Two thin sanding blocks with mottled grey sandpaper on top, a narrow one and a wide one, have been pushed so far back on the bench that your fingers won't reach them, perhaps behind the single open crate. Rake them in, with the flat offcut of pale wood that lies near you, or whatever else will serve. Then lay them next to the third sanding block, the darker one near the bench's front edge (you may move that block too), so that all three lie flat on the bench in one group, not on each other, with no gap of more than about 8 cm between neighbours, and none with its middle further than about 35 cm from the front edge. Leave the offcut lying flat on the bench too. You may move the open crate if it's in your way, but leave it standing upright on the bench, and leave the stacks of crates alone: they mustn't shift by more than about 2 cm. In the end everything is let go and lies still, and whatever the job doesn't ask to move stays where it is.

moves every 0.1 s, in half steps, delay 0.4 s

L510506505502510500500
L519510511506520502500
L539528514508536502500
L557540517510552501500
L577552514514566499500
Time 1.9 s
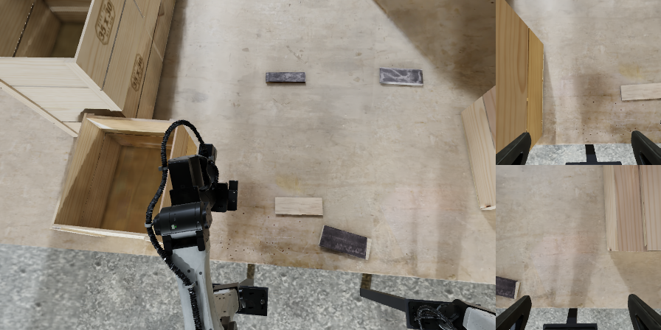C571 R642678286504588548600501491094 L466680299503588547600501492094

L589558513518576499500
L595564513518580499500
L599566514518582499500
L599568514518582497500
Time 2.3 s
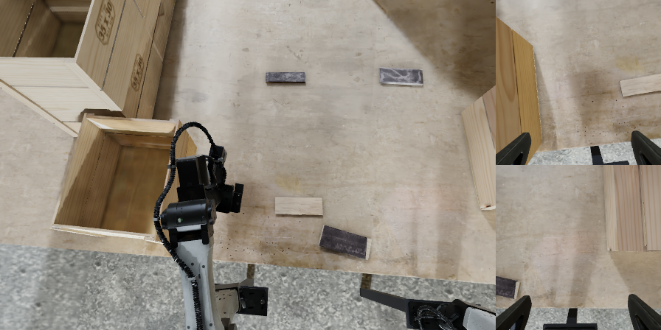C571 R642678286504588548600501491094 L470687300509589544597502477094

L599572513516582497500
L597576513514582495500
L597582513512582495500
L597586511510582495500
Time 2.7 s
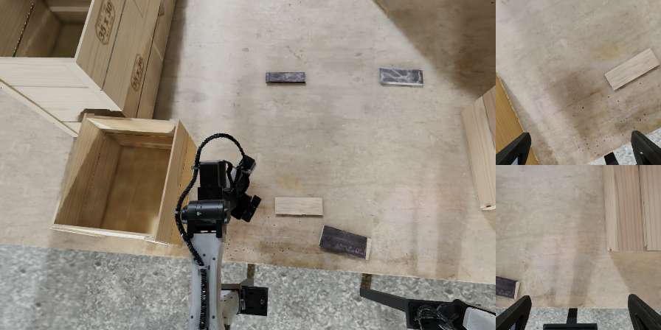C571 R642678286504588548600501491094 L482701300524589539583502444094

L599588507510582493500
L598586503508580494500
L596588499506578494500
L586582495502570492500
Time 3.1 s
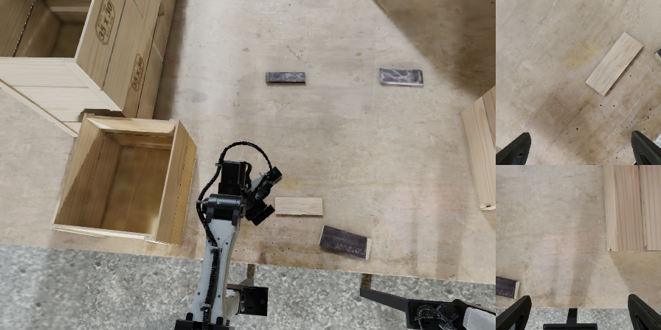C571 R642678286504588548600501491094 L495715301536589529556504417094

L576576492500562492500
L559558489496544492500
L549540487494532492500
L535516490496520492500
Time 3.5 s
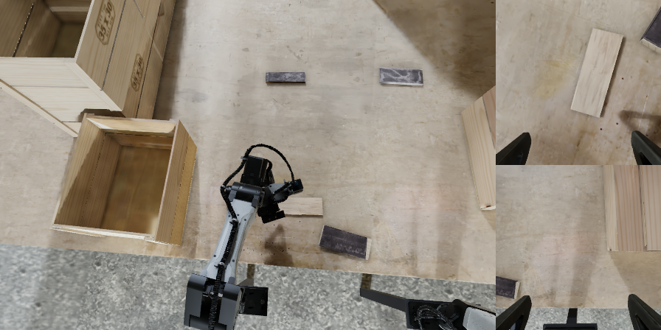C571 R642678286504588548600501491094 L508731302543589513522504402094

L526500495497514490500
L520490497499510490500
L518488497499508490500
L518490497497506490500
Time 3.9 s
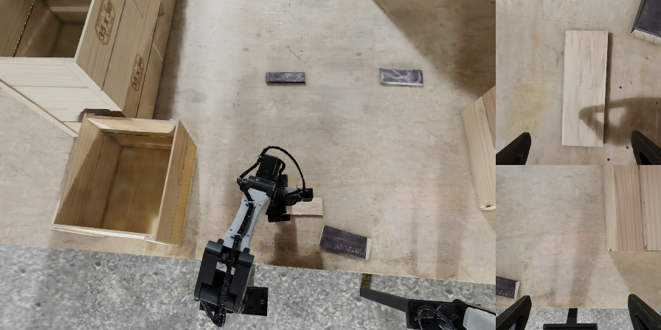C571 R642678286504588548600500491094 L515742301544590501502501400094

L518490497497506490500
L516490497498504492500
L512494497498504494500
L506498496
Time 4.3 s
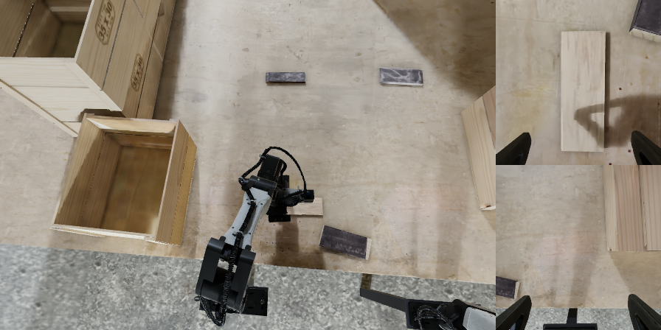C571 R642678286504588548600500491094 L515743300544590501499501400094

L502502498
L500502498
hold
hold
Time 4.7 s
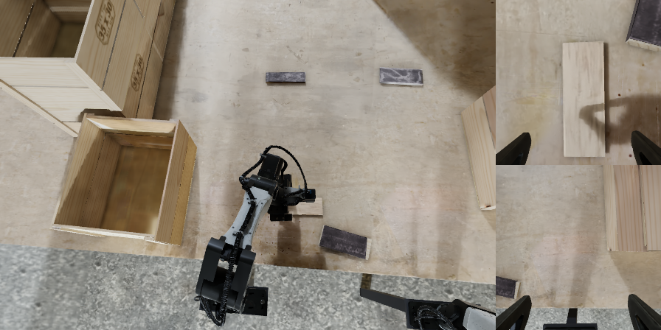C571 R642678286504588548600500491094 L518741301548588500497502400094

hold
R497498510508494496460 L500512504502498502500
R491496519514488493460 L503522510506498500500
R477496527525478487466 L505542510506496500500
R466490532535468482486 L504558506504496500500
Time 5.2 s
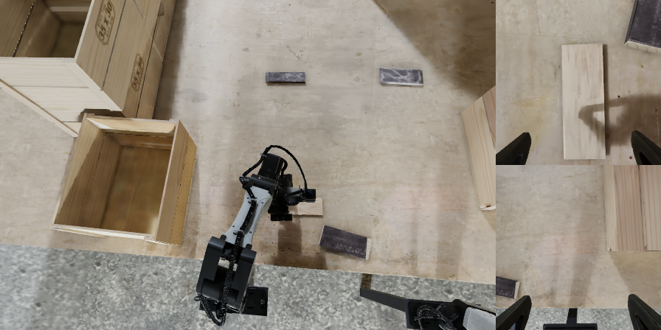C571 R642678286504588548600500491094 L518741301548587499496501400094

R448488535545458477493 L499570488496496502500
R440486539553452475500 L495570480492496504500
R430490542555446475500 L495552486496494504500
R426488544557444475500 L496540494500494502500
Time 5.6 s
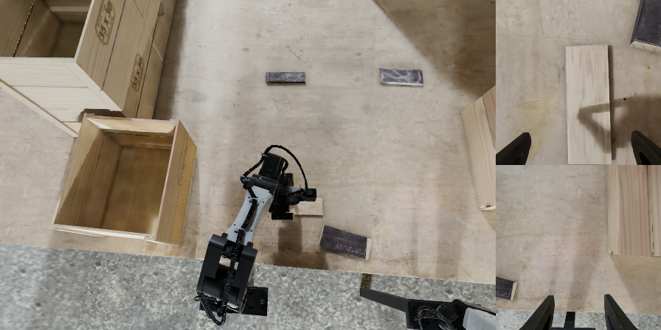C571 R640681287503587550600499497045 L519743302549587501496504400094

R422486546559442475500 L494532494500494502500
R418484545561442477500 L492534492496494504500
R418482541561442477500 L491530488494494504460
R416478539563440476500 L491526486494494504460
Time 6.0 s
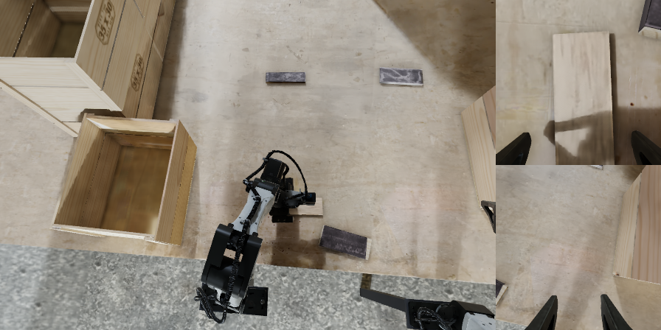C571 R630686289498577564597487519042 L519751301549587499495501400094

R414474539563440478500 L489522489496496504460
R410474537565438478500 L487520489496496504460
R410472533565438478500 L485510481492496506460
R407470529567438480500 L482500473490496509460
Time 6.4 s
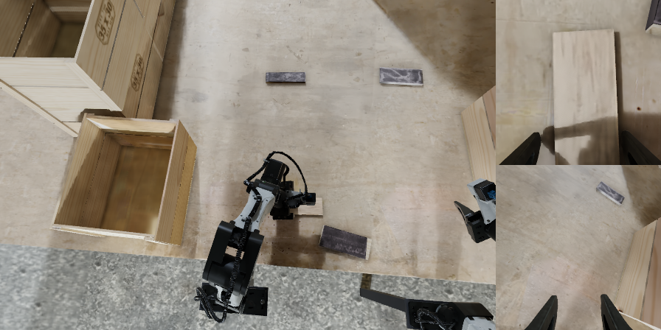C571 R619692292486564575586471541042 L520753301549587499496502400066

R407468525567438480500 L480472467486498507490
R407468523567438480500 L478446461486498507490
R407472521567438480500 L486402469486506499490
R407480519565438480500 L497362488493514488490
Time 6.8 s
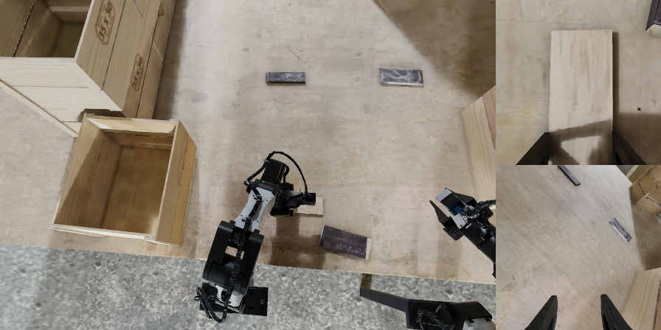C571 R607698295469551580568453556042 L520753301549587499496502400056

R407486515565438480500 L518358527502526470490
R409484513565438480500 L523376545502532458490
R408488511563438480500 L519420547496530460490
R410490509563438480500 L516460541490528466490
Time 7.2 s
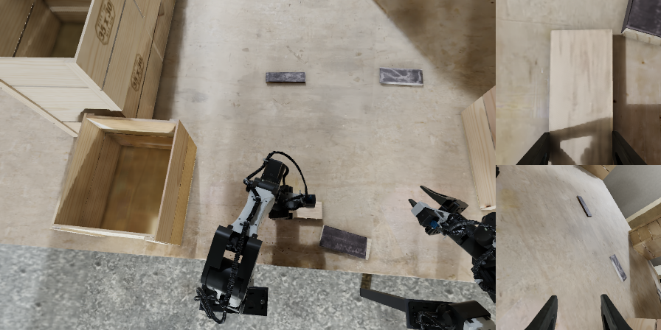C571 R595702298451538578545433560042 L519747298548588493494495400056

R412498505561436481500 L510486528487520479490
R414504501559436481500 L503488524491512484490
R414506501557436483500 L499484510493506490490
R412500503559436483500 L494484498494502494490
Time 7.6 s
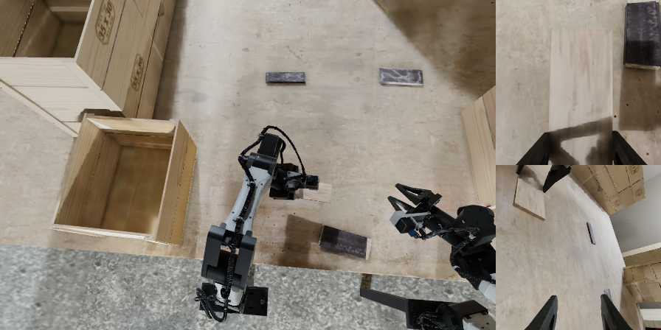C571 R583708301433529569520418554042 L523730310561579491481504402056

R412492511559438485500 L494486492494500496490
R414492511557438487500 L494488492494500496490
R424496510549446489500 L494488494494498496490
R432502508539452490500 L494488494494498496490
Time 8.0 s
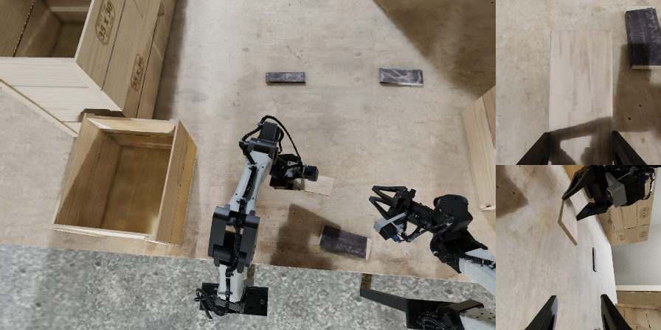C571 R572717302419528552495409542042 L525730315565575485475503403056

R446498509530464494500 L494490496496498496490
R456496508518474497500 L496494498
R472498502508482500500 L500496498
R482500495502486500500
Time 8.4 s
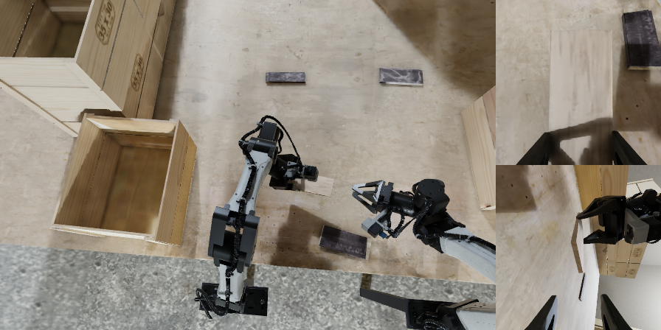C571 R561720305410527535479404519042 L525730315565574484474502403056

R486500493498488500500
R488500495496490500500
R488500495496492500500
R488500495496492500500
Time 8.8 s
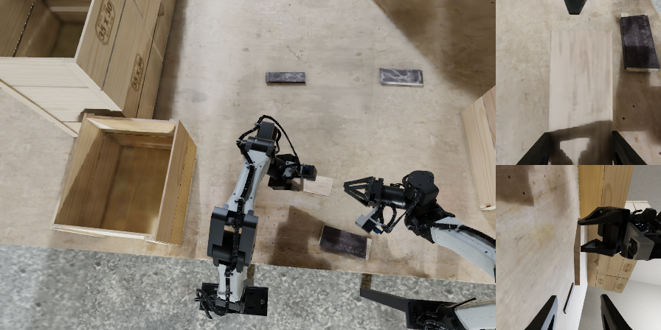C571 R556720308408525529475403506042 L524729314566573483475501403056

R490500495496494500500
R494502496
R498502496
hold
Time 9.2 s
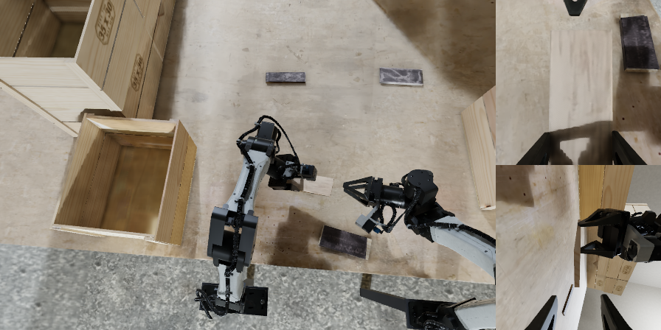C571 R556720307407525528475403505042 L524729314567573483475501403056

hold
hold
hold
R488498509502502502500
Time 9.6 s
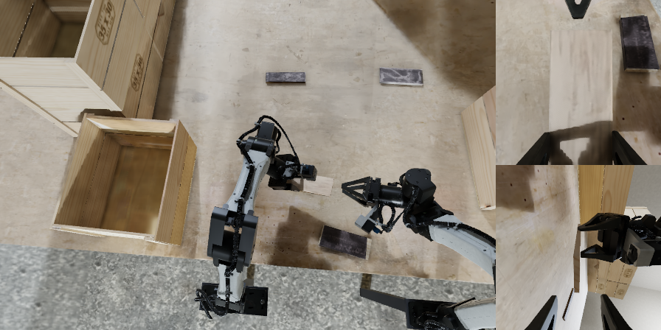C571 R555720307407526525475403506042 L524729314567573483475501403056

R477498517504504504500
R457506522504504506500
R446508529504508508500
R448508529506506508500
R453506527506506506500
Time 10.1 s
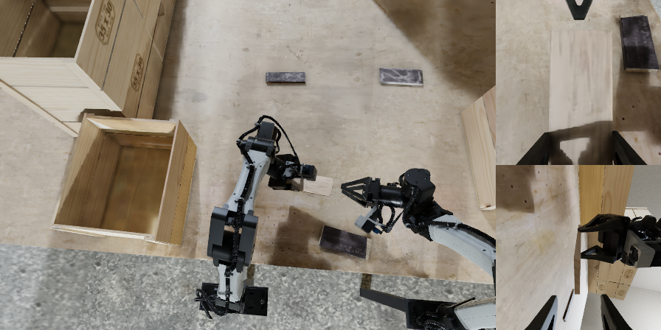C571 R554721306406526524475403507042 L524729314567573483475501403056

R473494526506508506500
R489486523506510506500
R499482522506510506460
R501482520506510506460
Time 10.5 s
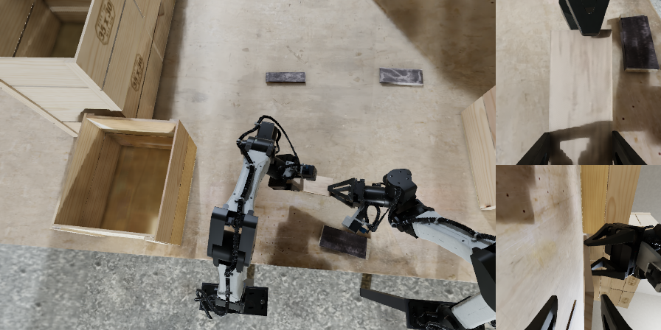C571 R545726307406526520475403507042 L524729314567573483475501403056

R503486520504508504480
R507500516502510500494
R507498514502508500494 L502498498
R505498512502508502494 L502498498
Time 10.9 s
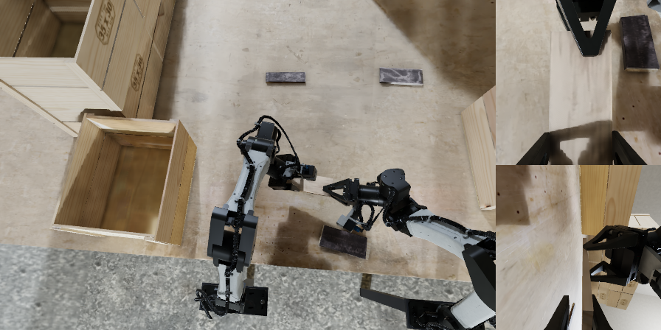C571 R542725308405524521476403506013 L524729314566573484475501403056

R505498512502508502494 L502498498498500498527
R505498510502508500494 L500498498498500500527
R505500510502506500494 L500498496498500500524
R502502496
R500502492 L498502496
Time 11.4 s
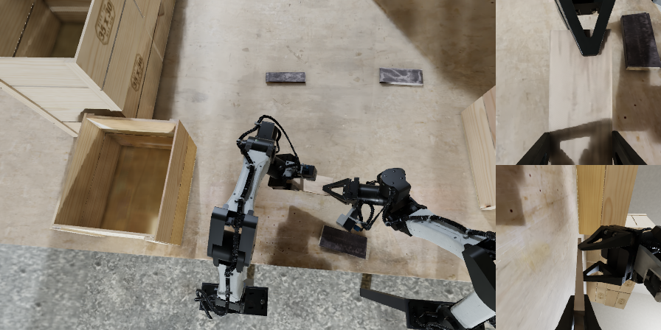C571 R542724308405523521477403505007 L524729315566573484475502403057

R500502492 L498502496
R500502492 L486492493496502502512
R500502494 L475480487494504502512
R498502494 L461456512506502498506
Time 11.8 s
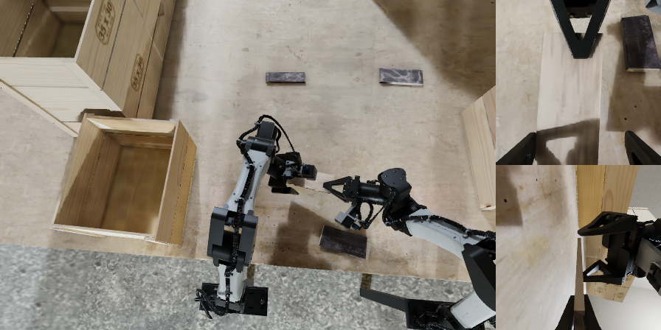C571 R542724310406523525477403505007 L524728315567573484475502403082

R498500494 L446442539520500493500
R511502509498504500494 L454444567545494483500
R523502523496512498493 L469454582565492476500
R549502549494528498493 L482462573575492472500
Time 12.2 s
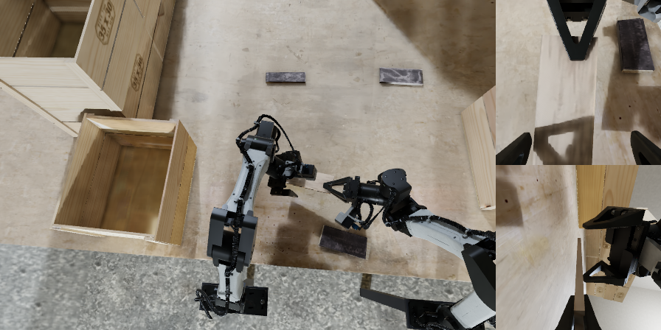C571 R542724310406523525477403505007 L523726314567572482474500403093

R572504574492540496493 L488460569583494471500
R602502600490556495493 L485454563587494473500
R619498618490564495493 L483446559589494473500
R633498627490572495493 L480436545589496475500
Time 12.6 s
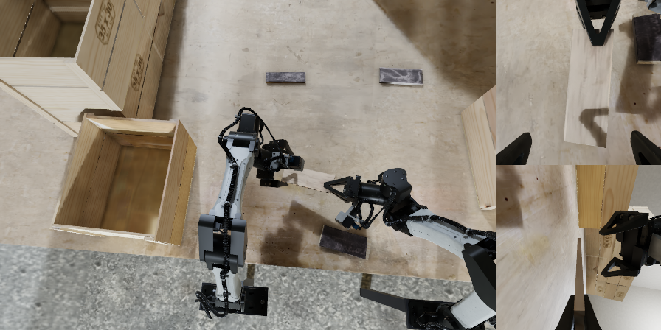C571 R543725311407523527477403506007 L516720322572569498481517403093

R640494632490574495493 L478428537591496477500
R640490636490576495493 L477422519591498479500
R642490640490576495493 L476418505593500481500
R646500636486578493493 L475418487591500485500
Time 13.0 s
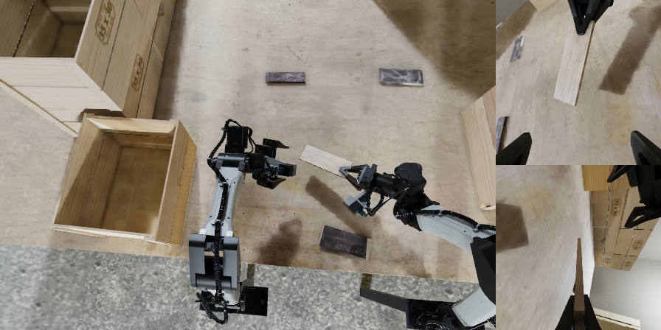C571 R559727325417527549478404516007 L513717326580557521489548413093

R650506632484578493493 L474418473589500487500
R651508626484578493493 L478428465582500491500
R653508622484578493493 L480436463574500494500
R651508618482576493493 L482454471556498497500
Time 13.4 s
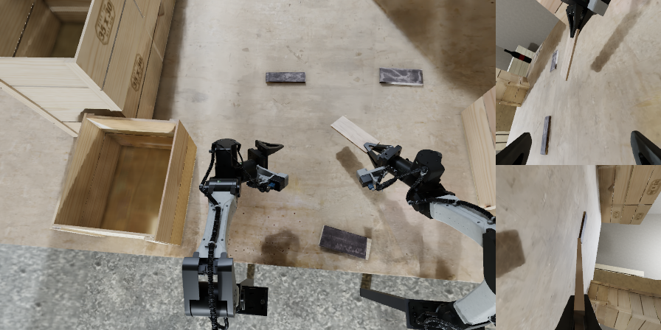C571 R580725345441530575483405525007 L510711326584537539497576435093

R651508616482576493493 L483472477540496498500
R635512617484568495493 L487478489528496498500
R619520616486558495493 L490482497522494501500
R588530605486542497493 L492482500518494501500
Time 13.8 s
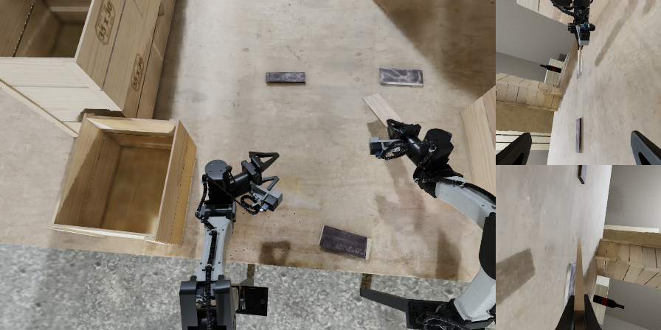C571 R601726365472536589492407535007 L507705319586520547501592460093

R563538597486530497493 L492486500516494501500
R540538578488520499493 L492488500514494501500
R526534565490512499493 L492492500514494501500
R521518553494508498493 L492490502512494501500
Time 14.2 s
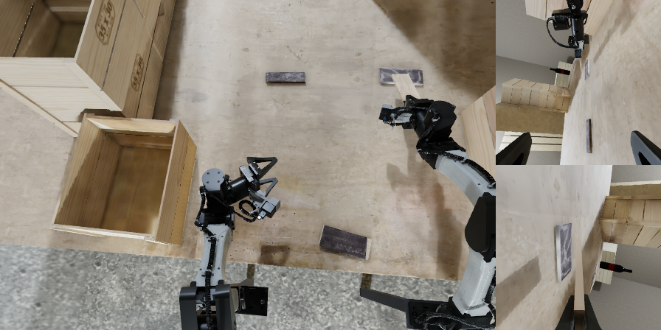C571 R618726387500538592501408538007 L506703317587514548502595468093

R519502549502508500493 L492488506510496501500
R520496529502506500493 L494490506508496502500
R521498509498506500493 L496494506504496502500
R520502497494506498493 L498498504
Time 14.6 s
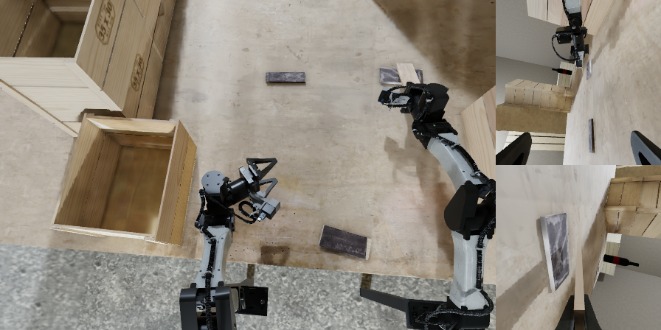C571 R622731401507540592503408540007 L506703316586513549502595470093

R518496499496506498493 L498502504
R516492501500506500493 L498504504
R516490501500506500493 L498504504
R514494499
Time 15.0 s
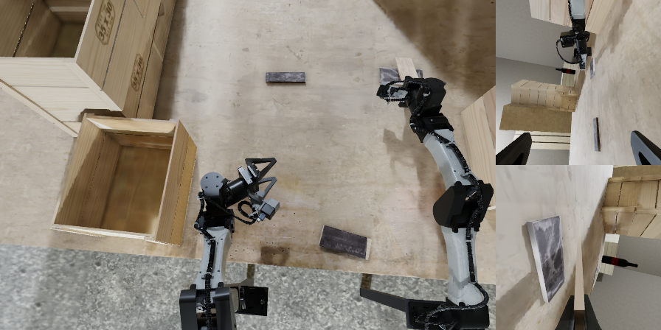C571 R623732406507538592504408538007 L505701316586511550502596474093

R512494499
R506498500
hold
hold
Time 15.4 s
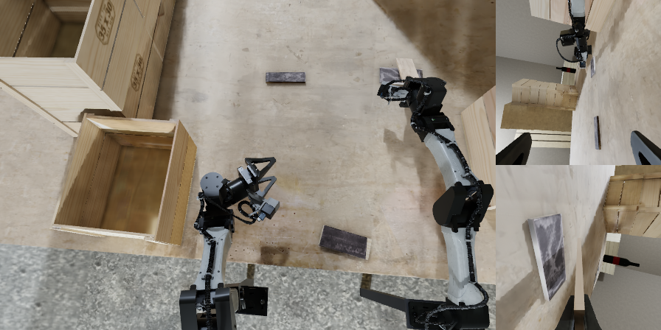C571 R623731406508539592504408539007 L505701317585511551502597474093

hold
hold
R498506504504500500493
R500510506506498500493
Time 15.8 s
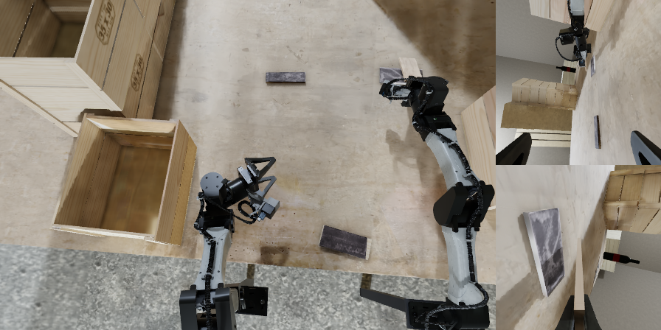C571 R625731406510539591505408539007 L505701317585512551502597474093

R500530504
R502546504504498500493
R502566496494500498493
R503570490488500499493
R503558488488500499493
R503552484484498499493
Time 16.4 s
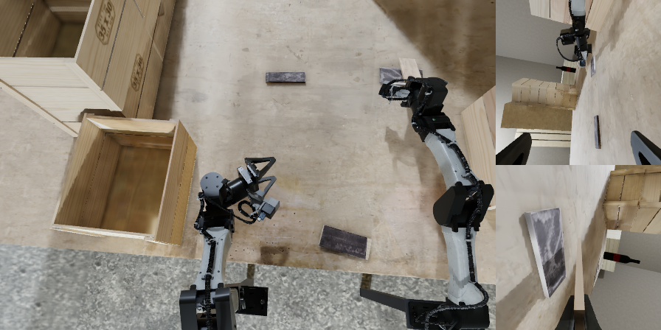C571 R625733406510539591505408539007 L505701317585512551502597474093

R503552484484498499493
R503552484484500499493
R504564462468502500493
R503576440452504501493
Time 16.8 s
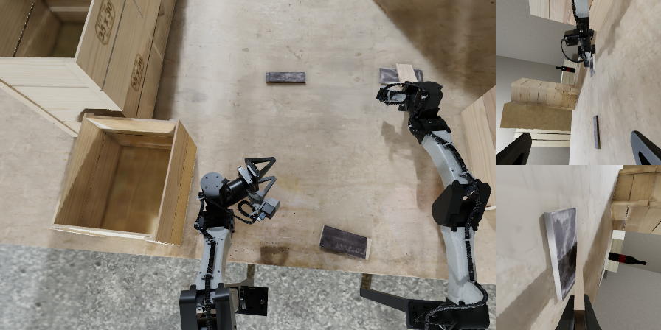C571 R625739406510541590505409541007 L505701317585512551502596474093

R503568404432510504493
R501558370414516505493
R493536330404528507493
R487520302402536509493
R468512285410542509493
R452508278420542508493
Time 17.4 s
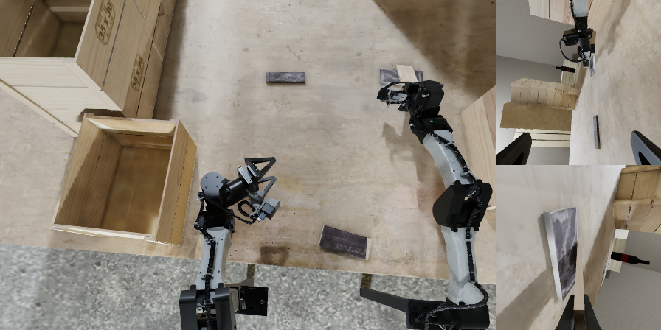C571 R625737404511546588507411545007 L505701317585512551502596474093

R435512277430534508493
R426512280438524507493
R424508286448514509493
R422502292455506513493
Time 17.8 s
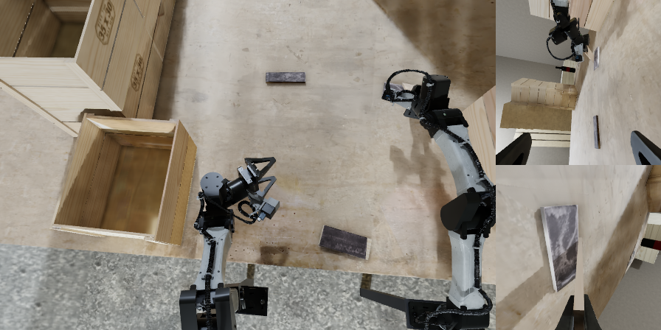C571 R624730386520568570521427565007 L505701317585512551502596474093

R422498296469504512493
R423494302481502511493
R426500296484502507493
R431502300488502505493
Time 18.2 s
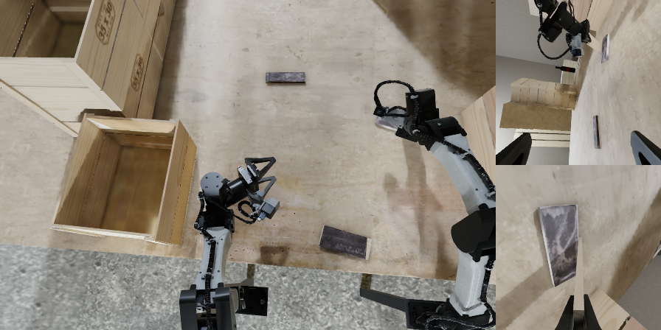C571 R613726361525580554533440573007 L505702317585512551502596474093

R439504303488504503493
R447504303490506501493
R451502304490508501493
R461504300490508497493
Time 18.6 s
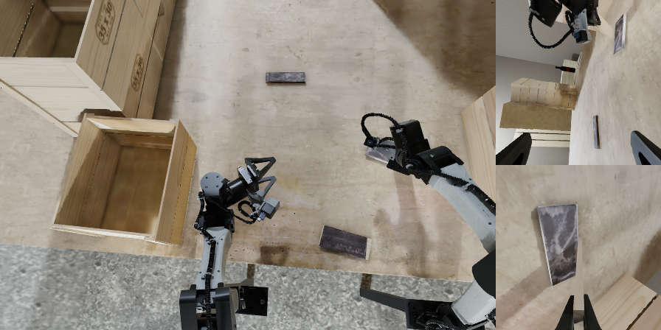C571 R601725333523585548535447577007 L505702317585512551502596474093

R467502310490506495493
R478502317490506493493
R488502352489500491493
R497504382487494491493
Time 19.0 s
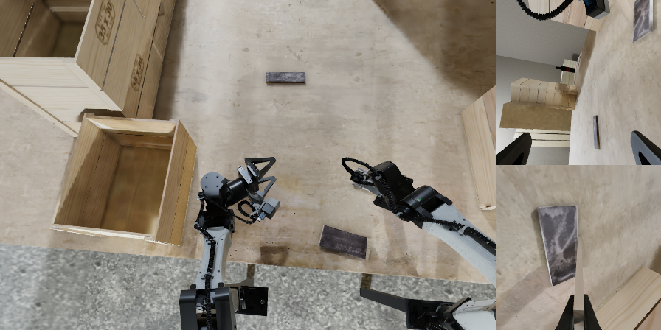C571 R587725307521585548536447577007 L505702317585512551502596474093

R518494435493494488493
R530486468497494488493
R536470496501496490493
R537456514508496492493
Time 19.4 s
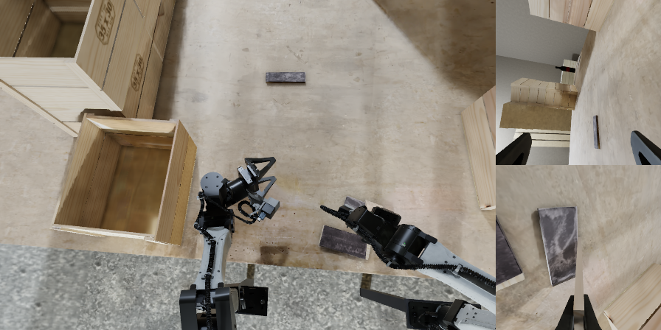C571 R576725285519585548533448579007 L505702317585512551502596474093

R535448520510496493493
R531444522512498497493
R527452511508496498493
R522462501506496496493
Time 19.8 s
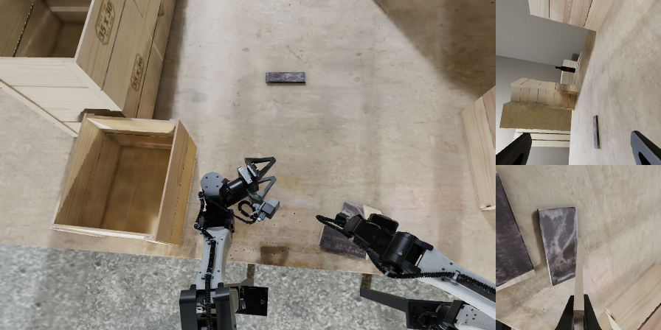C571 R575724282519585549532448579007 L505702317585512551502596474093

R520470495504494494493
R520474493504494494493
R522476491504494494493
R522476491504496494493
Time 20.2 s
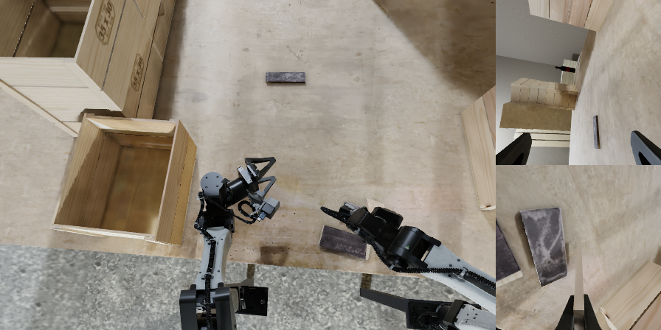C571 R577721286519584551534446577007 L505702317585512551502596474093

R520478491502496494493
R518490491500498494493
R512500493498498494493
R506504496
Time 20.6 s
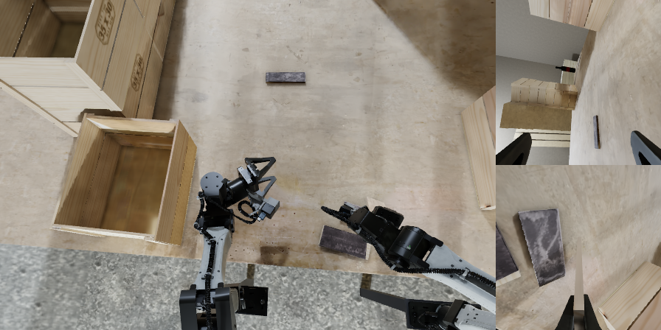C571 R577719287518583552533445576007 L505701317585512551502596474093

R502504496
R502504498
hold
hold
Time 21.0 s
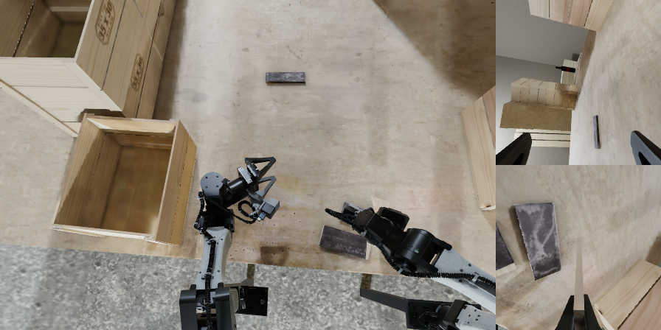C571 R579716286519582553531443576007 L505701317585512551502596474093

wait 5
R490498505504490504493
R481494511510482505493
R471484516517468511493
R457472522525456519493
R449464523533444524493
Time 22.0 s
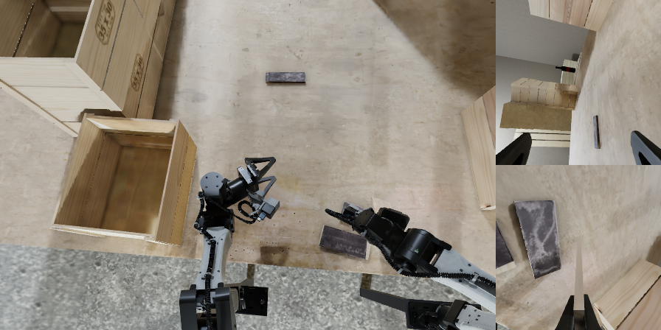C571 R579717286520582553530443577007 L505701317585512551502596474093

R439456519538434530493
R435454518540430532493
R431448518540426536493
R427444516542424538493
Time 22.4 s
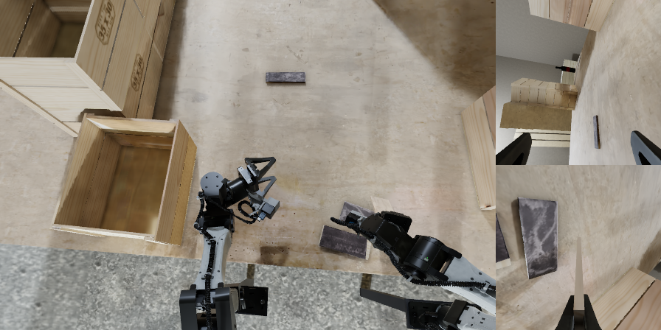C571 R580717285512580559519440577007 L505701317585512551502596474093

R426438510544422538493
R424432504546420539493
R424426500548418541493
R428420496550418541493
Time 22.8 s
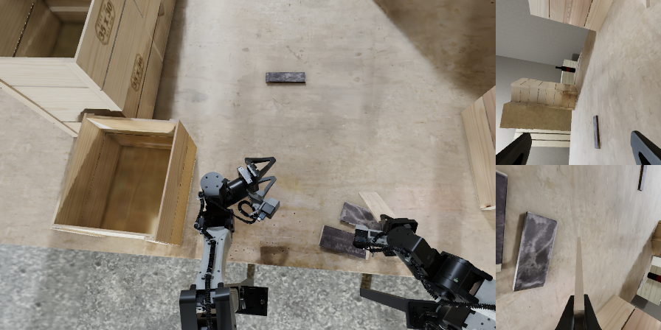C571 R578715284485571569503430572007 L505701317585512551502596474093

R429414492552416541493
R433410486554416541493
R439406481558416541493
R447408477558416541493 L511492489508508500460
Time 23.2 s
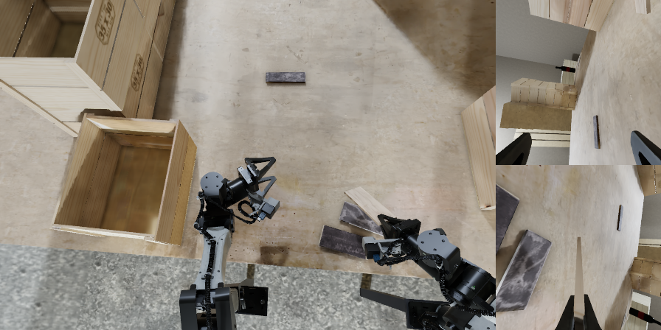C571 R576713284456558569491421560007 L505701317585512551502596474093

R453412475560416539493 L523486479514514499460
R456422472558416535493 L542482460522526497469
R462430468558416533493 L559482441528536496489
R468434468556420531493 L575488416532546496494
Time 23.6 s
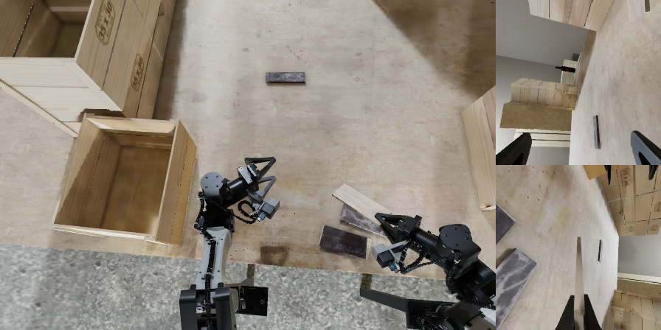C571 R572709285429539559487411544007 L505701317585512551502596474084

R476440469554422529493 L583498399532552496500
R480448473547432525493 L577504400528548496500
R485452481543440522493 L567506404526544497500
R488454493537456516493 L548514425516532497500
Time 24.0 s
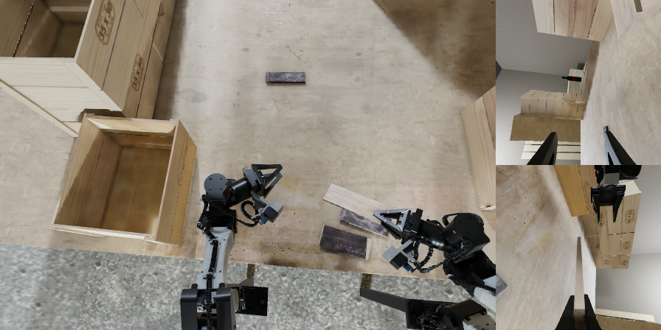C571 R569705285410519540490403524007 L510698313590506542501599484044

R490462503529468512493 L537518440508524500500
R494468500521478509493 L520518461502514500500
R496476498512484507493 L509518473500508500500
R496476496510486505493 L503518480
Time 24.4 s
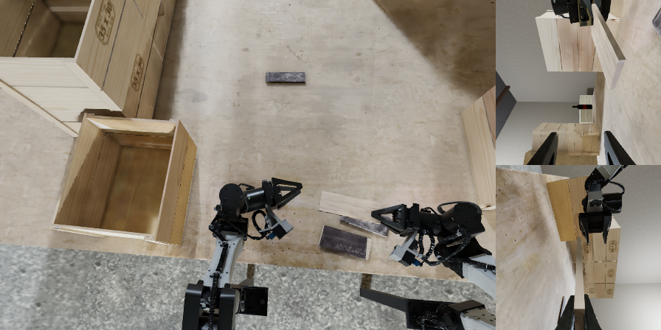C571 R567704285402506518496401510007 L522697300598500520500600498044

R496480496508488506493 L501518482
R496484498506488504493 L501520484
R496486498504488504493 L501520484
R498488498504490502493 L501516486
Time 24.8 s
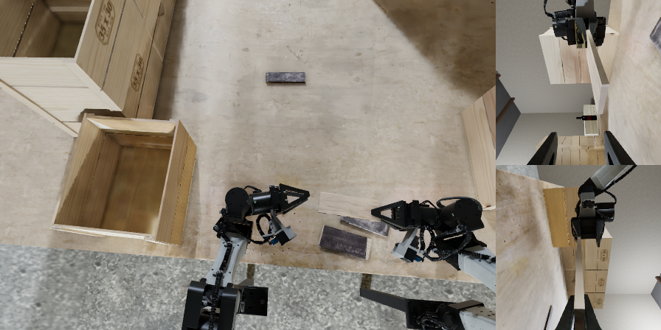C571 R567702286401502511499400502007 L526697296599499513501600501044

R500490498504494502493 L502508492
R500494498 L502502496
hold
hold
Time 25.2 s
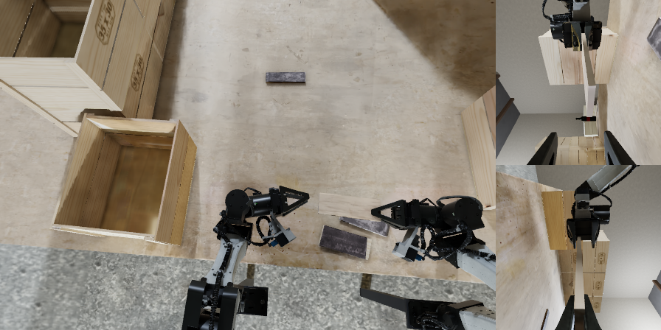C571 R566700285400500508500400500007 L526699295599499513501600500044

hold
hold
hold
hold
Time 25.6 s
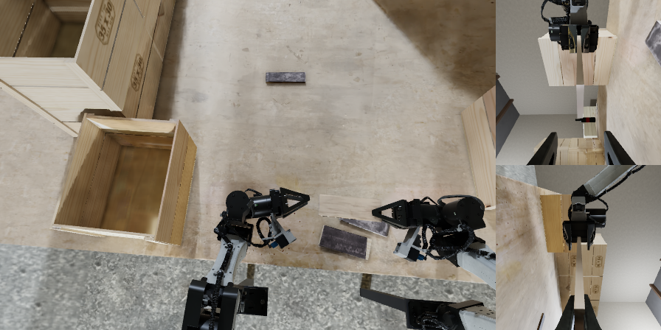C571 R566699285400499506501400499007 L526699294599499512501600500044

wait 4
L510500495500506500500
L521498489500514500500
L543498482500524500500
L557494479502530500500
L557484487504528498500
L550476495508524498500
L528478504508514498500
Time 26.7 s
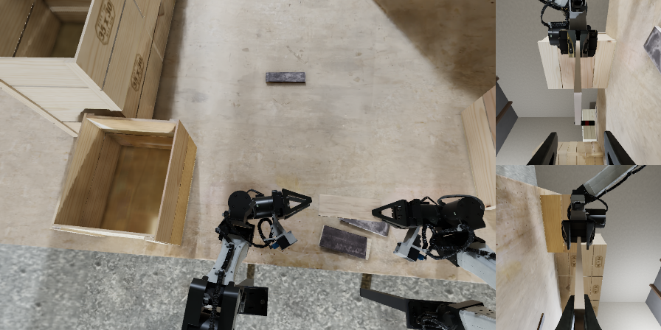C571 R566699285400499505501400499007 L528700292600500508500600499044

L514480507506506498500
L505484510504502498460
L503484510504502498460
L503484510504502498478
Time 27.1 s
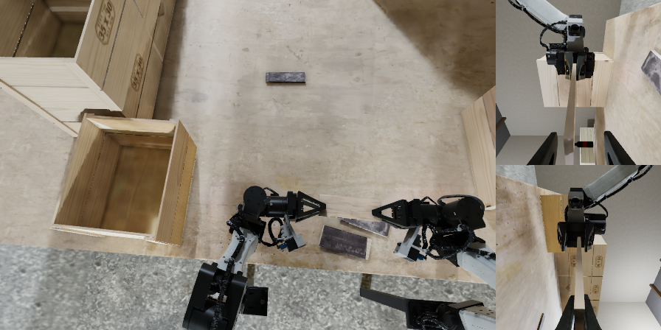C571 R566699285400499505501400499007 L537701289600500493500600497044

R500496500 L502490508500502500493
L502490506500502500493
L502492506500500500493
R500498498502500500531 L500494504
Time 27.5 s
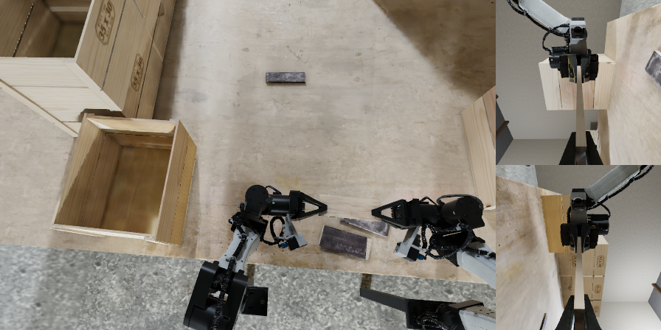C571 R566700285400500506500400500007 L538700289600499492500600499007

R500500498502500500531 L500496502
R500500498502500500522
hold
hold
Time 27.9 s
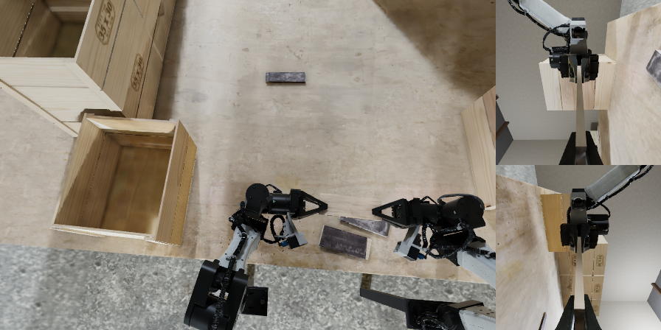C571 R566699286400500506500400500011 L538699289600499491501600500007

hold
R514500503500506500540
R527500509498512500540
R555504521494524500538
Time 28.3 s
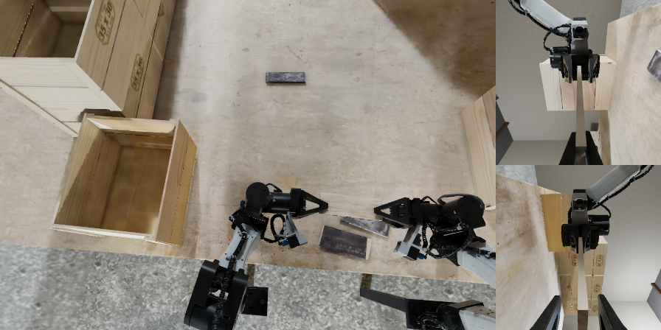C571 R566699286400500506500400499037 L538699290600499491501600500007

R582510529490536499518
R601520550478548499509 L497506518498490502493
R606526568466556498500 L494514536496480504493
R607530578458558498500 L486520571494466508493
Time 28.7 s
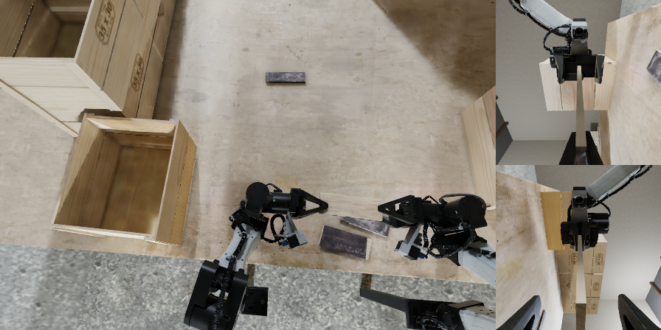C571 R568699287400499509500400499080 L538699290600499491500600499007

R605532580452558501500 L480526601495452512493
R594518573460550500500 L470528638493436514493
R586508561468544502500 L461536660489426519493
R566502542478532501500 L455546671485420519493
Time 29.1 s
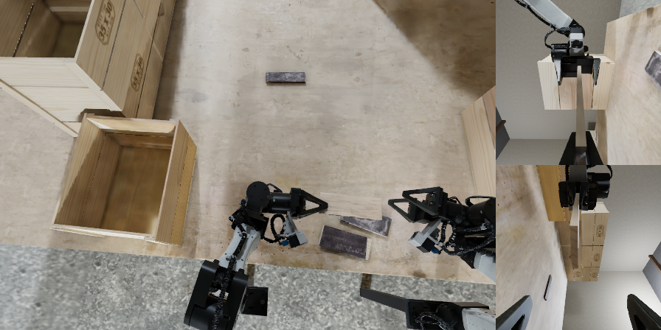C571 R585699296406501534500400504093 L538700291600501493499600497007

R550496529486522501500 L448546673485418521493
R529494516490512503500 L443546671487418521493
R514492507494506502500 L439542670487418521493
R506496502 L437542668487418521493
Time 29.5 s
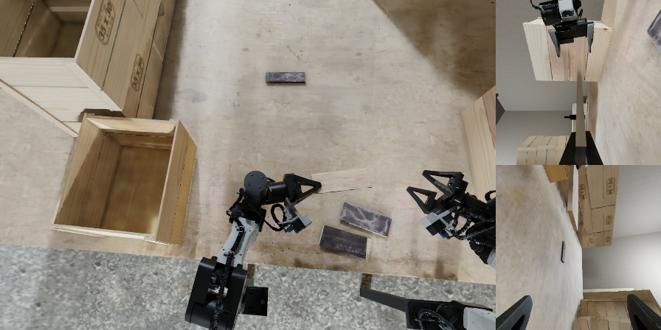C571 R600702307418509557503402520093 L535703307598507519495599490007

R504496500 L433540664487418521493
R504494500 L433540660485418519493
R504494500 L434540654485418519493
R502492500 L436540648485420519493
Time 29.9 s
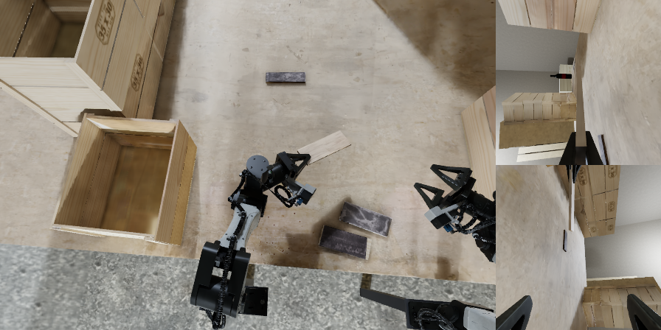C571 R604702310422511562505403523093 L529710331583520552490597479007

R502492500 L440542642485420521493
R500492500 L444542637485424521493
L445544635483424521493
L457546635485436519493
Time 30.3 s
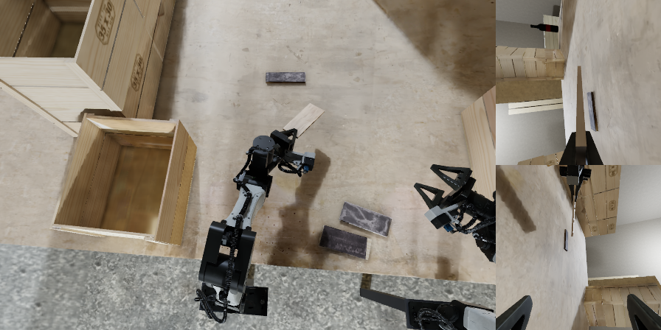C571 R604702310423512562505403525093 L521716354556533576490594467007

L467548634487444517493
L485552619491460513493
L496554604492472508493
L502552580494484506493
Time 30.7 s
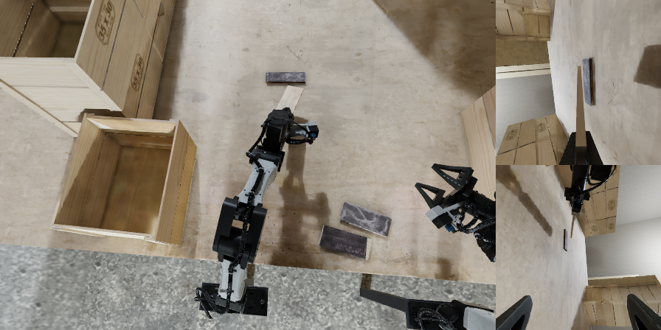C571 R605701310423512563506403525093 L516721377525543587493590457007

L506548570496490504493
L507530558502492502493
L507514558508494500493
L500510536508494500493
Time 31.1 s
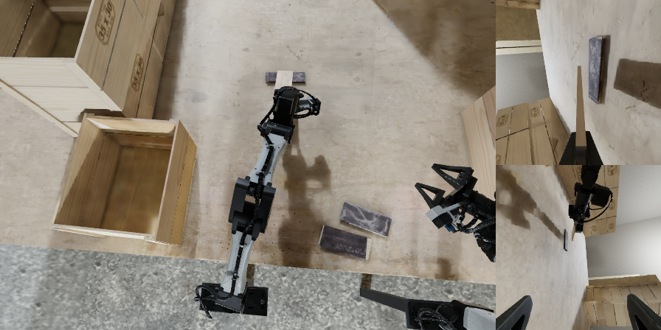C571 R605702310423512563506403525093 L516726397508547588497588453007

L495512518504494502493
L490518505500494502493
L492514506502494502493
L493508510506494502493
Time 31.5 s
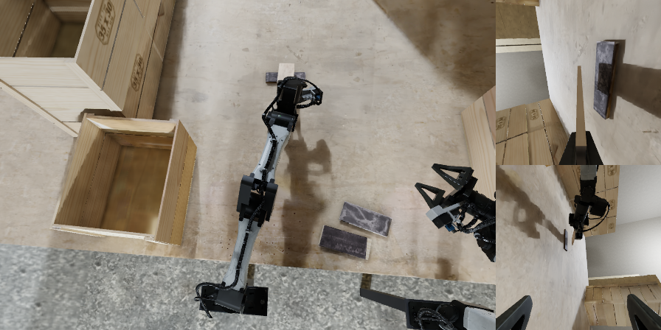C571 R605701310423512563506403525093 L519728407507545589498589455007

L493508510506494502493
L495506510506496500493
L497500510506496500493
L499492510508498498493
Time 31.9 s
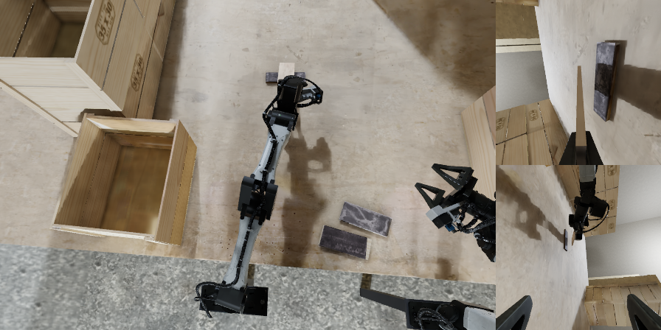C571 R605701310423512563506403525093 L518729407507547588498588453007

L500482508508498498493
L500484504
L500490502
L502494500
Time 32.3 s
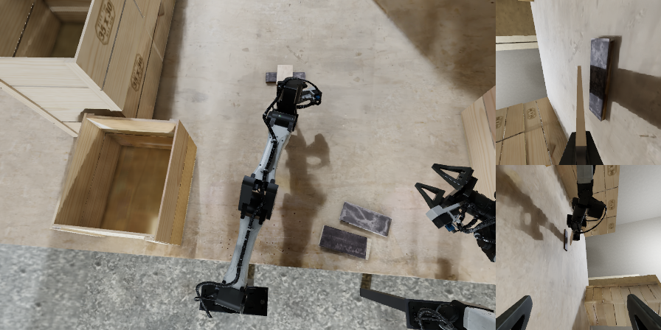C571 R605701310423512563506403525093 L518732407505547588497588453007

L502496498
hold
hold
hold
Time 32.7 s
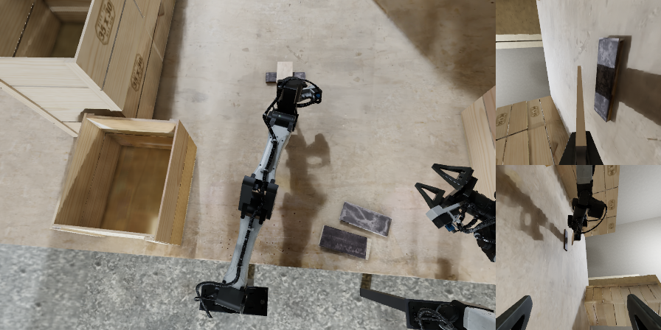C571 R605701310423512563506403525093 L518731408504544590498590456007

L502502502504502500493
L502506506508502500493
L500528506506502500493
L500536504
L498548498496502502493
L493566490488502505493
L493566484484502507493
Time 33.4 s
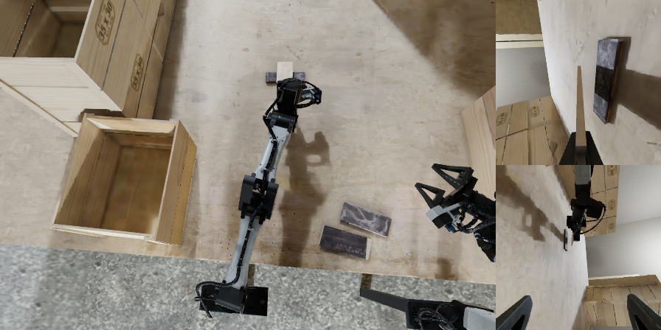C571 R605701310423512563506403525093 L518733409504543590499590457007

L491572480480502509493
L493558484482502507493
L493550486484502507493
L488560465470498508493
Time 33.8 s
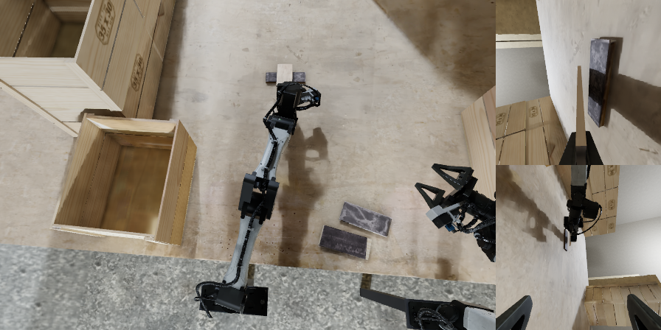C571 R605701310423512563506403525093 L518737409504543590499590457007

L485570445457496510493
L479566411439490511493
L473556379423484512493
L477538341412476511493
L482526315410470511493
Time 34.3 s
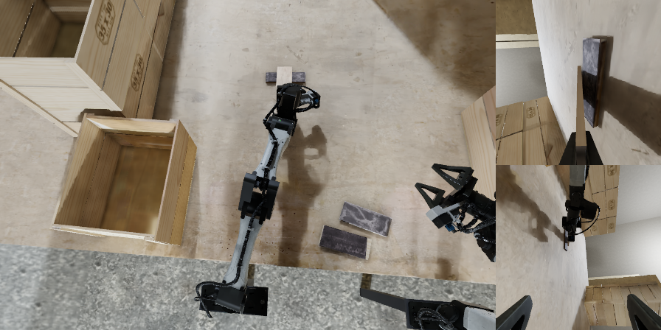C571 R605701310423512563506403525093 L518739408504544590499590456007

L495520298416472509493
L506514289422476508493
L506516285428486506493
L504514289434494506493
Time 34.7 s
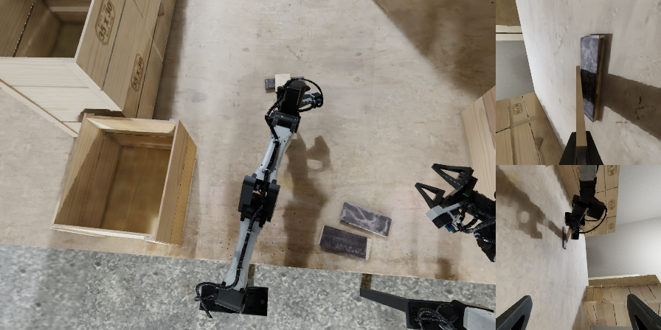C571 R605701310423512563506403525093 L517734399498558581503581442007

L500512294444496503493
L503506302452496501493
L511504305466496498493
L519500309478496493493
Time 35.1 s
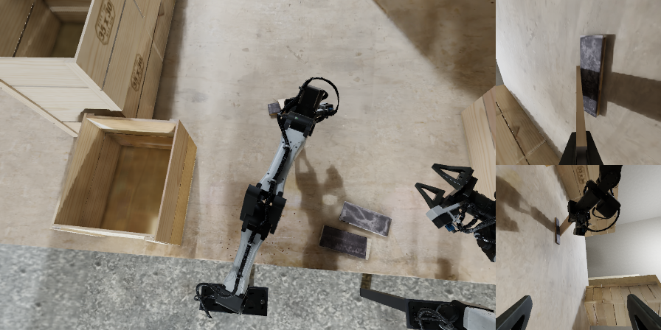C571 R605701310423512563506403525093 L521728376492576565510565425007

L515502307484496497493
L511506309486496499493
L506510315488494501493
L496512316488492503493
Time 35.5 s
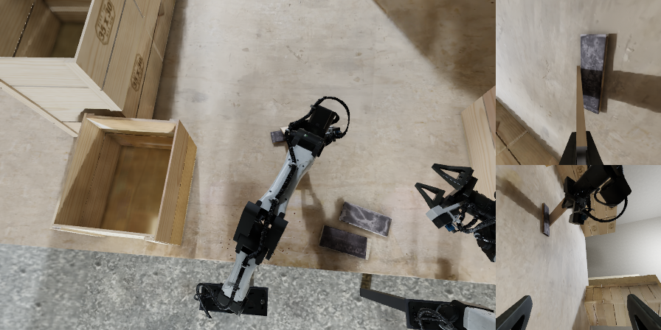C571 R605701310423512563506403525093 L524725350490584554512555417007

L488512318488490507493
L482512317488490509493
L478510327489492511493
L471510335489494513493
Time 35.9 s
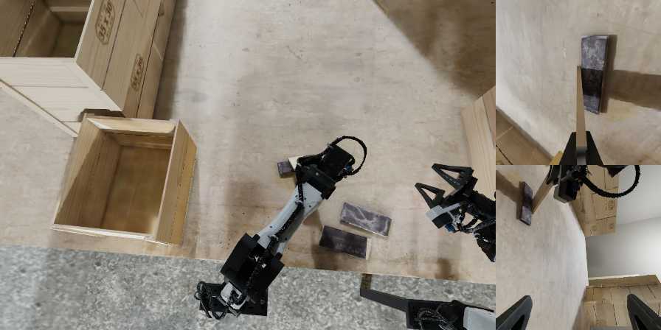C571 R605701310423512563506403525093 L529725322493585552513552416007

L469510370489500515493
L466510400489504517493
L465498456497506518493
L468484498505506518493
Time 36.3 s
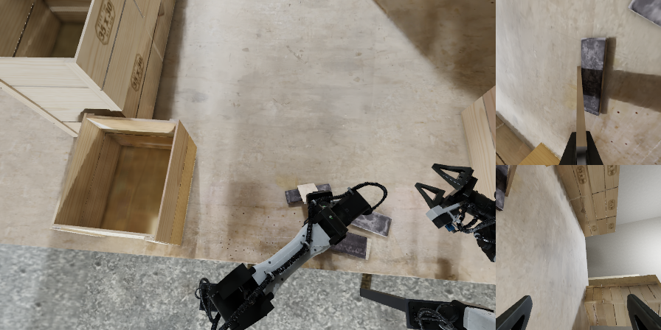C571 R605701310423512563506403525093 L534724297497585552514552416007

L459464546523508513493
L455442583541512510493
L425450596552512507493
L403468594559512509493
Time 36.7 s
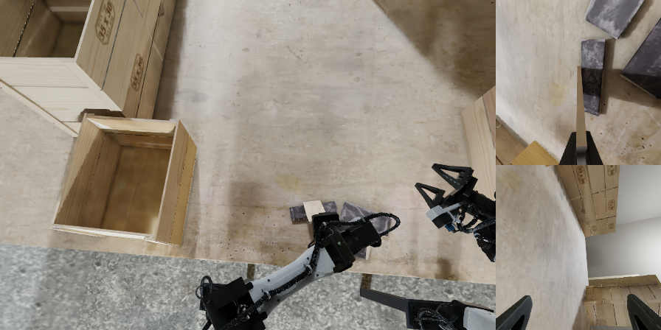C571 R605701310423512563506403525093 L537724285499585552511552415007

L392494576557514513493
L402500568555514511493
L413494565553514509493
L423486562552514505493
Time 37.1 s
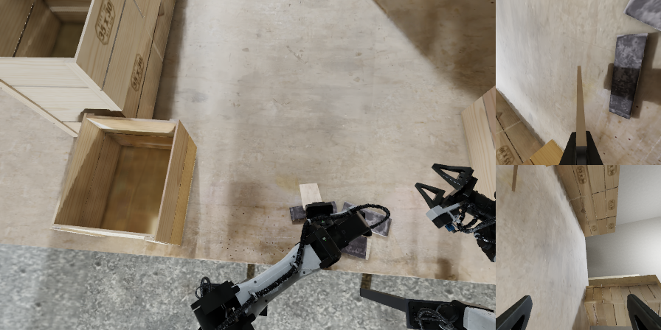C571 R605701310423512563506403525093 L531719295501575566510566425007

L429484558550514505493
L435486550546516503493
L438506534532510504493
L437524520518504505493
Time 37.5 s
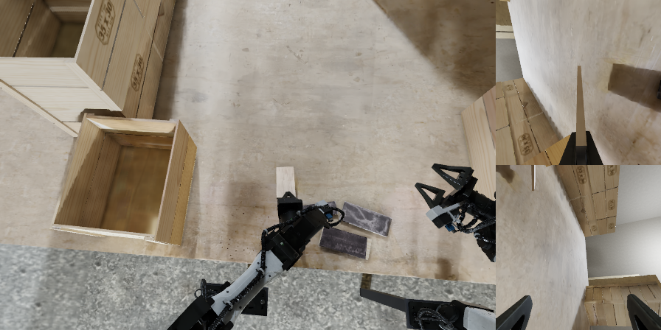C571 R605701310423512563506403525093 L512723305500558581505581442007

L466516510510506503493
L490510505506508502493
L508504502502512502493
L506506498500510502493
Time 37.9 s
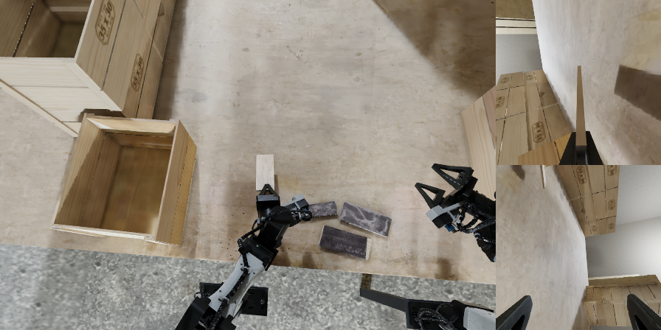C571 R605701310423512563506403525093 L497727311497543590503590457007

L504514494496508504493
L502516494496508504493
L500516494496506504493
L500512496
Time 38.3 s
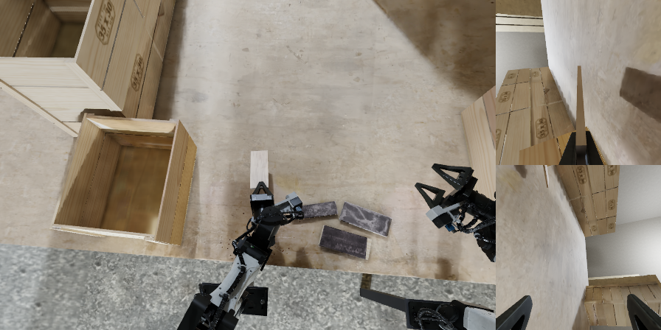C571 R605701310423512563506403525093 L494727313497539592503592461007

L500506498
hold
hold
hold
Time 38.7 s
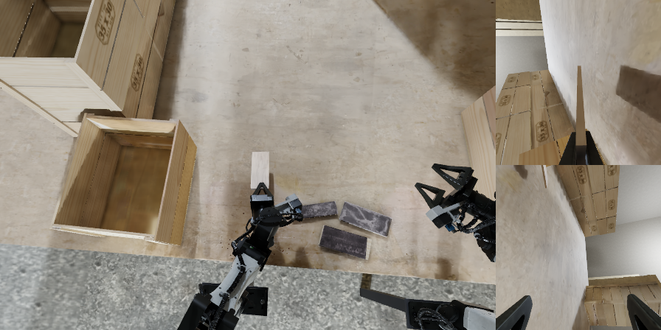C571 R605701310423512563506403525093 L495728313499540592501592460007

hold
L502496506508498496493
L505494512518498491493
L505514510520498491493
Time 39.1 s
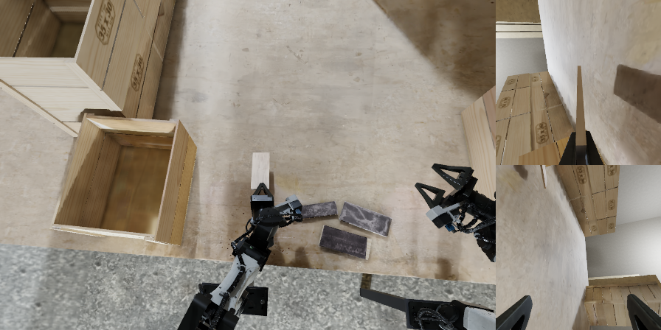C571 R605701310423512563506403525093 L495728312500540592500592460007

L502526508520498493493
L502532506516498495539
L504526506514498495539
L506514506512498495527
L504510506510498497500
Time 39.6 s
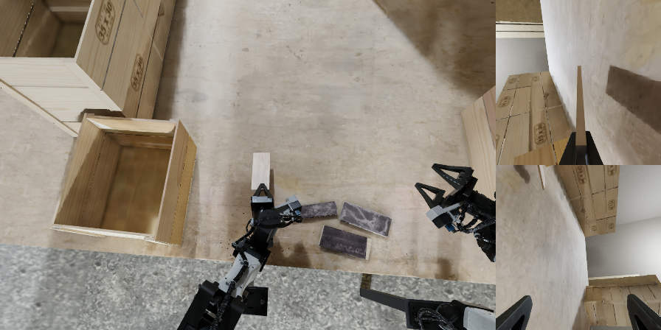C571 R605701310423512563506403525093 L495733313501538593501593462007

L500514502506498500500
L498524498500498502500
L498516496
L500504498
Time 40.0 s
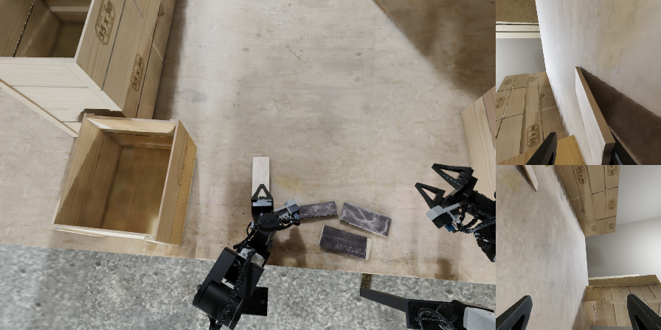C571 R605701310423512563506403525093 L495742312501537593501593463045

L495496486502494500500
L488498473500490500500
L487504447496490504500
L486502433494490504500
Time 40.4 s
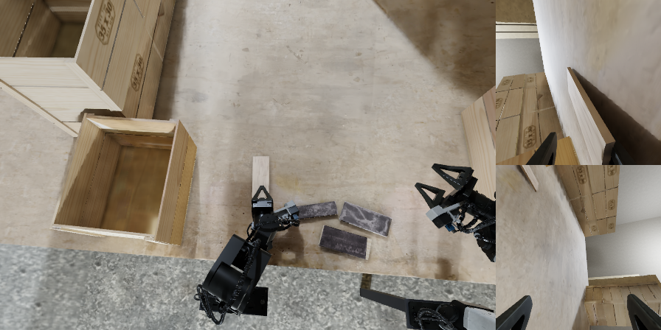C571 R605701310423512563506403525093 L495746312501538593500593462045

L488502437490492507500
L485506445484494509500
L484502461480494509500
L480502467477494511500
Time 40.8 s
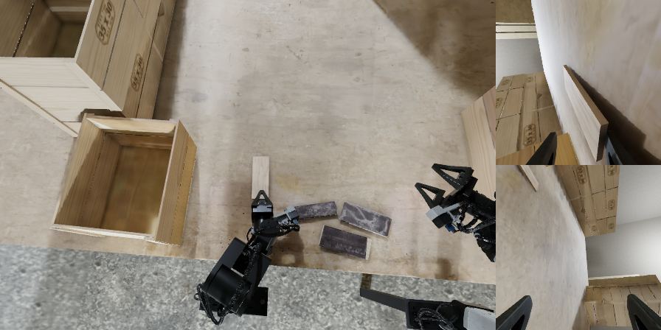C571 R605701310423512563506403525093 L494746307501539592499592461045

L480500471475494511500
L485496475473494512500
L489478479472494510500
L491466478470494510500
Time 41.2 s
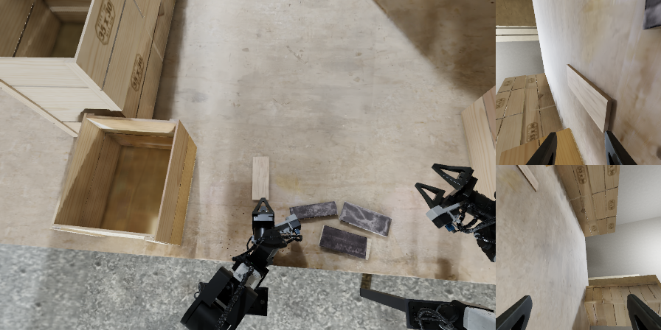C571 R605701310423512563506403525093 L495742300502540592499592460045

L493452474470496508540
L492446468466498508540
L492432468468498506530
L494422470470498504509
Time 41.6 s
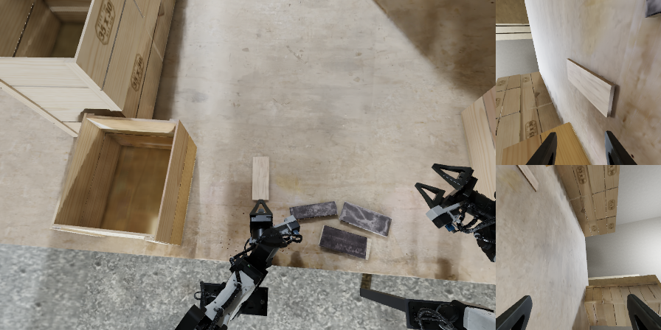C571 R605701310423512563506403525093 L493737298500545589498589455045

L499420480480498499505
L501422488488498497500
L499454488492498498500
L497476486492500498500
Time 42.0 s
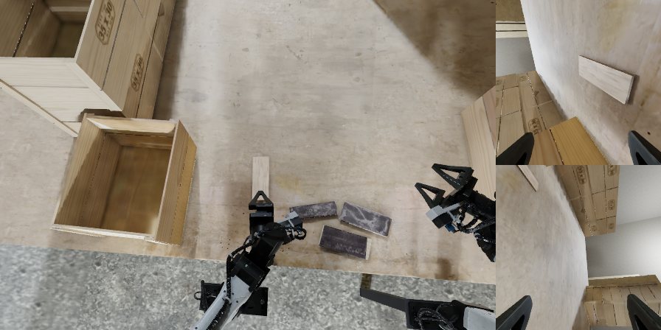C571 R605701310423512563506403525093 L494723298499552586499586448090

L495494486492500500500
L495494488494500500500
L497488490
L498486492
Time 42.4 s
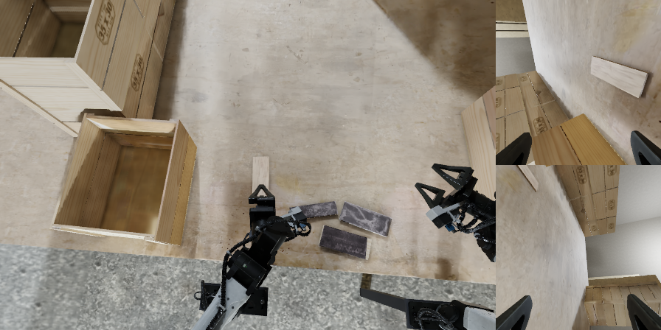C571 R605701310423512563506403525093 L495712298500554584501584446093

L500484494
L500486496
L500494496
hold
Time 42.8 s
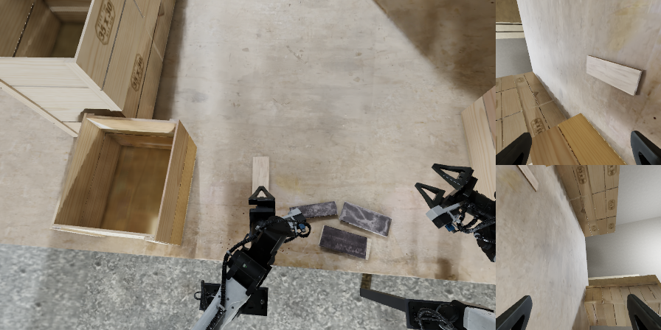C571 R605701310423512563506403525093 L495713297499557582499582443093

hold
hold
hold
hold
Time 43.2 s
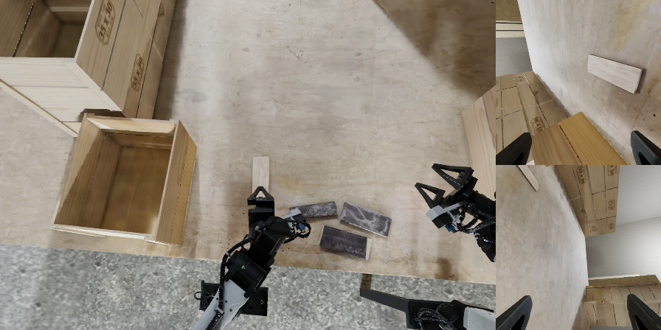C571 R605701310423512563506403525093 L494711297499557582500582443093

hold
hold
hold
hold
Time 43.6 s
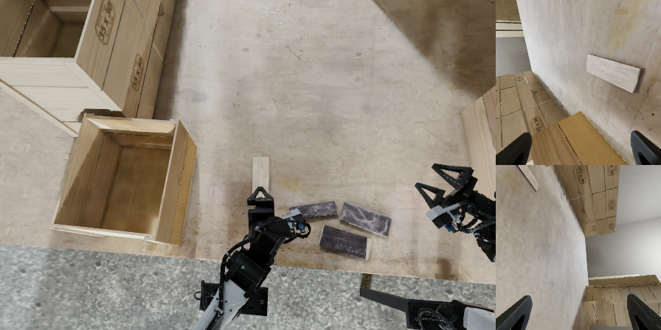C571 R605701310423512563506403525093 L494711296499557582501582443093

hold
hold
hold
hold
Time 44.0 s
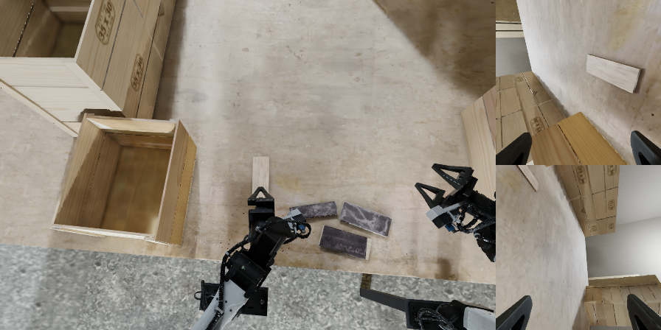C571 R605701310423512563506403525093 L494711296499557582500582443093

hold
hold
hold
hold
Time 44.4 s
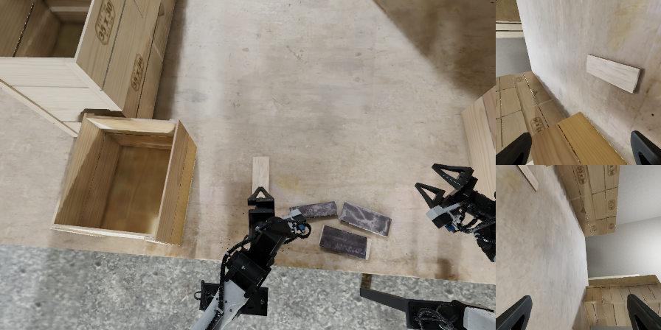C571 R605701310423512563506403525093 L494711296500557582500582443093

done
